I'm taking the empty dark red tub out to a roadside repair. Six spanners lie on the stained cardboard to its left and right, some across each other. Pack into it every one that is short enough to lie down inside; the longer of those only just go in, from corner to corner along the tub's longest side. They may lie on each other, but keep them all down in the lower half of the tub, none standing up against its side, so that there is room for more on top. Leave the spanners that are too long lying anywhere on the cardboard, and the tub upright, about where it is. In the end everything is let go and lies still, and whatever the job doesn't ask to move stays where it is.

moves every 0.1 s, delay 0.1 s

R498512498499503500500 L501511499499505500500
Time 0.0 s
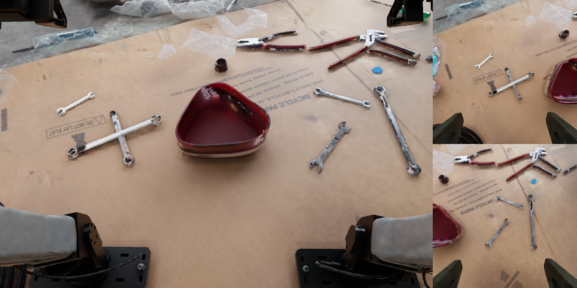C557 R573561342500588548600501499092 L435562342499587549600500502092

R497524497497507499500 L502523498498511500500
R495533496496510500500 L503532499497517500500
R496534496496513500500 L504533499497520500500
R497533496497514500500 L505533500497521500500
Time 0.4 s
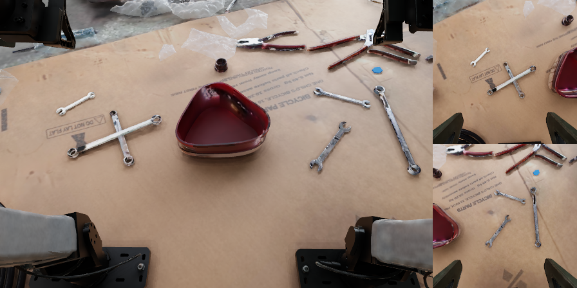C557 R571571341502590543600501495092 L435573342504590542600499493092

R498531497497514500500 L505534502497521500500
R498531497497514500500 L504536503496521500500
R498532498497514501500 L504539503495522499500
R497534498496514501500 L504538502495521500500
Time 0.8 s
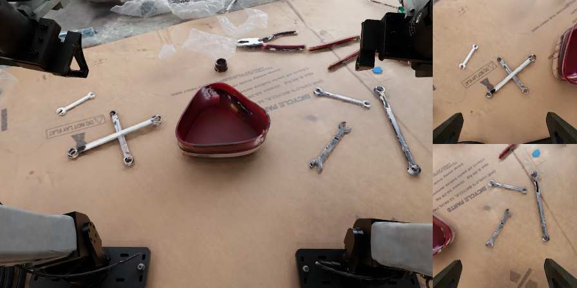C557 R570584341506593536598501483092 L436586342511593535596499473092

R497535499495514501500 L504535502496521500500
R497537500494514501500 L505533501498521501500
R497540500493514501500 L505534501498521501500
R497542499493514501486 L506537500497522502484
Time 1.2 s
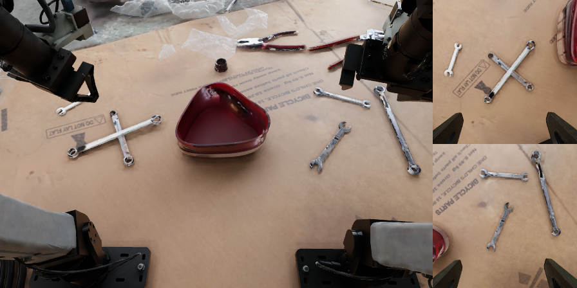C557 R569597340508595529596501471092 L436599341516595526589498454092

R496542498494514501485 L507539501496524502484
R496541498495515502480 L505541500496524503480
R495541497495515502487 L503541500496524505487
R495541497495515502482 L502541499496524506481
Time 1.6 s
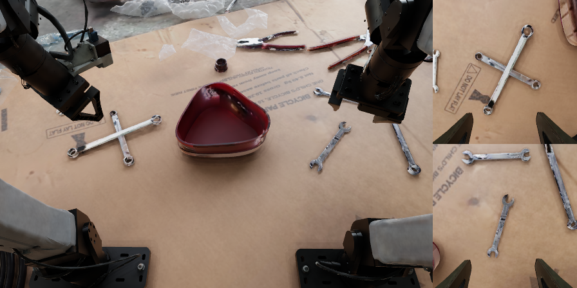C557 R568611339509597521591500459069 L437612341518597517577497437068

R494542497494515503488 L502541499496524506487
R495540497494514503484 L502540498496523505486
R495536497495513503489 L502535498497521504491
R494528497497510503495 L501527498498517503500
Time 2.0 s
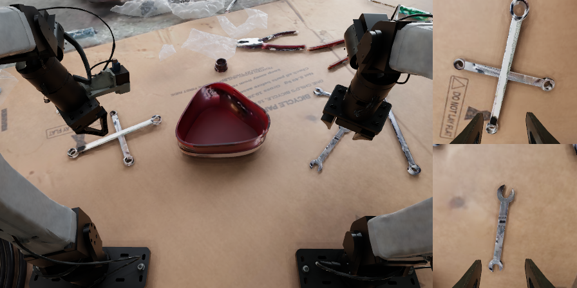C557 R567625338509599513584499446047 L438626341516598508561497421046

R494523498498508503500 L501522499499513502500
R495519499498507503500 L501519500499510502500
R495517499498505503500 L501517500499508501500
R495515499499504503500 L501514499499507501500
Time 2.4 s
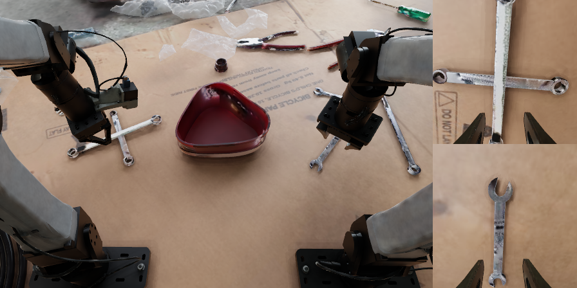C557 R567633338508599509580499440045 L437634340514599505550497414044

R495512500499503502500 L501512500500506501500
R496511499499503502500 L502511500500505501500
R496510500499503502500 L502509500499504500500
R496508502501502502500 L501507502500503500500
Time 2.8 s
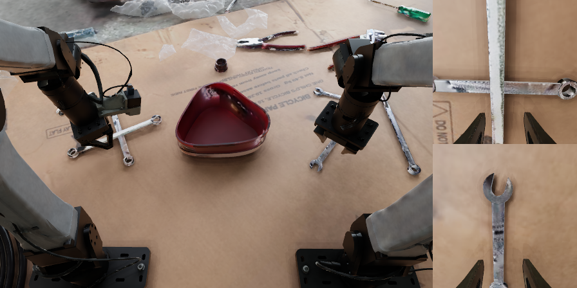C557 R567637337508599508578499437045 L437637340513599503546497411044

R497507505502501501500 L500506506502502500500
R497506505 L500505506503501500500
R497505502 L501504503
R497503501 L502503500
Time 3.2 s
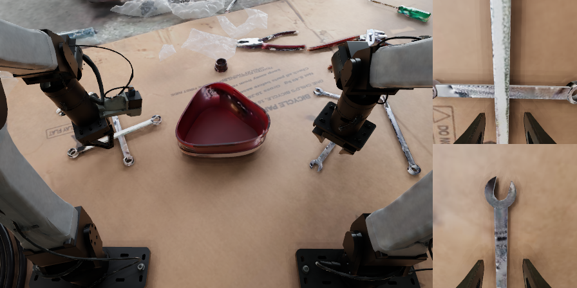C557 R566638339508599509577500437045 L437639341512599505545499411044

R497502501 L501502501
R497502501 L501502501
R497502501 L501502501
R497502501 L501502501
R497502500 L501502501
R498501500 L501502501
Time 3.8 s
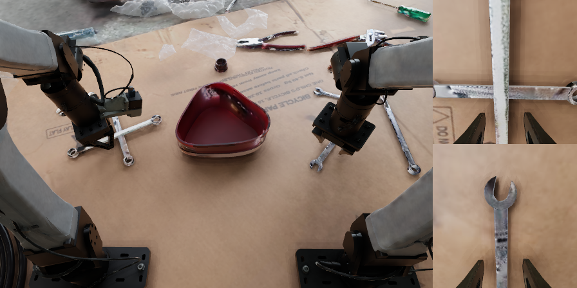C557 R566639339508599509577500436045 L437639341512599505545499411044

L501502501
hold
hold
hold
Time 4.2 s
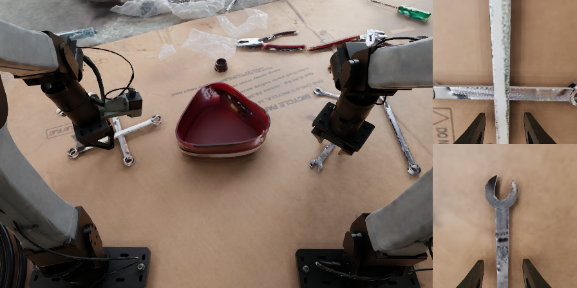C557 R566639339507599509577500436045 L437639341512599505544499410044

hold
R499503499501500501500 L501500500500500499460
R499505498 L501499500500500499460
R499507496 L502499500500500499480
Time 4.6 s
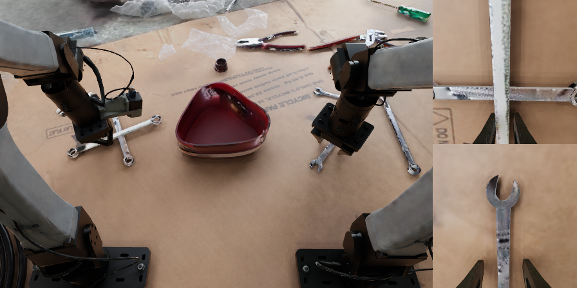C557 R566640339507599510577501436045 L437639341512599505544499410017

R500507496 L502499500500500499487
R500509494 L501499500500500499487
R500512493 L501499500500500499487
R500507494 L500485504502499500490
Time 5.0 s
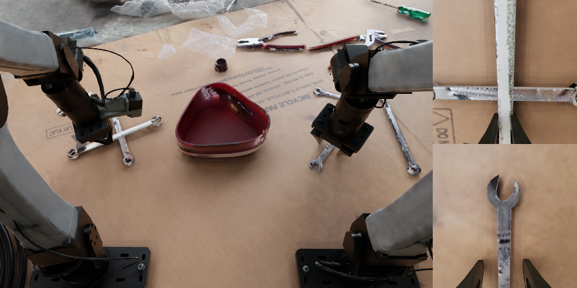C557 R566640339507599512577503436045 L437639342512599505544499410014

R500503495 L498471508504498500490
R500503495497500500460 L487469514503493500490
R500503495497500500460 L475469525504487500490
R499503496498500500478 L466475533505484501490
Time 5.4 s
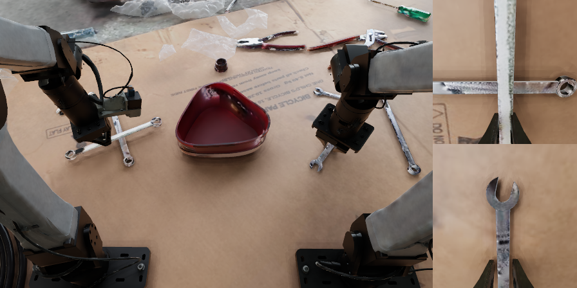C557 R566640339507599512577502436017 L436636340513599502546496411011

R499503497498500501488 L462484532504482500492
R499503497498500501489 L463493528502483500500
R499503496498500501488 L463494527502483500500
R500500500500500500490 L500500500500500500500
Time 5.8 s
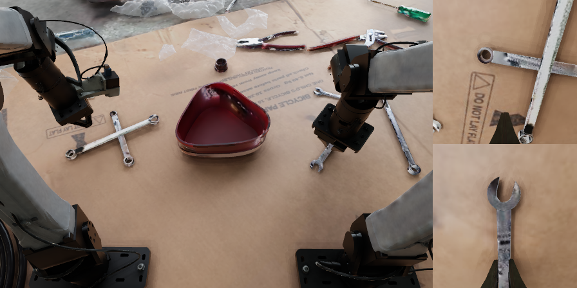C557 R566640339508599512577502436012 L425633349512599506559498419000

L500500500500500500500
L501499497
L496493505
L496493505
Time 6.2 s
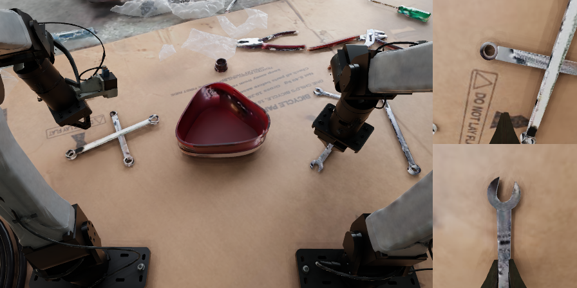C557 R566640339508599512577502436012 L425635348512599504560496420000

L496493505
R500486504502500500490 L500482505504502501530
R500471508504500500490 L504470504505505502530
R500462509505494500490 L516471499507508502526
R501455516508487500490 L525473496509511502508
R500454520509480500490 L529485491507511501510
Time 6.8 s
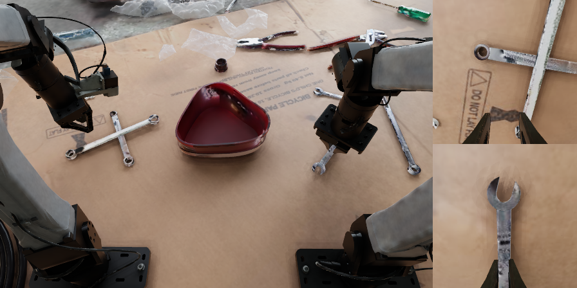C557 R566636336506599508578500437012 L428631347512599505556497417035

R498456517508475500490 L527497487504509501507
R494459515507471500490 L518508491503506500500
R491459515507470500490 L511513493502505500500
R487460515507469500490 L505515495500503500500
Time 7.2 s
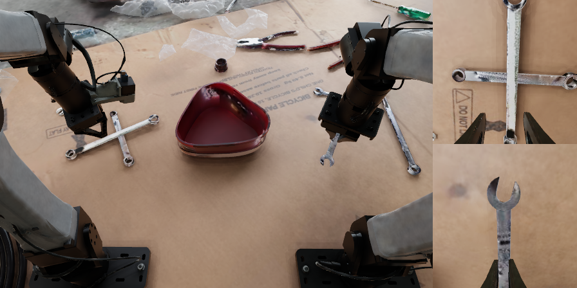C557 R564627337503599510590502456012 L435632344512599507547501412043

R484460515507469501490 L503516495499502499500
R480462514507468501490 L502514497
R479464514507469501490 L502512496
R477468513507469501490 L502508498
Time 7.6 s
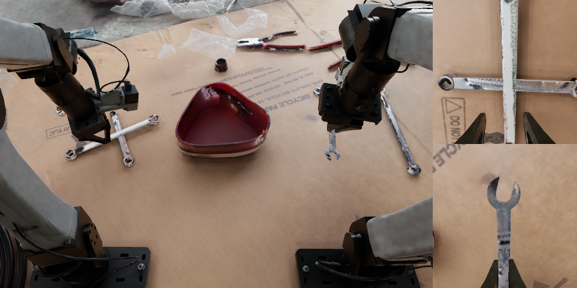C557 R559620338498600509598503483012 L436636343512599507546501411043

R476471512506470501490 L502505500500500500500
R475476512504470501490 L501504500
R473479512503470501490 L501504499
R473482511503470502490 L501504498
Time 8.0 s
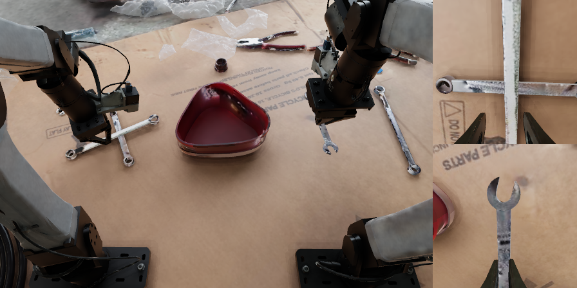C557 R551615339495600508599504512012 L436637344512599507545501411043

R472483510503471502490 L501503498
R472482510503471502490 L501502498
R471482511504471502490 L501502498
R470484510503471502490 L501502498
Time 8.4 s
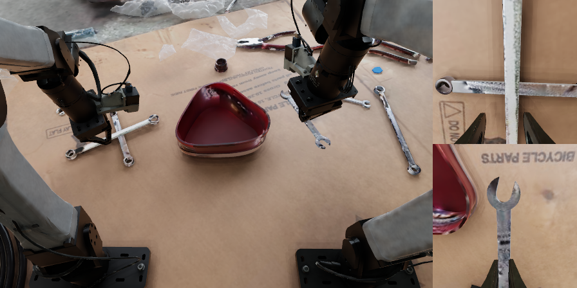C557 R542613340492600505592506539012 L436638344512599507545501411043

R470485509503471502490 L501502498
R470486509503471503490 L501502498
R470487509503471503490 L501502498
R470487509503470503490 L501502498
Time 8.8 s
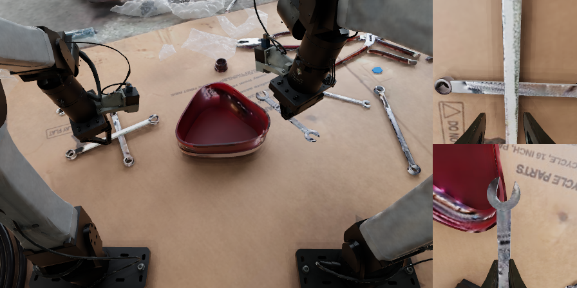C557 R533612340491600501578507562012 L436638343512599507545501411043

R469488508503470503490
R469488508503470503490
R469488508503471503490
R469489508503471503490
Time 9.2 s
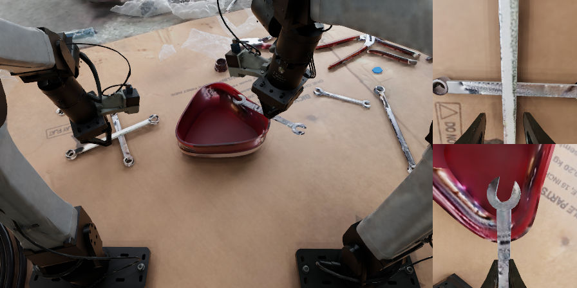C557 R524612341490599497557508581012 L436638343512599507545501411043

R469489508503471503490
R469489507502471503490
R469489507502471503490
R469489507502471503490
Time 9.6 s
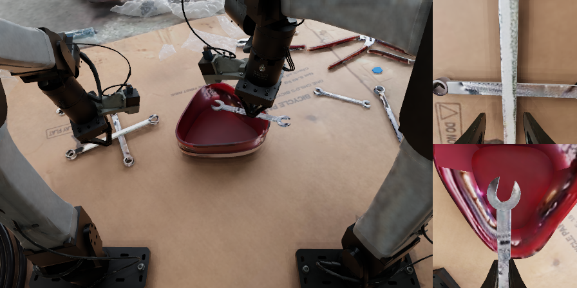C557 R515612341492599493533509594012 L436638343512599507545501411043

R469490507502471504490
R478490507502479504490
R480491506502481504490
R481492506502482503490
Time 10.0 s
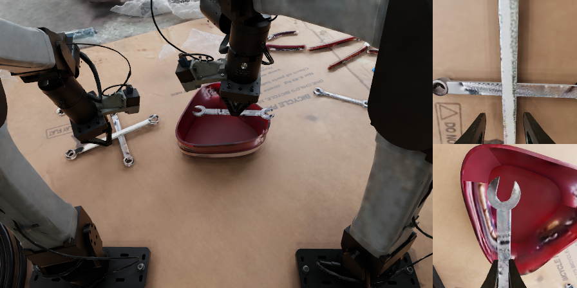C557 R507612342493599490510510599012 L436638343512599507545501411043

R479493506502482503490
R484493505502485503490
R490495504502490503490
R493496504503494503490
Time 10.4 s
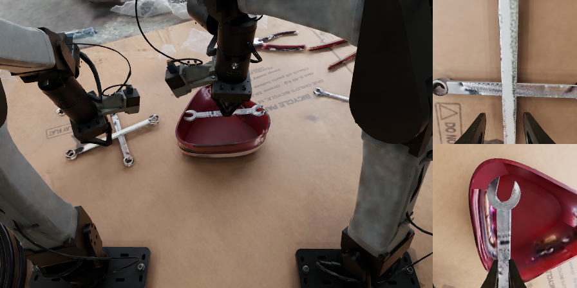C557 R503613342494599489496511599012 L436638343512599507545501411043

R494498503502496503490
R495501502502496503490
R497504500501496502490
R498504498500497501490
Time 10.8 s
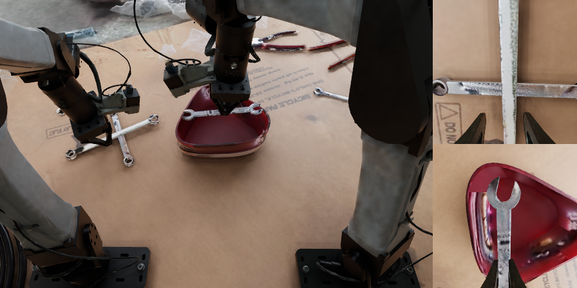C557 R502613343493599491494509599012 L436638343512599507545501411043

R498501498499497501490
R498499498500497501490
R498499499
R498499498
R498499499
R498498499
R498498499
R498498499
R498498499
R498498499
R499498499
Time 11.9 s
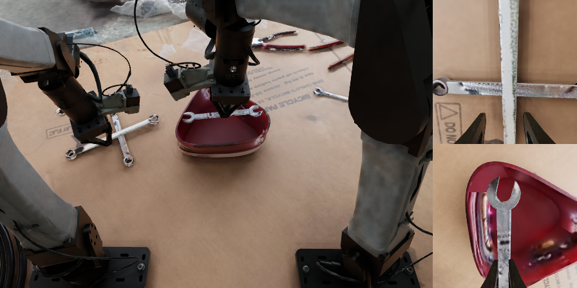C557 R502614342493599491493509599012 L436638343512599507546501411043

R499498499
R499498500
R499498500
R499509500 L500503500501500500500
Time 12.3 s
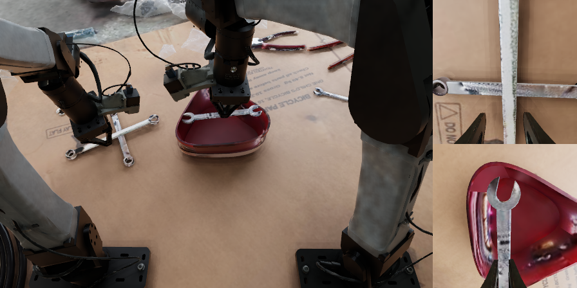C557 R502614342493599491491509599013 L436638343512599507546501411043

R500519500500499502490 L500506499
R502530498500499502490 L500506498501500500500
R503534497500498502490 L500505498
R503534497501499503490 L500504498
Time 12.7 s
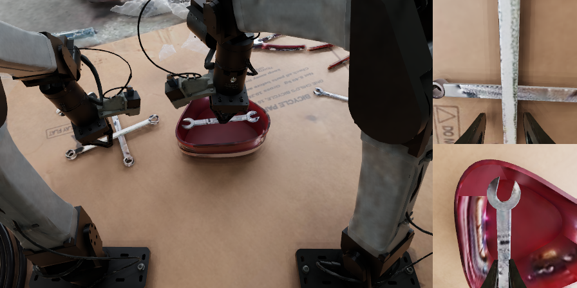C557 R501622343491599493490506599013 L436640343512599508546502411043

R503534498502500503490 L500504498
R504531497502500503490 L500505497
R504529498503501503490 L500506497
R504521498502501502490 L500504498
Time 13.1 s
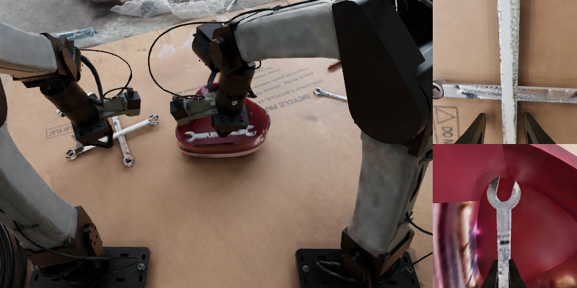C557 R501633343487599497489501599013 L436640343511599509546502411043

R504514498501501502490 L500501498
R503508500 L500501499500500500460
R502506501 L500501499500500500460
R503505500 L499501499500500500480
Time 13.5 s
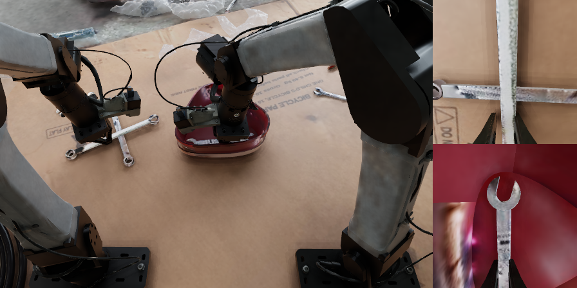C557 R501639342486599499488499599013 L436640343512599509546502411017

R504507498 L499501500500500500487
R504505499499501500514 L499501500500500500487
R503503500 L499501500500500500487
R501488503501501501513 L498489503502500501490
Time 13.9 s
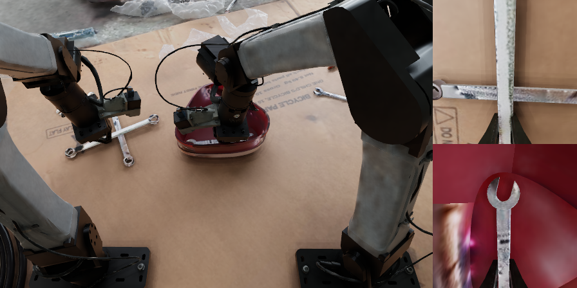C557 R501639343485599501489497599019 L436640343512599509546502411014

R499474502501501502500 L497478507504500501490
R500460505502502503500 L490472513503495501490
R499446514505504505500 L481466523504490501490
R498437520507505506500 L474463532505485502490
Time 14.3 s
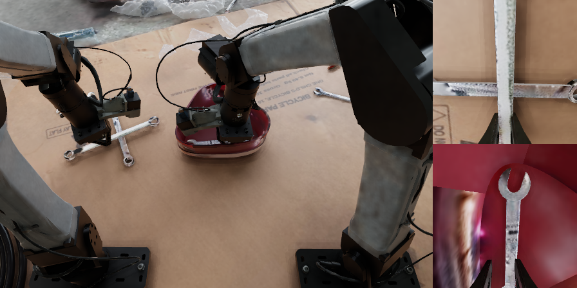C557 R503636340488599496489502599027 L436638341513599505547498412014

R506440522507506506500 L467472535504483501490
R517447524506508505500 L465484534502482501490
R524453523505508504500 L465491532501483501490
R529460525505507503500 L466497531502483501490
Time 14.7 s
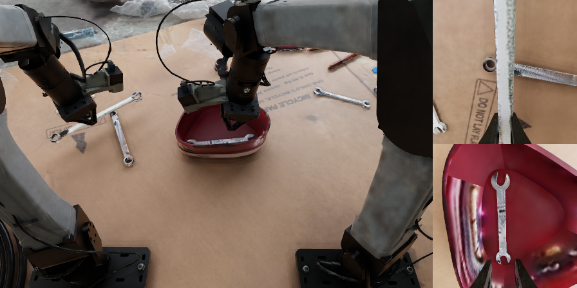C557 R507622343487599498494501600027 L427632351511599509560500420014

R532467526506507504500 L465501533503484501490
R536476527506507503500 L473509523502485501490
R538483525505506502500 L481513515502488501490
R537490524503505502500 L490509507501492501490
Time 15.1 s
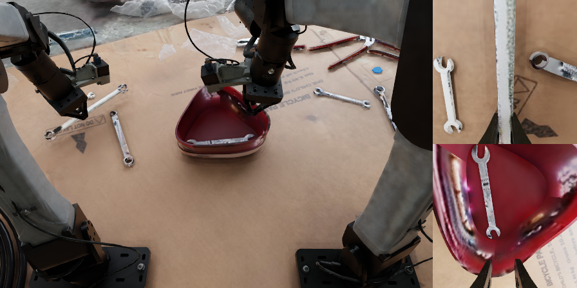C557 R518618349487599499502501600027 L420637358510599509572499430014

R537496523502505501500 L493506502500495501490
R537499524502505501500 L494504499500496501504
R538502524501505501500 L495504497
R540502524501505501500 L495499497499498501514
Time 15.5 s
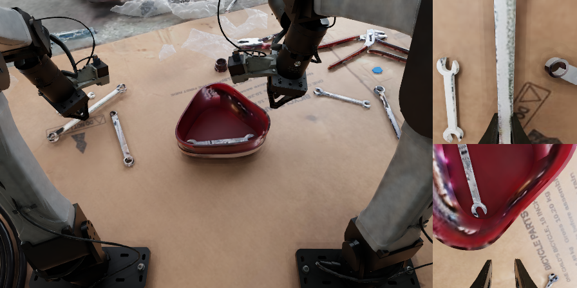C557 R530619354487599499509502600027 L419639359510599511574500433014

R541500525502505501500 L494492498499498501512
R540499524502505501500 L493477503502498502523
R540500523502505501500 L490463509505498503515
R540500523502506501511 L486462518506501503510
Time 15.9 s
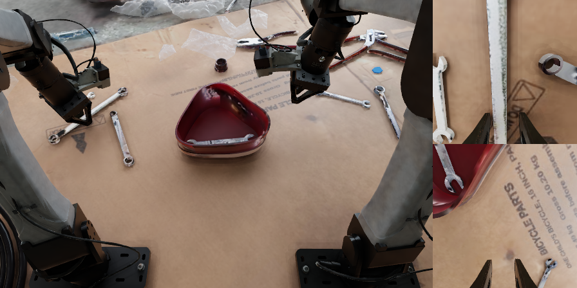C557 R543621360487599499515503599027 L420639357511599507575496434036

R542501523501506501511 L482463524507503503500
R542500523501506501506 L481470523505504503500
R543502522502506500507 L480480523504505502500
R543503522502506500506 L479488524503506501500
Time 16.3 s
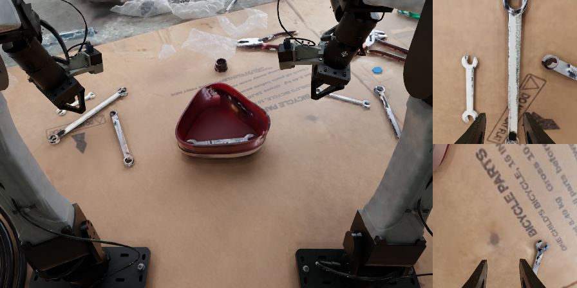C557 R556624366487599500522503597039 L417631362510599510574499433043

R542504521501506500500 L478492524502507501500
R541509522502506500500 L480498524503507501500
R538513521502506500500 L482502524504507502500
R534514519502505499500 L485505520503506501500
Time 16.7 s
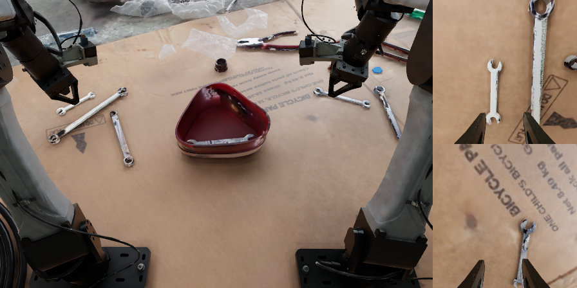C557 R568628372487599500529504596043 L412632368510599509570499429043

R528510518503504499500 L487503516503505501500
R520510512502503499500 L490503510503504501500
R514510508502503499500 L492503506503503501500
R511511506501503500500 L494504504502502500500
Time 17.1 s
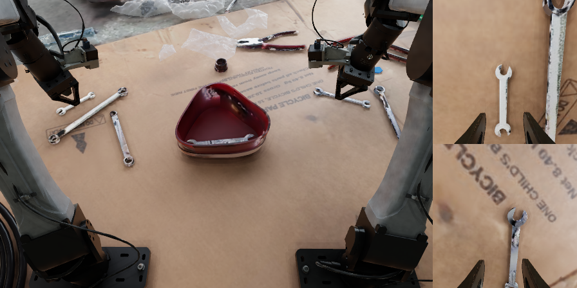C557 R574633375487599500532504595043 L410636371511599508568499426043

R510512502500503500500 L496506500
R509513499499503500500 L497508498
R509512497498503500500 L497508496499501499500
R508511495497503500500 L497506496
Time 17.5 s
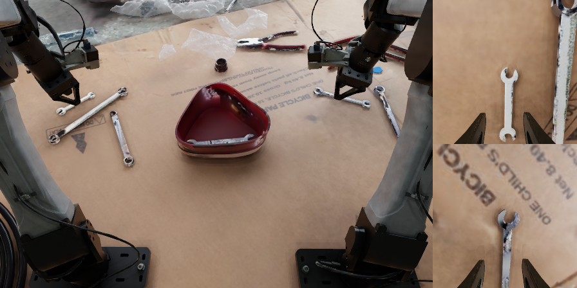C557 R575636377487599502532502595043 L410637372510599510567500426043

R508512495498503500500 L497504498
R507513496499503500500 L496502500501501500500
R507513496499503500500 L495501502
R507510496498503500500 L496501501
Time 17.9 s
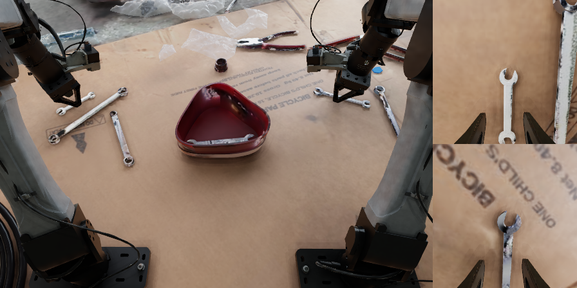C557 R575638377487599502532502595043 L410638372510599509567500426043

R507508496498503500500 L496500499
R507506496498503500500 L496500499
R507505496498503500500 L496500499
R507505496498503500500 L496500499
R507505496498503500500 L496500499
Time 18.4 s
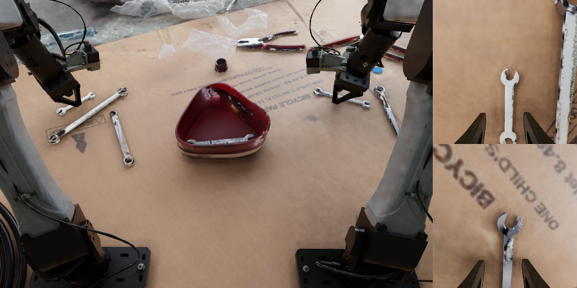C557 R575639377487599502532502595043 L410638372510599510567500426043

R507505496498503500500 L497500500
R507505496498503500500
R506505497
R504503498
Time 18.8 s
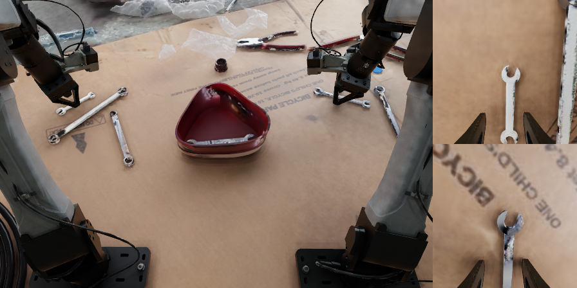C557 R575640376487599502533503594043 L409638372510599510567500425043

R503502498
R503502498
R503502498
R503502498
R503502498
R503502498 L499499501
R503502498
R503502499
R502502498
R503502499
R503502499 L500501500
R503502499 L500503499
R503502499 L500505499
R503502499 L500506499
R502502499 L501507497
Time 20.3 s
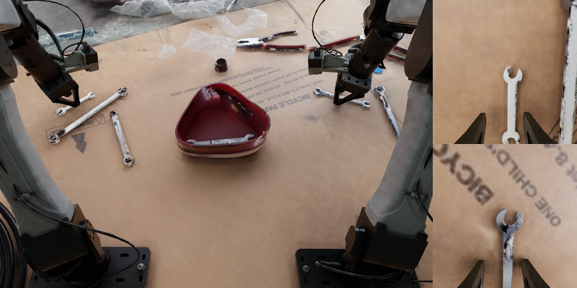C557 R576640376486599502533503594043 L409639372510599511566501425043

R503502499 L502508496
R502502499 L502508495
R502502499 L503509494
R502502499 L503507493
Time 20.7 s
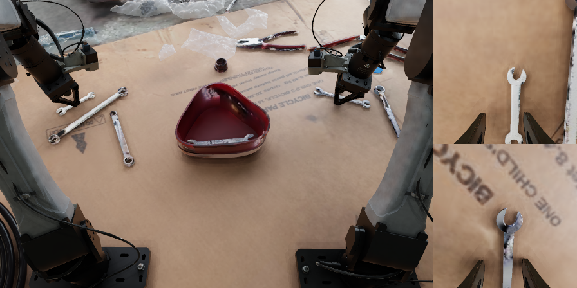C557 R576640376486599502533503594043 L408639373510599512566502425043

R502502499 L502504494
R502502499 L502504494499500499460
R502502499 L502504495499500500460
R503502499 L503504494499500500480
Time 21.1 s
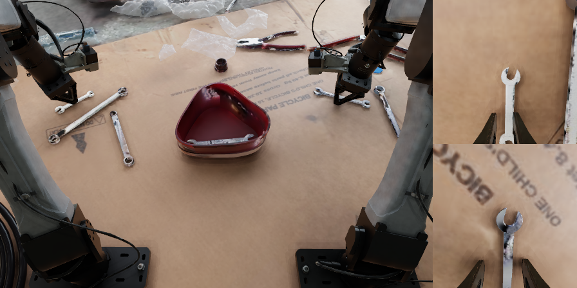C557 R576640376486599502533503594043 L408639373510599512566502425010

R502502499 L503504494
R502502499 L503504494
R503502499 L503504494
R502502499 L503504494
R502502499 L503504494
R502502499 L503504494
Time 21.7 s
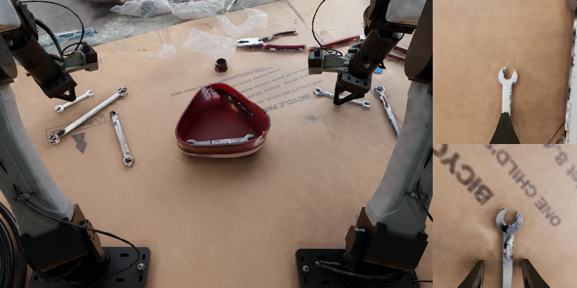C557 R576640376486599502534503594043 L408639373510599512566503425000

R503502499 L503504494
R502502499 L501490497499500500500
R502502499 L499476500501500501500
R502502499 L500454503502503501500
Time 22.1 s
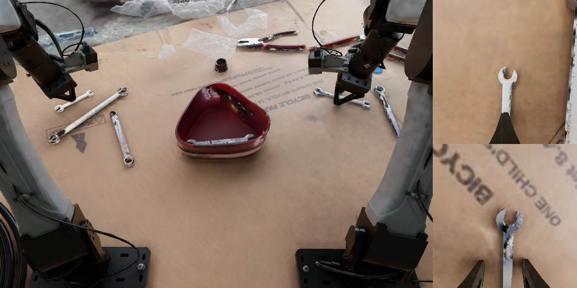C557 R576640376486599502534503594043 L409639372510599512566502425000

R502502499 L500433511505506503500
R502502499 L507417519510510505500
R502502499 L505431522513508506500
R502502499 L515434516511510505500
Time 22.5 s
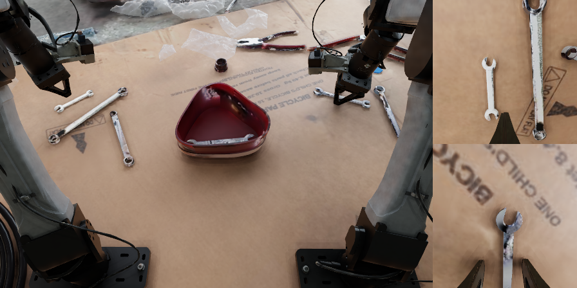C557 R576640376486599502534503594043 L411627369513599505563496423000

R502502499 L524446508508511504500
R501502499 L531450505507511503500
R501502499 L532452504508510504500
R501502499 L534459501507509503500
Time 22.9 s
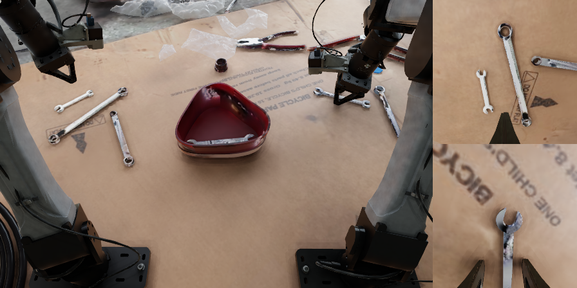C557 R576640376486599502534503594043 L420617368514599503555495416000

R501502499 L535466499506508503500
R501502499 L538473495504508503500
R501502499 L540479492503507503500
R501502499 L540482492503507502500
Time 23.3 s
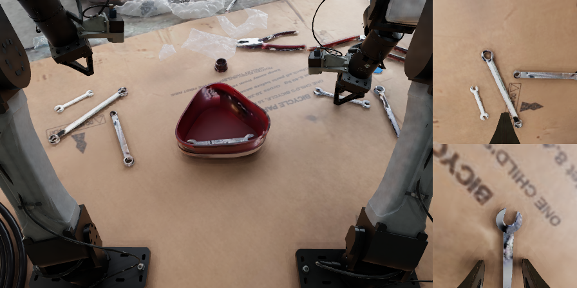C557 R576640376486599502534503594043 L433611367513599503544497410000

R501502499 L538482493503506502500
R501502499 L538482494504506502500
R501502499 L539483494504506502500
R501502499 L539484494504505502500
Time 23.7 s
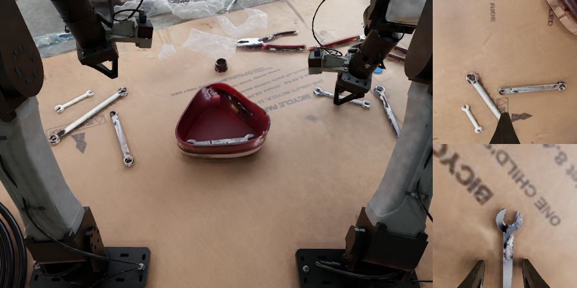C557 R576640376486599502534503594043 L447611363512599500535495406000

R501502499 L539484494504505502500
R501502499 L540485493504505501500
R502502499 L539485494504505501500
R501502499 L539486495503505501500
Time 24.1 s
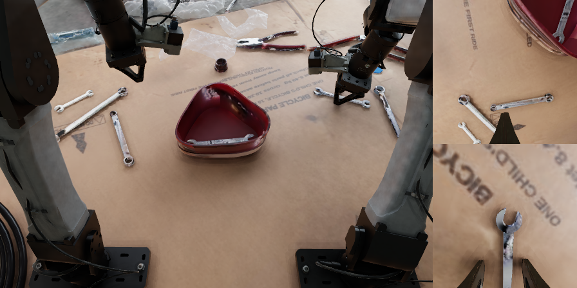C557 R576640376486599502534503594043 L461611360511599497525494403000

R501502499 L540488497503505501500
R501502499 L541490500503505501500
R501502499 L543489502504505501500
R501502499 L544489504504505500500
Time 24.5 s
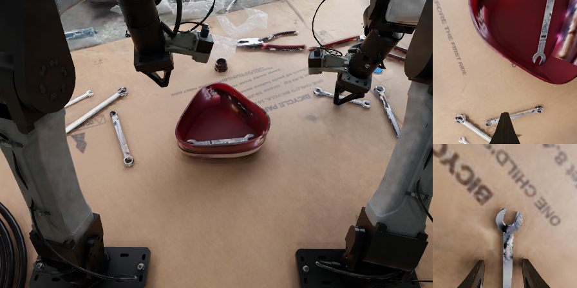C557 R576640376486599502534503594043 L474611357510599495516493402000

R501502499 L543489503504505500500
R501502499 L529489505504503500500
R501502499 L526489506504502500500
R501502499 L525489506503502500500
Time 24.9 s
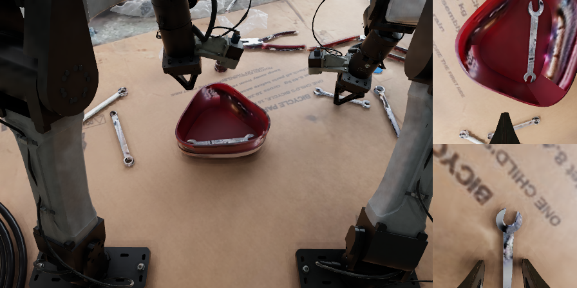C557 R576640376486599502534503594043 L486611355509599494508493401000

R501502499 L525490507504502499500
R501502499 L521491506504501499500
R502502499 L518493507504501499500
R501502499 L516494508504500498500
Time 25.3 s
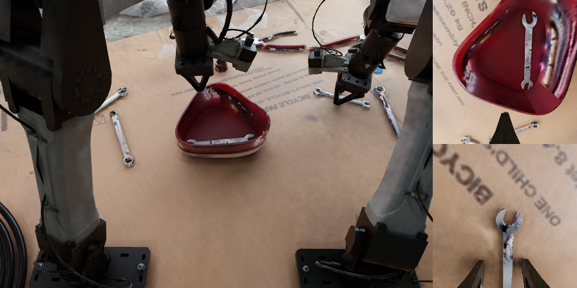C557 R576640376486599502534503594043 L492611354508599493504492400000

R501502499 L515496508504500498500
R501502499 L514497507504500498500
R502502499 L514497507504500498500
R501502499 L513499505503500499500
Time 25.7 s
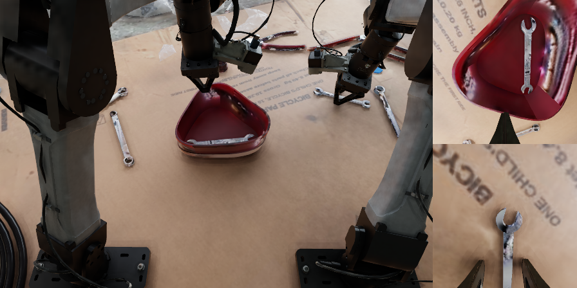C557 R576640376486599502534503594043 L494612354508599493503493400000

R501502499 L513500505
R501502499 L511500505502500499500
R501502499 L509498506
R501502499 L507496506503499498500
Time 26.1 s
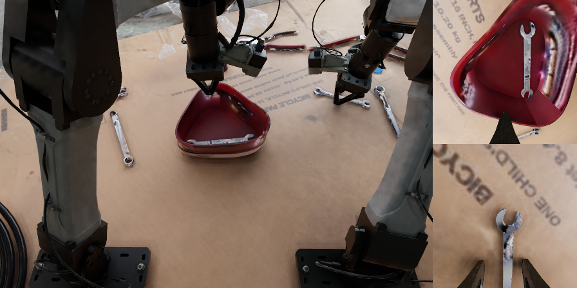C557 R576640376486599502534503594043 L496613353508599492502492400000

R501502499 L507495506503499498500
R501502499 L506495505503499498500
R501502499 L506495504
R501502499 L505495504
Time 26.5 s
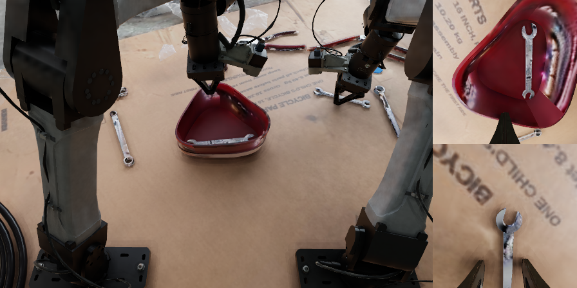C557 R576640376486599502534503594043 L497613354508599493502493400000

R501502499 L505495504
R501502499 L505495504
R501502499 L505495503
R501502499 L505495503
R501502499 L505495503
R501502499 L505495504
R501502499 L505495504
R501502499 L505494503
R501502499 L505495503
R501502499500500500460 L493492506503498498527
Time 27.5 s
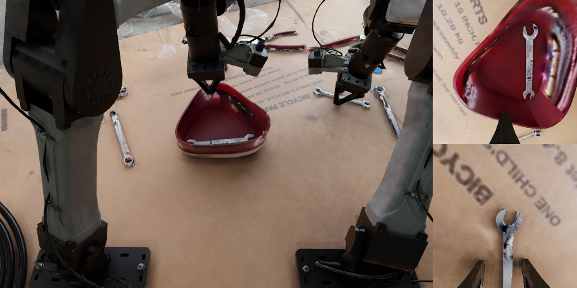C557 R576640376486599502534503594043 L497614354508599494502493400000

R501502499500500500460 L482490509504495498527
R500502498499499500480 L473491509504494498517
R498502497499499500491 L467488511506493497500
R498502498499499500491 L467486511506494496500
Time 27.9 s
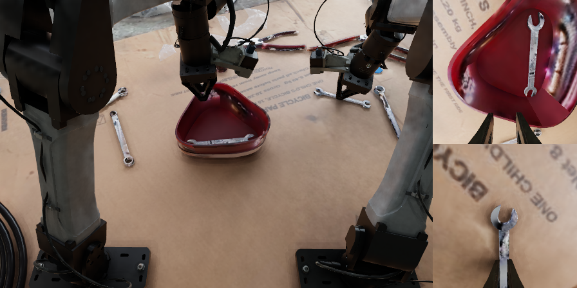C557 R577640377487599503535502594009 L491616355508599493508492401026

R497502498499499500491 L469487509506494497500
R498487502501499500491 L473489509505495497500
R499473505503499499491 L478489507505496497500
R498459506504497499491 L476489508505496497500
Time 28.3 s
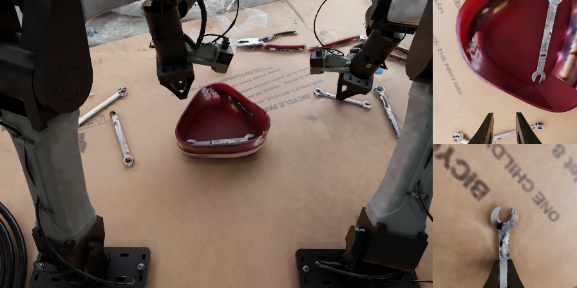C557 R577640376487599500535504593009 L481617357509599495516494402026

R496445512507495498492 L473489509506496497500
R491436516510493498492 L470489510506495497500
R485431516511492498492 L469489510506495497500
R478430513512491498492 L470489510506495497500
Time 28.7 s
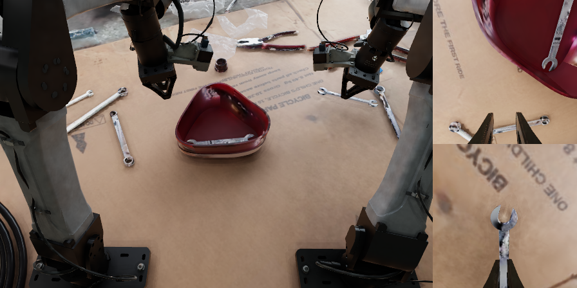C557 R577633372487599493535512593009 L471618359510599497523494403026

R470430512513491498492 L470489510506495497500
R461436507512490498492 L470490509505495498500
R458443503511491499491 L469491509505494498500
R456452497510492499492 L469493510505494498500
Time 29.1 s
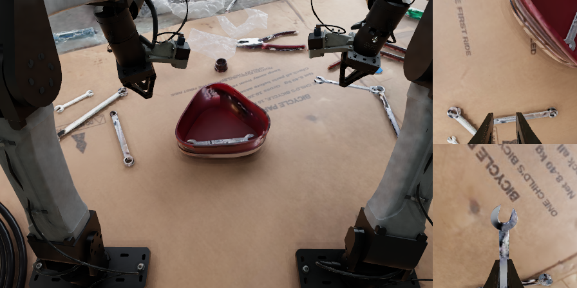C557 R570621371488599492529511595009 L460620360511599498531495405026

R455459493508493500492 L469495510504495498500
R453465489507494500492 L470498510503495498512
R451470486506494500492 L470503510502495498512
R451473486506494500492 L469503512503495498511
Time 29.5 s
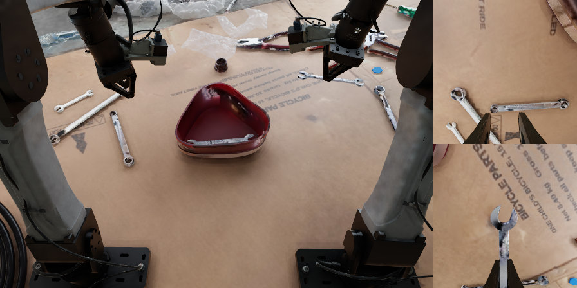C557 R558615368490599492523510597009 L449620362512599501539496408035

R451474487506494501492 L468503513503495498506
R451475488507494501492 L468499515504495499500
R451477488507495502492 L467496518505495499500
R450477487507495502491 L467494520506494499500
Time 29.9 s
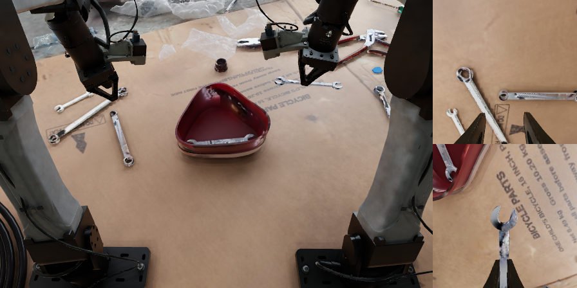C557 R544614363492599490518511598009 L439623363513599501547495412043

R450477488508495503492 L465494522507494499500
R450478488508495503492 L465495520506494500500
R450478486507495503492 L465497519506495500500
R450480487506495503492 L466499519505495500500
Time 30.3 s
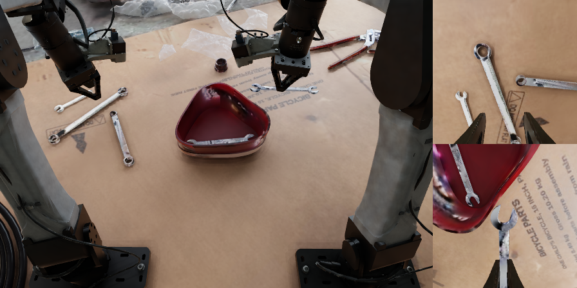C557 R530614359494599490513511599009 L428624366513599504554496416043

R449481488505495503491 L466501519506495500500
R449482489505495503491 L467504519506494500500
R449482492505495503491 L470506517505494500500
R461483497505496504491 L479501516505496500500
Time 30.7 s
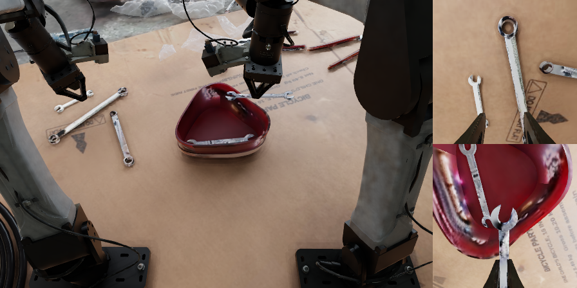C557 R517614354495599490508511599009 L418628368513599506561497420043

R465484496504497504491 L485505513504497500500
R468484495504497504491 L489508512503497500500
R466483494504496505491 L490512509502496500500
R469483495504496505491 L491511505501496500500
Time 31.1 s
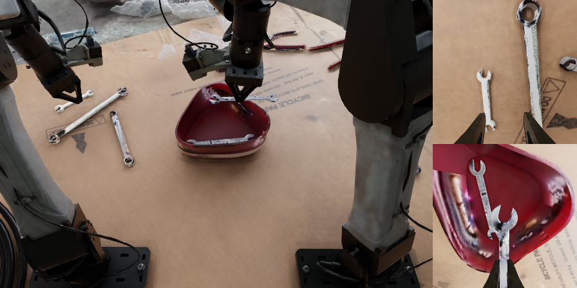C557 R509614352496599489506511599009 L414632369513599508563498422043

R474487496504497505491 L494509504501497500500
R477490497504497505491 L496509502
R479492497503497505491 L497509502
R480494497503497505491 L498509501
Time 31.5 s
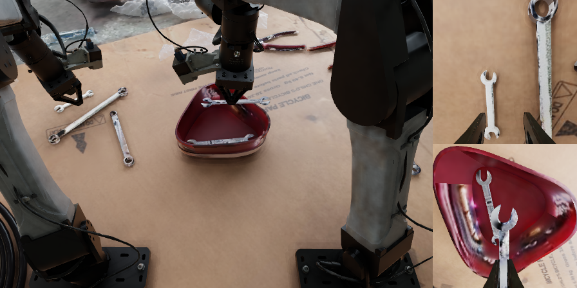C557 R505614350497599489506511599009 L413635370512599509564499423043

R481495496503496505491 L497508502
R481496494502496505491 L497508502
R483497492501496505491 L498507502
R485496492501496504491 L498505502
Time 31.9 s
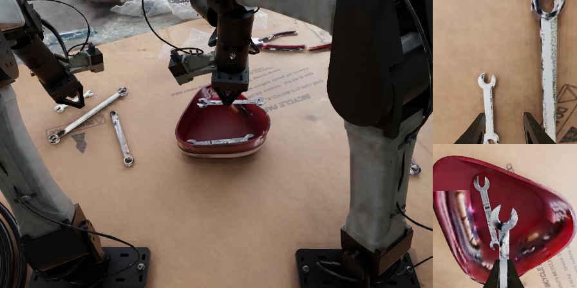C557 R503615351496599491506510599009 L413638370512599509564499423043

R486495492501497504491 L498503502
R486493493501497505491 L497502502
R486492493501496505491 L497502502
R486491494502496505491 L498501502
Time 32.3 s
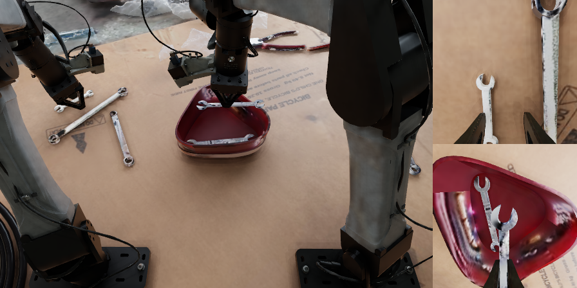C557 R503616350496599490506510599009 L413638370512599509564499423043

R486491494502496505491 L498501502
R486491493501496505491 L497501502
R487491493501496505491 L497501502
R487491494501496505491 L497501503
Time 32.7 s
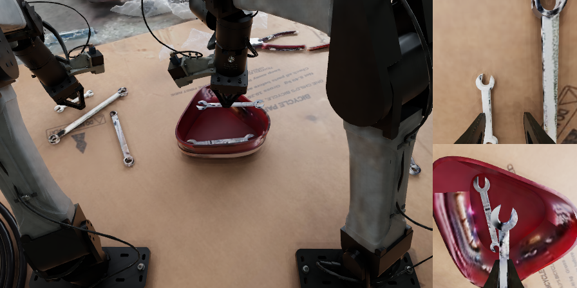C557 R503617351496599490506510599009 L413638370512599509564499423043

R486491493501496505491 L497501503
R486491493501496505491 L497501503
R486491493501496505491 L497501503
R486491493501496505491 L497501503
R486491493501496505491 L497500503
R488491494501497504491 L497500503
R492491497502498504491 L498500503
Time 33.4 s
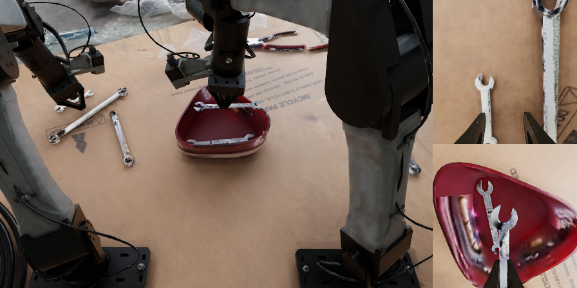C557 R501616349495599490504510599009 L413639370512599509565498424043

R496491499502499503491 L497500503
R498492500502499502491 L498500503
R498491500 L498500503
R499491500 L497500503
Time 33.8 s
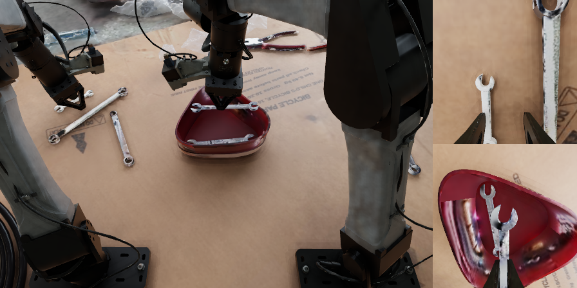C557 R500617349494599490503511599009 L413639370513599509565498424043

R498491500 L497500503
R498491500 L498500503
R499491500 L498500503
R499491500 L498500503
R499491500 L497500503
R498491500 L497500503
R498491500 L498500502
R499491500 L498500502
R499491500 L498500502
R497506499502499502491 L495490504501500502500
R495521498502498503491 L493480506502501502500
R495531495501497502491 L491472507502502502500
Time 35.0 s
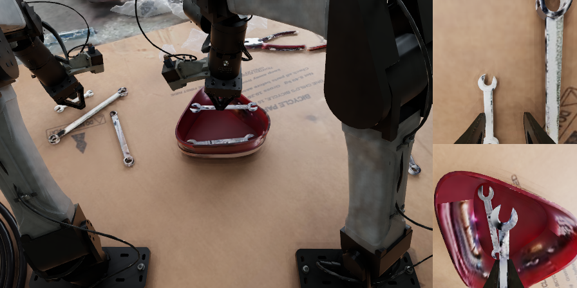C557 R499619349493599491503509600009 L412638371513599509565498424043

R497533494502498502491 L487477509502502503500
R498535496503498503491 L484487511501503503500
R501532496503499502491 L486499508500504503500
R501527496503499502491 L489507506500505503500
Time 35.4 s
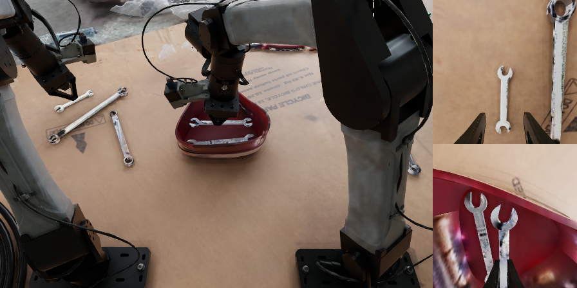C557 R498632349490599495502506600009 L409634373512599510566499425043

R500518497502499502491 L495508502500505503500
R501511497 L498506500501504502500
R500506498501499501491 L499505499501504502500
R500506499 L502508494498503501500
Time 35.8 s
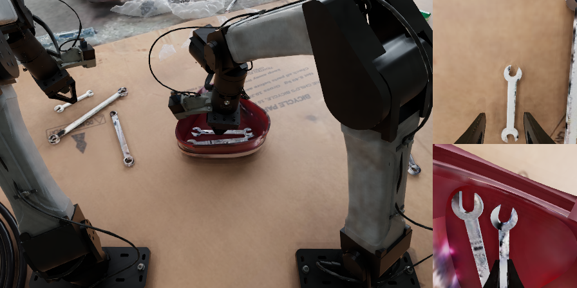C557 R499638348489599497502504600009 L407638374511599509565500424043

R500506498501499501514 L503508492497503500500
R500506498 L503507493498503500500
R498492501501499501512 L503505494499503501500
R498479503502499501500 L502503495
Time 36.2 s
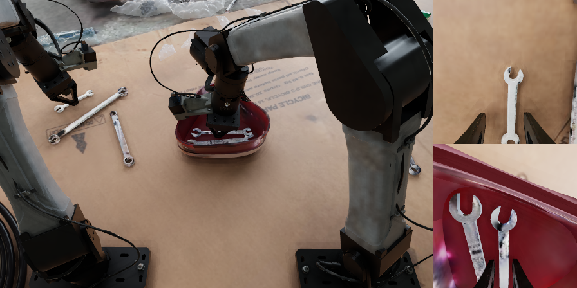C557 R499639348487599498501502600022 L407640374511599509565499424043

R497464505503499502500 L502502495
R495451510505499503500 L502501495
R496441515508505505500 L502501496
R500438516509511506500 L502501496
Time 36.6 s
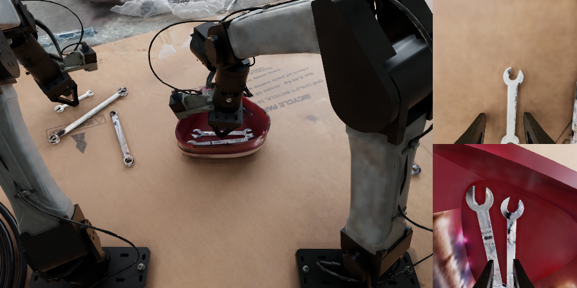C557 R500633346489599494502506600023 L407640374511599509565500424043

R506442514507515505500 L502501496
R513447510506519504500 L502501496
R520450509506522504500 L502501496
R522454508505521503500 L502501496
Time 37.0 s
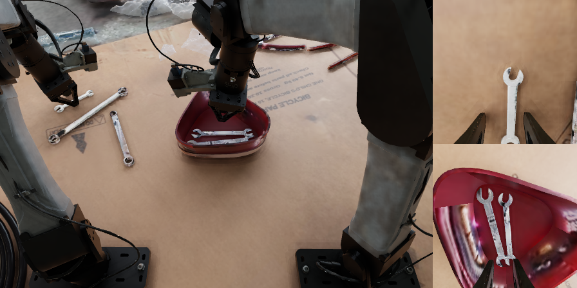C557 R502619346487599498513504599023 L407640374511599509565500424043

R528461504505521503500 L502501496
R534468501504522502500 L502501496
R537474497503521500500 L502501496
R542481492501521500500 L502501496
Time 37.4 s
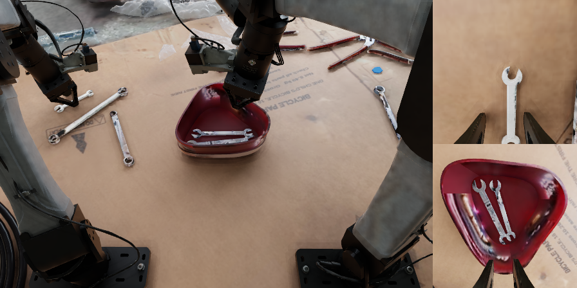C557 R510608346484599503532503595023 L407640374511599509563500422043

R544485492502522499500 L501501497
R542487493502520499500 L501501497
R543488493502520499500 L501500497
R545492492502521500500 L501501497
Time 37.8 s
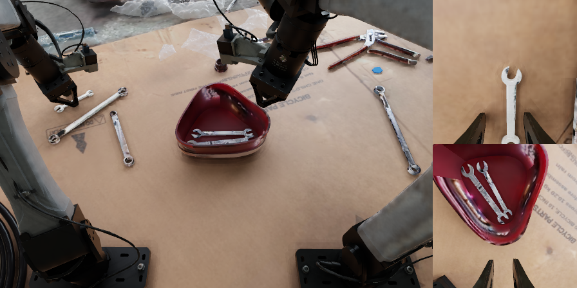C557 R522604343484598506550503586023 L407640374511599509563501422043

R543494492502520499500 L500501497
R543495491502520499500 L500501497
R544496491502520500500 L501501497
R543498491502519499500 L501500498
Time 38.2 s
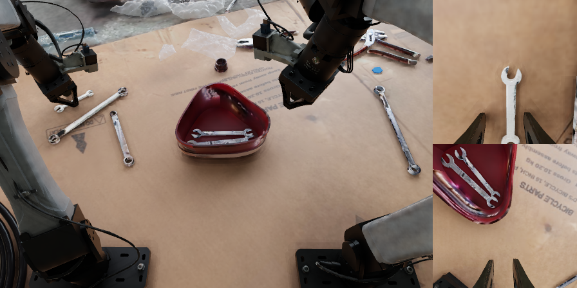C557 R535603341484598510567503574023 L407640374511599509563501422043

R542498491502519500500 L501501497
R543498490502519500500 L500501498
R540498490502518500500 L500501498
R539497490502518500540 L500500498
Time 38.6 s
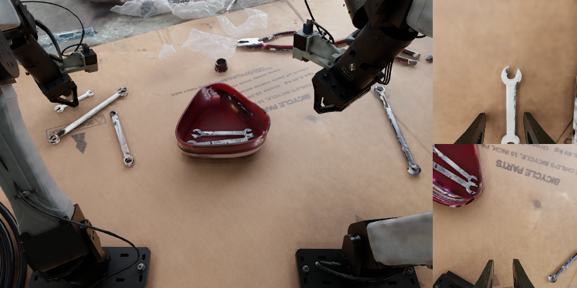C557 R549603338487598515581502559023 L407640374511599509563501422043

R540498489502518500540 L500500498
R539498489502517501540 L500500498
R535499490502516501530
R530499492502513500518
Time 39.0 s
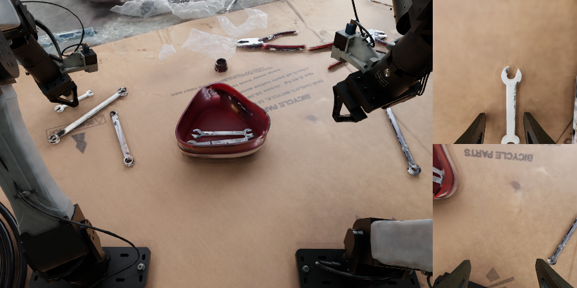C557 R563602335490598519591502541080 L407640374511599509563501422043

R525500493502511500505
R518499495502507500500
R513502498501504500500
R509506500
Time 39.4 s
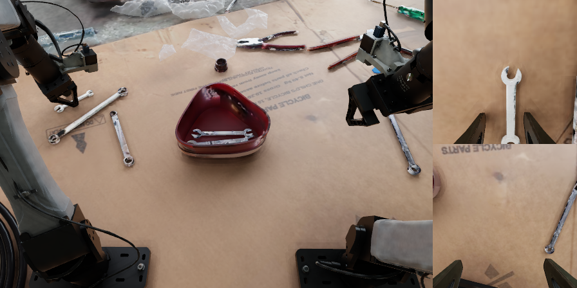C557 R570603333492598520595502530091 L407640374511599509563501422043

R508508500500502500500
R507509499
R507509500
R507510500499502500500
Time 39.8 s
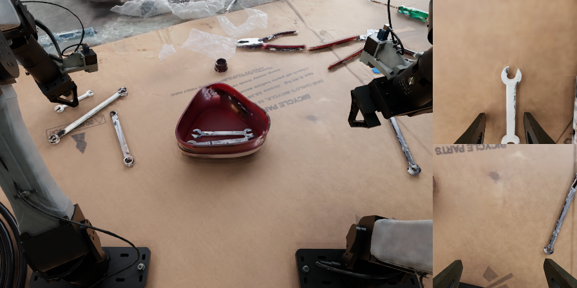C557 R572605334492597521596502528091 L407640374511599509563501422043

R507511499
R506508499
R505505499
R504503500
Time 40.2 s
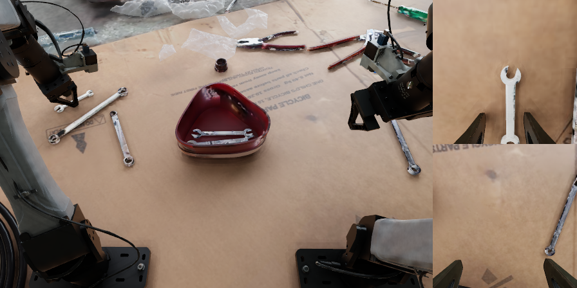C557 R573607334492598521596502527091 L407640373511599509563500422043

R504503500
R504503499
R504503499
R504503499
R504502500
R504502500
R504502500
R504502500
R504502500
R503502500
R502501499
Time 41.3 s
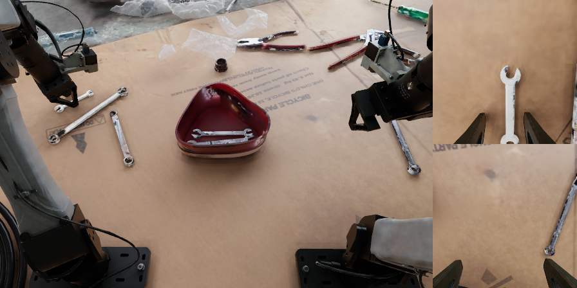C557 R573608334492598520597502526091 L407640373511599509563500422043

hold
hold
hold
hold
L500500500501500500460
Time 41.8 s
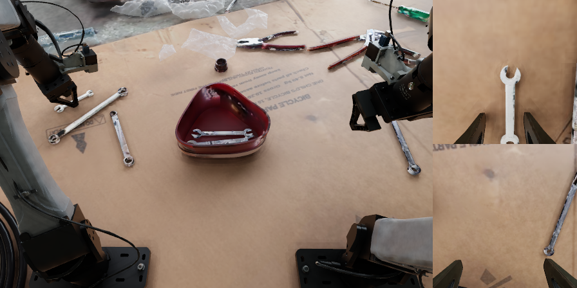C557 R574608334492598520596502526091 L407640373511599509563500422043

L500500500501500500460
L501501501501500499479
L501501502501500499492
L501500502501500499492
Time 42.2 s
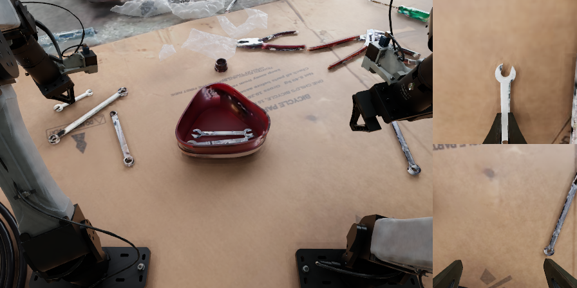C557 R574608333492598520596502526091 L407640373510599508563500422008

L501500503501500499492
L502500503
L501500503
L501500503
L501500502
L501500503
L501500503
L501500503
L501500503
L501500503
L501500502
L501500502
L501500502
L501500502
L500486505503500500492
L499471508505500501492
L499457508505502501492
L498443513507504502492
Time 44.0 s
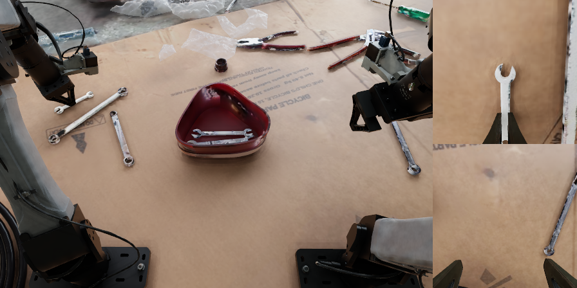C557 R574608333492598520596502526091 L408640370512599504563495423008

L501433521511507504492
L505429524514510505492
L513432520514511505492
L518436516513512504492
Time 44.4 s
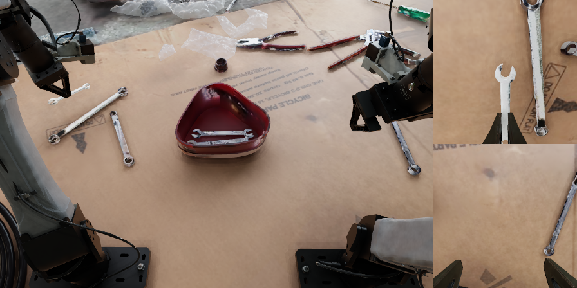C557 R574608333492598520596502526091 L411628369513599500560492420008

L524443510511511503492
L527449508510510503492
L532457504509509502492
L534464501508508502492
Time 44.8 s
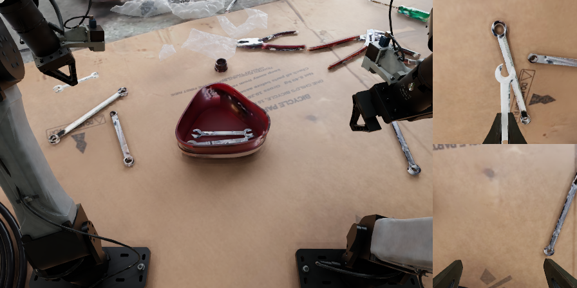C557 R574608333492598520596502526091 L420618368514599499551492415008

L536469498508508502492
L538473495506508501492
L538476496506507501492
L539478497507507501492
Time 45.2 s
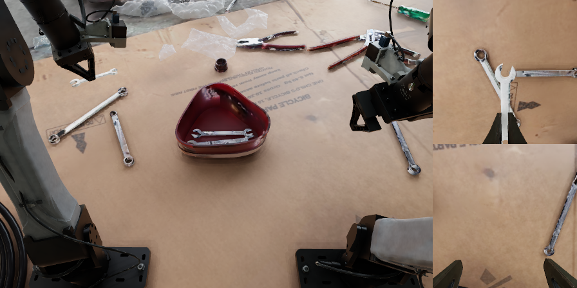C557 R574608333492598520596502526091 L433613365513599498542493409008

L539480497507506501492
L539481498508506500492
L539483499508506500492
L540483500508506500492
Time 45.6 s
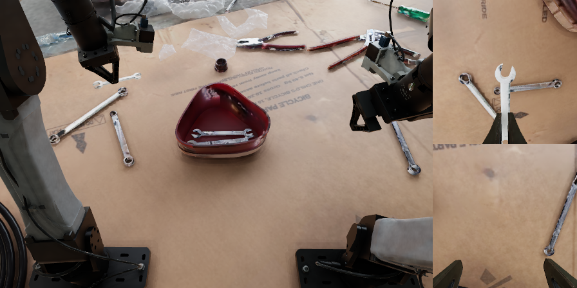C557 R574608333492598520596502526091 L447612362512599495533492406008

L541483500508506499492
L541483499507506499492
L540483499507506499492
L541484498507506499492
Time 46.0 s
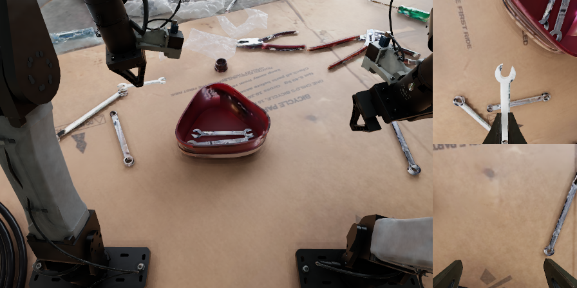C557 R574608333492598520596502526091 L460612359511599494524491403008

L542485499506506498492
L543487500505506498492
L543487501505506498492
L545487504506506498492
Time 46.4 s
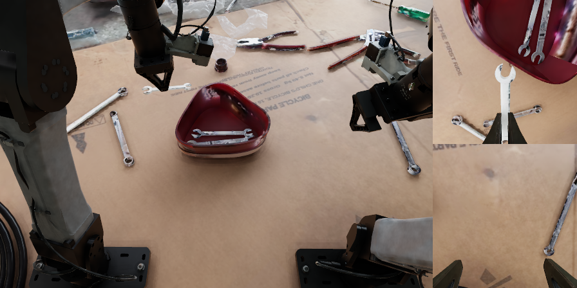C557 R574608333492598520596502526091 L474612356509599492515491402008

L546488505505506498492
L543489504504505498492
L531489507505503497492
L527489508505502497492
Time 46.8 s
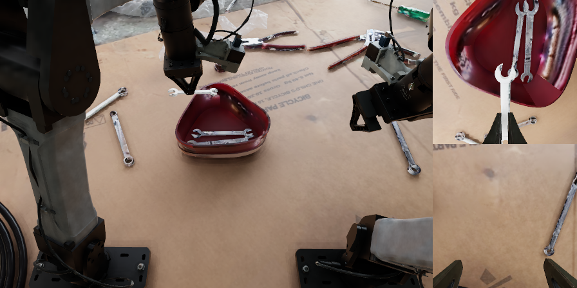C557 R574608333492598520596502526091 L487612353508599491507490401008

L526489508505502496492
L526490509505502496492
L525490508505503496492
L520493509505502496492
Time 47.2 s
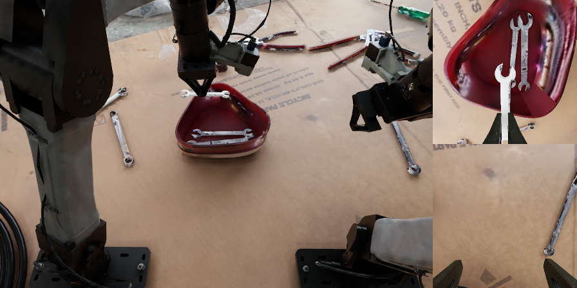C557 R574608333492598520596502526091 L493612352507599491504490401008

L515495509505501496492
L512497509505500496492
L511499509504501497492
L510502507503501497492
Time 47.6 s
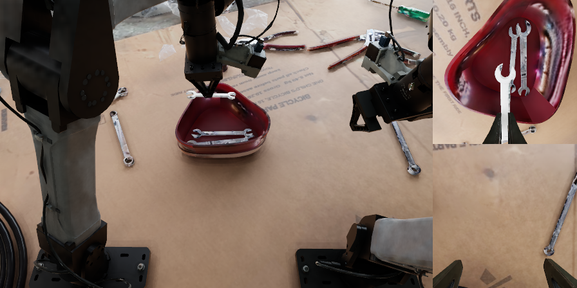C557 R574608333492598520596502526091 L496612352508599491503491400008

L509504505503501497492
L508503505503501497492
L507500504502500498492
L507496506503500497492
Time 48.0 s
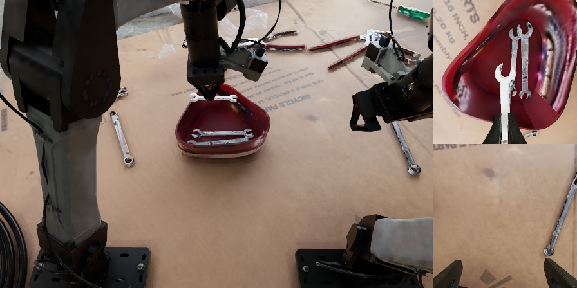C557 R574608333492598520596502526091 L496614352508599491502491400009

L507496506503500497492
L506496506503500497492
L506496506503500497492
L506496506503501497492
L507496507503501497492
L507496507503501497492
L507496507503501497492
L507496507503501497492
L507496507503501497492
L506495506503501497492
L505495505503501498492
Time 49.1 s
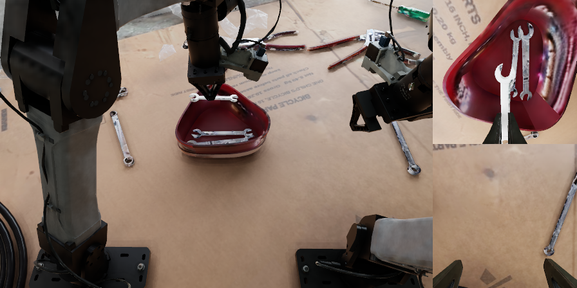C557 R574608333492598520596502526091 L497615352508599492502492400008

L505495504502500498492
L504495503
L504495504
L504495504
L504495504
L504495504
L504495504
L504495504
L503496503
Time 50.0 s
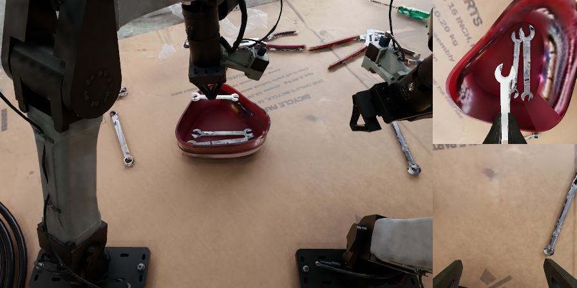C557 R574608333492598520596502526091 L497614353509599493502493400008

L502498501
L501498501
L501498501
L501498501
L501498501
L501498501
L501498500
hold
L503509498
L505519496
L502531492499501500492
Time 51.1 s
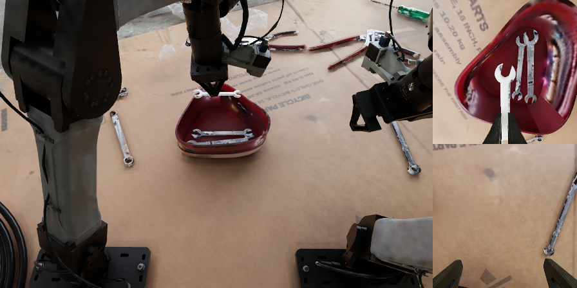C557 R574608333492598520596502526091 L499615355511599496502496400008

L497540488497501501492
L494542489498501501492
L493541489498500501492
L493540488498500501492
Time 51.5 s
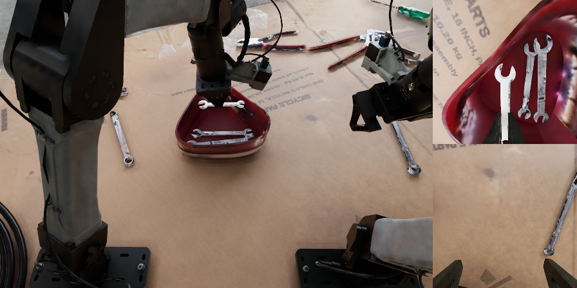C557 R574608333492598520596502526091 L501625355514599500501500400008

L493538488499500500492
L493532488
L492525487497500501492
L493518489
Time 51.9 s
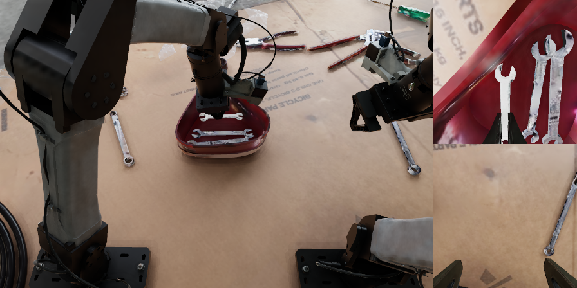C557 R574608333492598520596502526091 L501635355516599502501502400009

L493515489498500501492
L492514488
L491514487497500502492
L492509489497500502514
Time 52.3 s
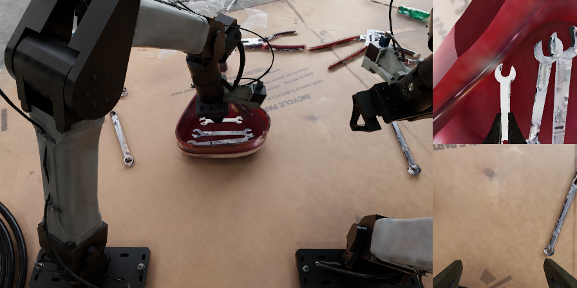C557 R574608333492598520596502526091 L501638354516599503501503400009

L494505492497500502500
L496491495499500501513
L498476498501500500500
L499456501502495499500
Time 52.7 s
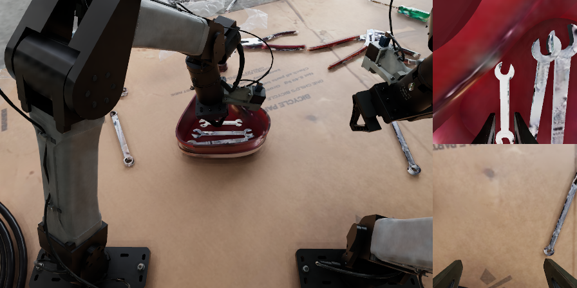C557 R574608333492598520596502526091 L500638353516599502501501400023

L500437505505491498500
L502434508507483497500
L501441507507478497500
L494454503504474499500
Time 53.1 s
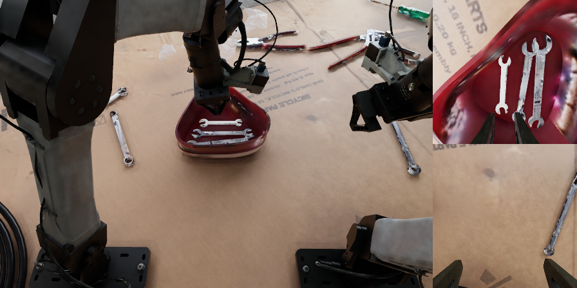C557 R574608333492598520596502526091 L501624353516599503510501400023

L488460500502472500500
L477471499501470501500
L468478497502470501500
L462488497502470501500
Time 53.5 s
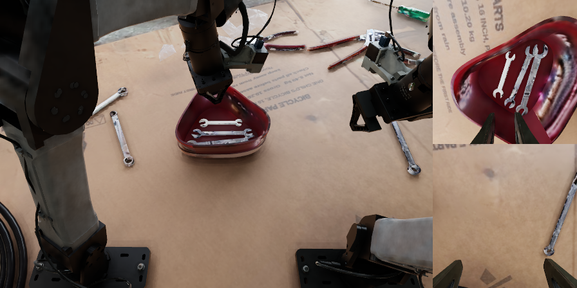C557 R574608333492598520596502526091 L499614352515599506534500406023

L457498495501469502500
L458505495500470502500
L458507493500470502500
L458506492500470502500
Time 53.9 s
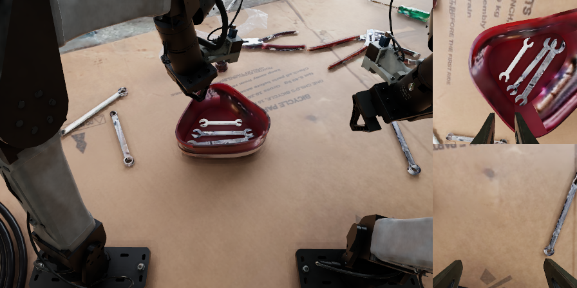C557 R574608333492598520596502526091 L489614352513599510559500420023

L458505492501470502500
L459506492501471502500
L459507491500471502500
L458507491500471502500
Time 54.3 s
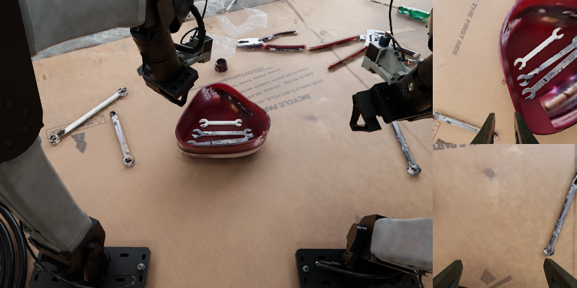C557 R574608333492598520596502526091 L479616351510599513580500439023

L459507491500471502500
L459507490500471502500
L459508490500471502500
L459509489500471502512
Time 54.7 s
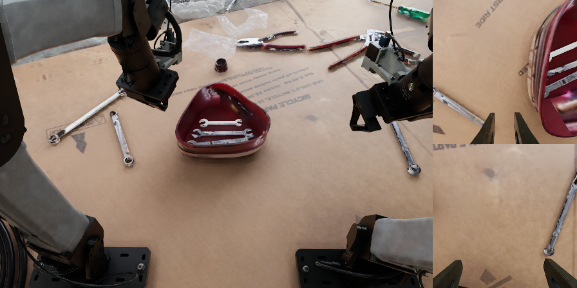C557 R574608333492598520596502526091 L469619350507599514593498464023

L460510489500471502512
L461511489500471502514
L461512489500471503509
L462514488500471503505
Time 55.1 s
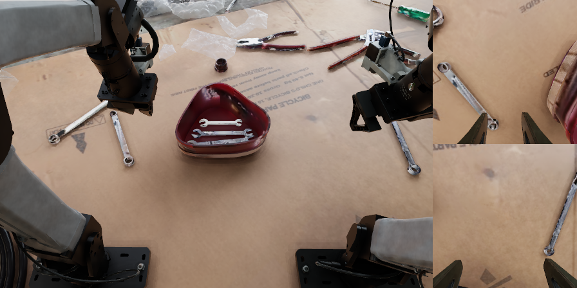C557 R574608333492598520596502526091 L459622349504599515600497491041

L463516487499472503500
L468521486497473503500
L473524486496476503500
L477526485495480503500
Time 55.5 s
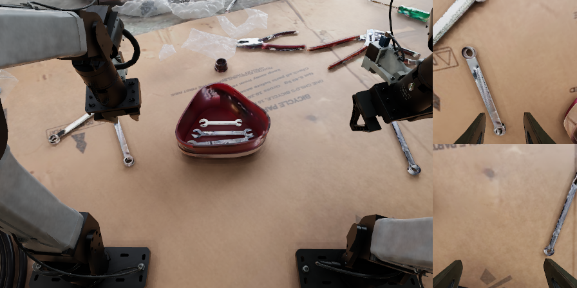C557 R574608333492598520596502526091 L450627348500599515598497518043

L482522485495486503500
L486521486496489503500
L489519489497491504500
L489520488496491504500
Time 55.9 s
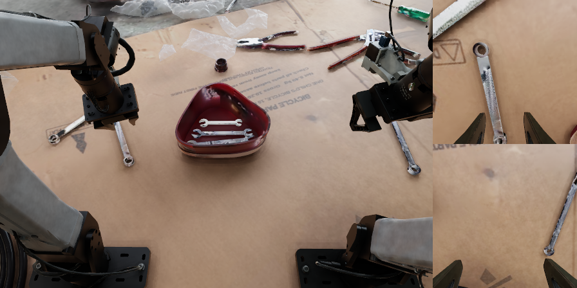C557 R574608333492598520596502526091 L448632348499599515595496530043

L489520487496492504500
L490518488497493503500
L490517487497494503500
L489517487496494504500
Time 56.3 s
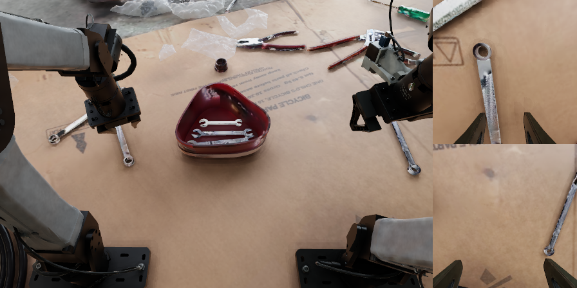C557 R574608333492598520596502526091 L447636349498599515593496535043

L489517487496494504500
L489514487496495504500
L490511486497496504500
L490510486496497504500
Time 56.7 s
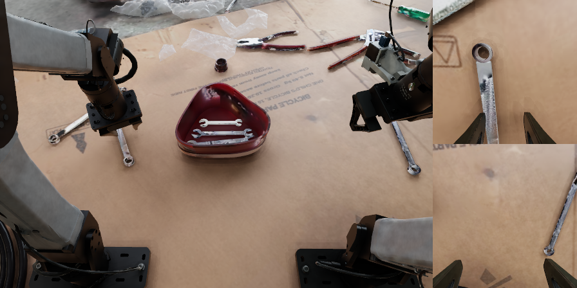C557 R574608333492598520596502526091 L447638349498599515592496538043

L490510486496497504500
L490510486496497504500
L490509486496497504500
L490510486496497504500
L490510486496498504500
L490510486496498504500
L490510486496498504500
L490510486496498504500
L490510486496498504500
L490510486496498504500
L491505490496498502500
L492500495497499501500
L490502493496498501500
L489503492496498502500
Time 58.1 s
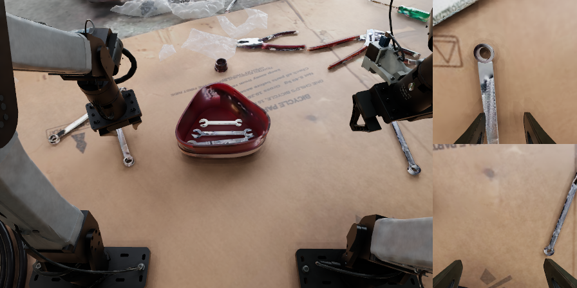C557 R574608333492598520596502526091 L447638348498599514592496540043

L491502495497499502500
L494503496
L494504497
L495504498
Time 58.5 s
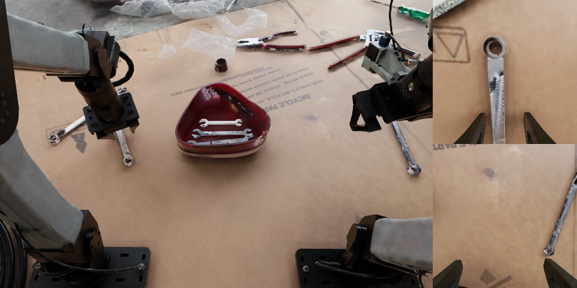C557 R574608333492598520596502526091 L445639347498599511591498541043

L495504498
L495503498
L495502498
L495502497
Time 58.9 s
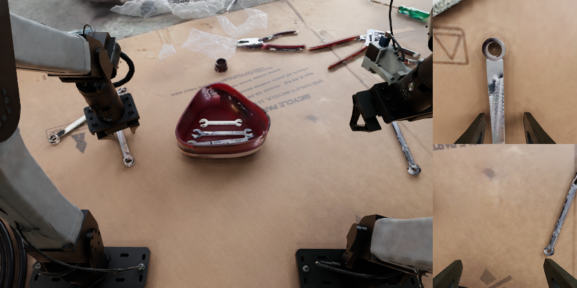C557 R574608333492598520596502526091 L445640347498599511591498541043

L495502497
L495502497
L495502497
L495502497
L495502497
L495502497
L495502497
L496502496
L497501496
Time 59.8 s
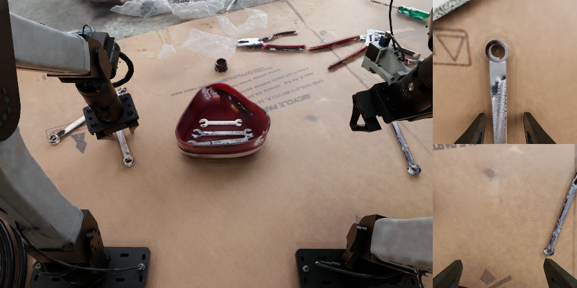C557 R574608333492598520596502526091 L445640347497599511591498541043

L499501497
L499501497
L499501497
L499501497
L499501497
L499501497
L499501497
L499501497
L499501497
L499501497
L499501497499500500460
L499501498499500500460
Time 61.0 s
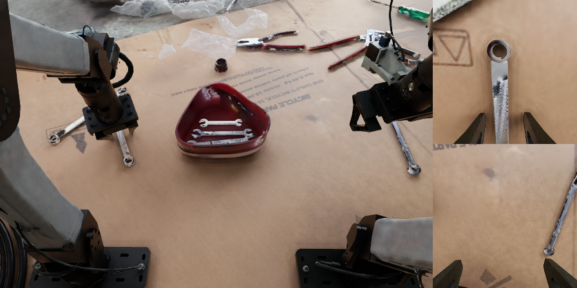C557 R574608333492598520596502526091 L444640347495599511591500541032

L502501499500500498479
L503501500500500498487
L503501499500500498487
L503501499500500498487
L503501499
L503501499
L503501499
L503501500
L503501500
L503501499
L504486504502501498490
L504472508504501498490
L506461510505507498490
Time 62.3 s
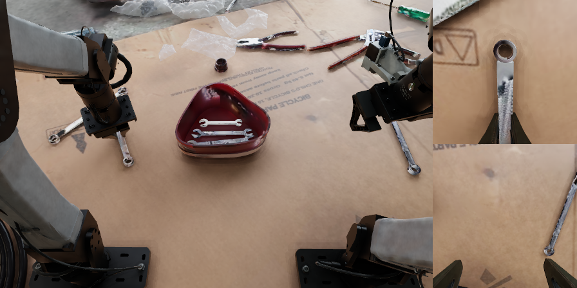C557 R574608333492598520596502526091 L443640346495599510591501541014

L508451517508513496490
L512446524510520495490
L516446523510524495490
L521450519509527496490
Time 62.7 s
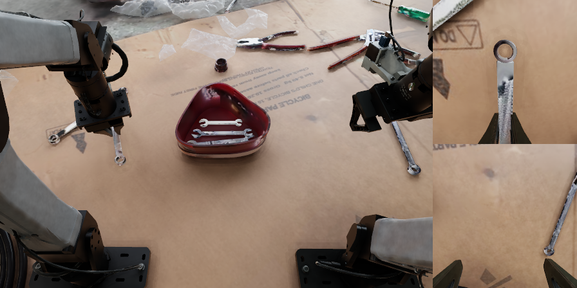C557 R574608333492598520596502526091 L444631343497600506595501530014

L525452517509529496490
L529453516509530496490
L533454515509530495490
L535458514509530495490
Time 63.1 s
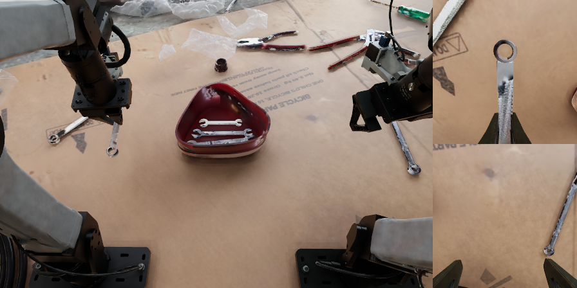C557 R574608333492598520596502526091 L449622343501600506600499504014

L537461513509529495490
L539467511507529495490
L540471509506529495490
L542476509505528495490
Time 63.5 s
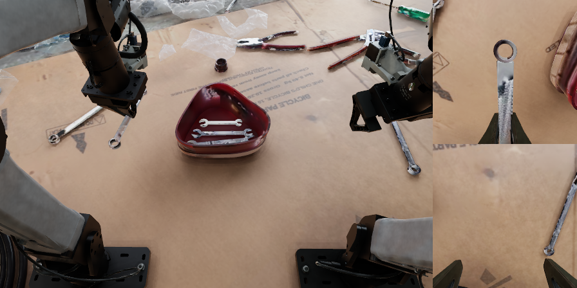C557 R574608333492598520596502526091 L457615343504600505597497475014

L542480508503528496490
L543483507502528496490
L543483506503528495490
L544483506503527494490
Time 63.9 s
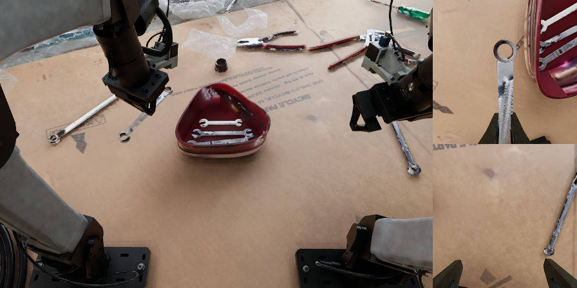C557 R574608333492598520596502526091 L468613342506600502586496449014

L545483505503527494490
L545485505503527494490
L545486504503528494490
L545486503503528495490
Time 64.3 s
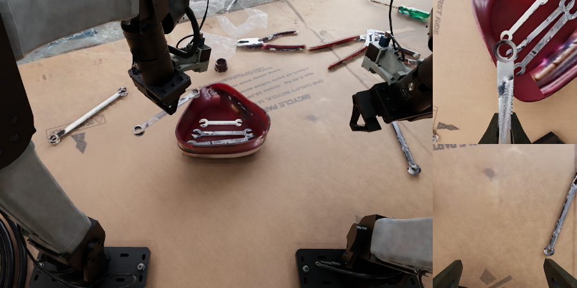C557 R574608333492598520596502526091 L478612342507600500569495428014

L546486502502528495490
L545486502502527494490
L545487503502527494490
L542487503502526494490
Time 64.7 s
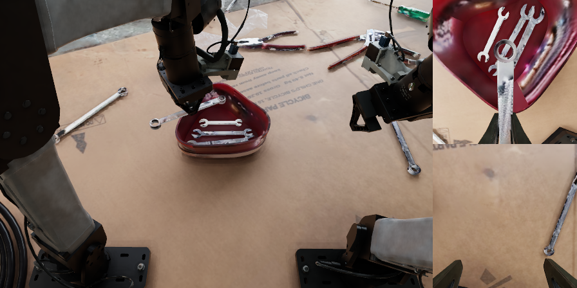C557 R574608333492598520596502526091 L489612341507600497546494412014

L539488503502524495490
L533488503502520495490
L528492503502515495490
L523495503502511495490
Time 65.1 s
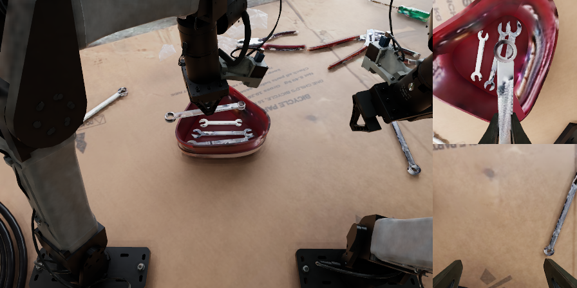C557 R574608333492598520596502526091 L496612341506600495526494404014

L521496503502509495490
L520496503502508495490
L520497504502507495490
L519498503502507495490
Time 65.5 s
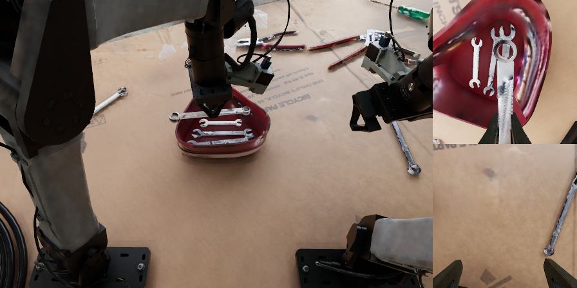C557 R574608333492598520596502526091 L498614340506600494518493402014

L519498503502506496490
L517496502502505496490
L515495501501503496490
L513494502501502496490
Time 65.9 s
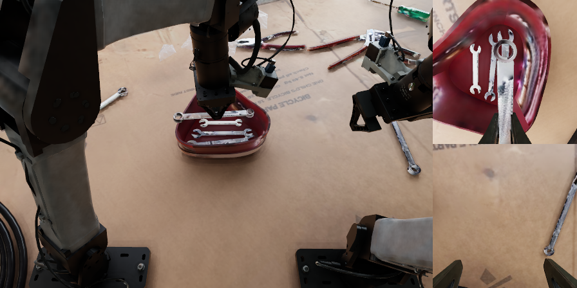C557 R574608333492598520596502526091 L500616341506600494514494401014

L513494502501502496490
L513494502501502496490
L513494502501502496490
L513494502501502496490
L513494502501502496490
L512493502501501496490
L510493503501501496490
L507494502501500497490
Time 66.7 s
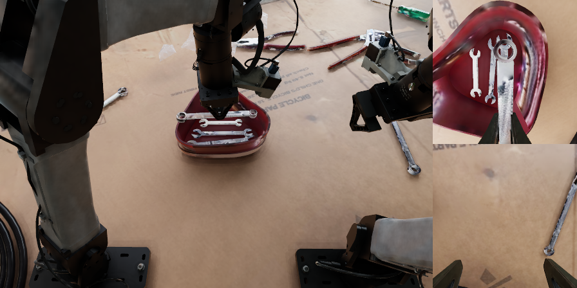C557 R574608333492598520596502526091 L502615341507600495512494401014

L505495502
L505495502
L505495502
L505495502
L505495502
L505495502
L504497501
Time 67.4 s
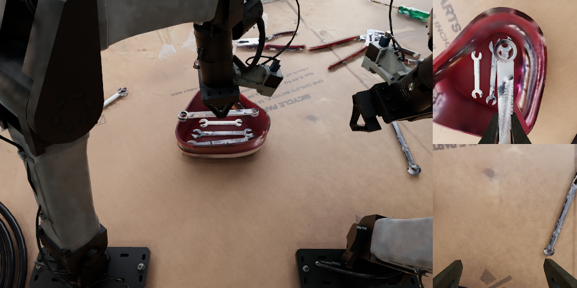C557 R574608333492598520596502526091 L502615341508600495511494401014

L503498501
L503498500
L502498501
L502498501
L502498501
L502498500
L502498501
L502498501
L502498501
L502498501
L502511497
L502525494500498500490
L498539489499498501490
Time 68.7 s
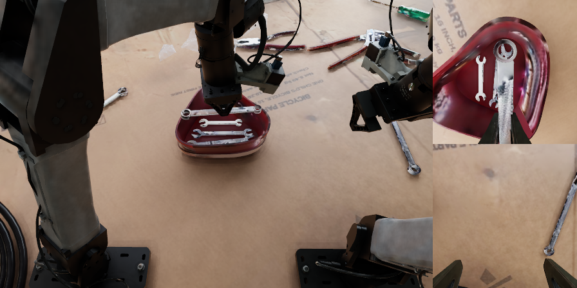C557 R574608333492598520596502526091 L504616343511599498511497401014

L493545486497497501490
L492545489499497500490
L492544489500497500490
L491536488499497500490
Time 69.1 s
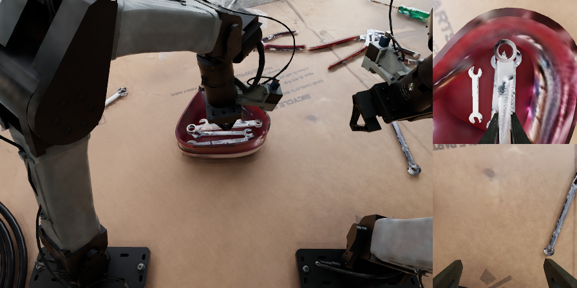C557 R574608333492598520596502526091 L506629342514599502511500401014

L490528488498497501490
L492520489498498501490
L493516491
L493514490498498501490
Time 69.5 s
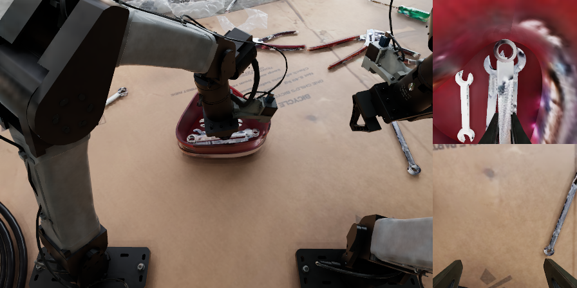C557 R574608333492598520596502526091 L505636341515599504511503401014

L492514489497498501490
L492511490497498502514
L493508491496498502500
L496493494498498501512
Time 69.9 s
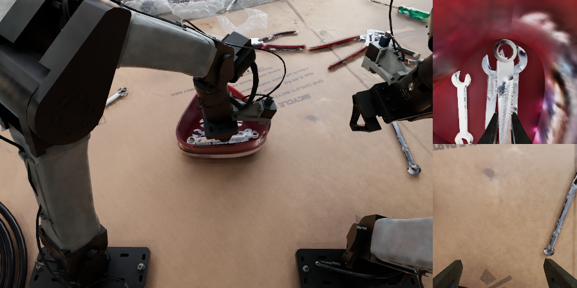C557 R574608333492598520596502526091 L505637341516599505511503401020

L498479497500498499500
L500465499
L504450504503498496500
L504442505504494494500
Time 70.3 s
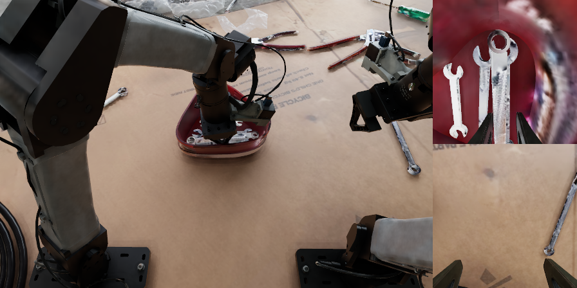C557 R574608333492598520596502526092 L503634339513599501511500401027

L503442503504490493500
L500445498502486493500
L498447495501485493500
L494448492502484493500
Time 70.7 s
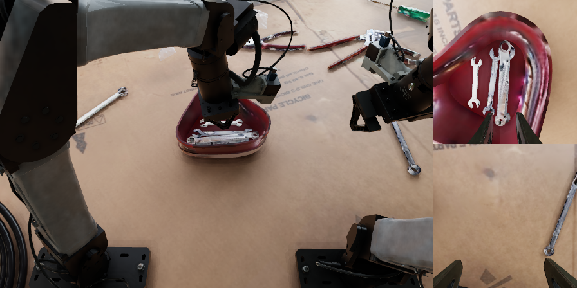C557 R574608333492598520596502526092 L504618339517599504518501402027

L492449490502484493500
L487462485501485495540
L486475484501487496540
L484487483500489498522
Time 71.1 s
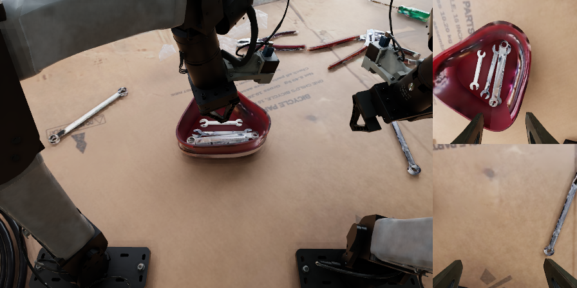C557 R574608333492598520596502526092 L502605336521598507530501405057

L483496481498491500500
L485501484497493501500
L488506488497494501522
L490509491498495501522
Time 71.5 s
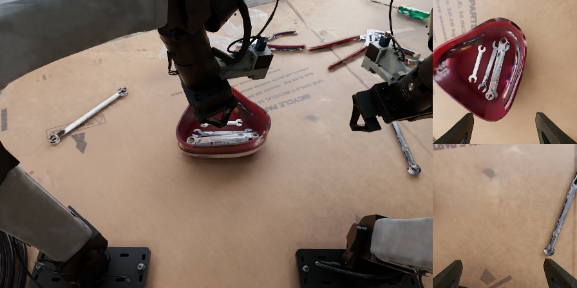C557 R574608333492598520596502526091 L500603333522597509536501407075

L492510492499496501511
L493509494500496500500
L493509494500496500500
L492509494500496500500
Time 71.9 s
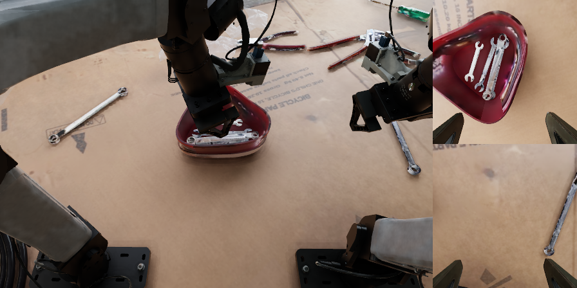C557 R574608333492598520596502526091 L499606332522597509537500407091

L493506494500497500500
L493503494500497500500
L493501495
L493500495
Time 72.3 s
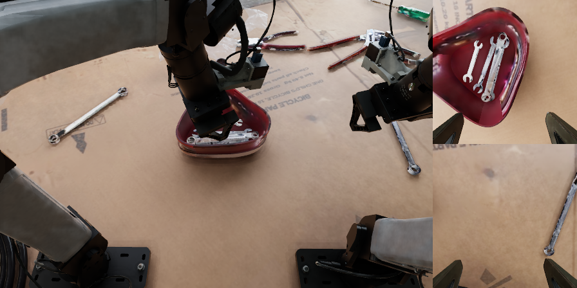C557 R574608333492598520596502526092 L499608332522597509538500407091

L493500495
L493500495
L493500495
L493500495
L495500496
L496501498
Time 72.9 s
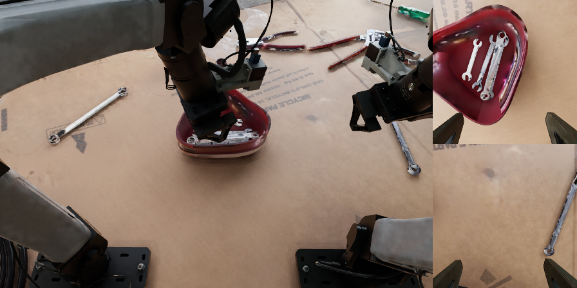C557 R574608333492598520596502526092 L498607331522597509539500408091

L497501499
L498501500
L498501500
L498501500
L498501500
L498501500
L498501500
L498501500
hold
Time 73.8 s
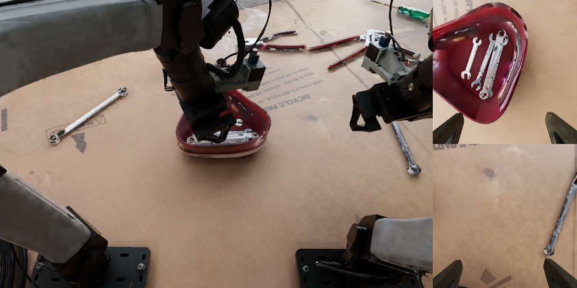C557 R574608333492598520596502526092 L498608330522597509540500408091

hold
hold
hold
hold
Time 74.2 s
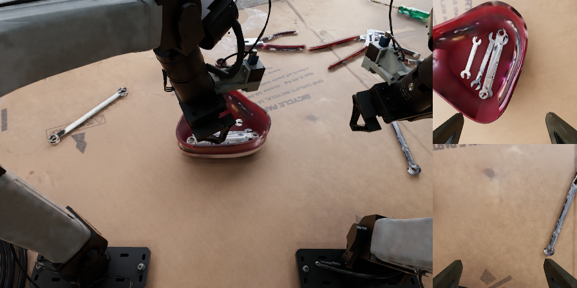C557 R574608333492598520596502526092 L498608330522597509540500408091

hold
hold
hold
hold
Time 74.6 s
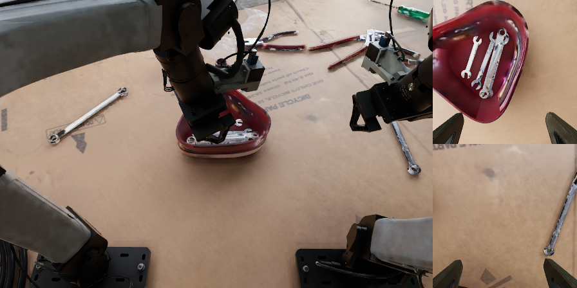C557 R574608333492598520596502526092 L497608330522597509540500408091

hold
hold
hold
hold
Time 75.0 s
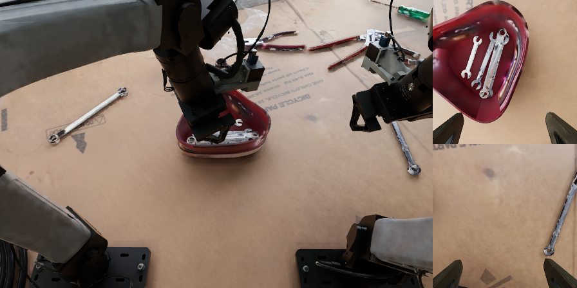C557 R574608333492598520596502526092 L497608330522597509540500408091

done
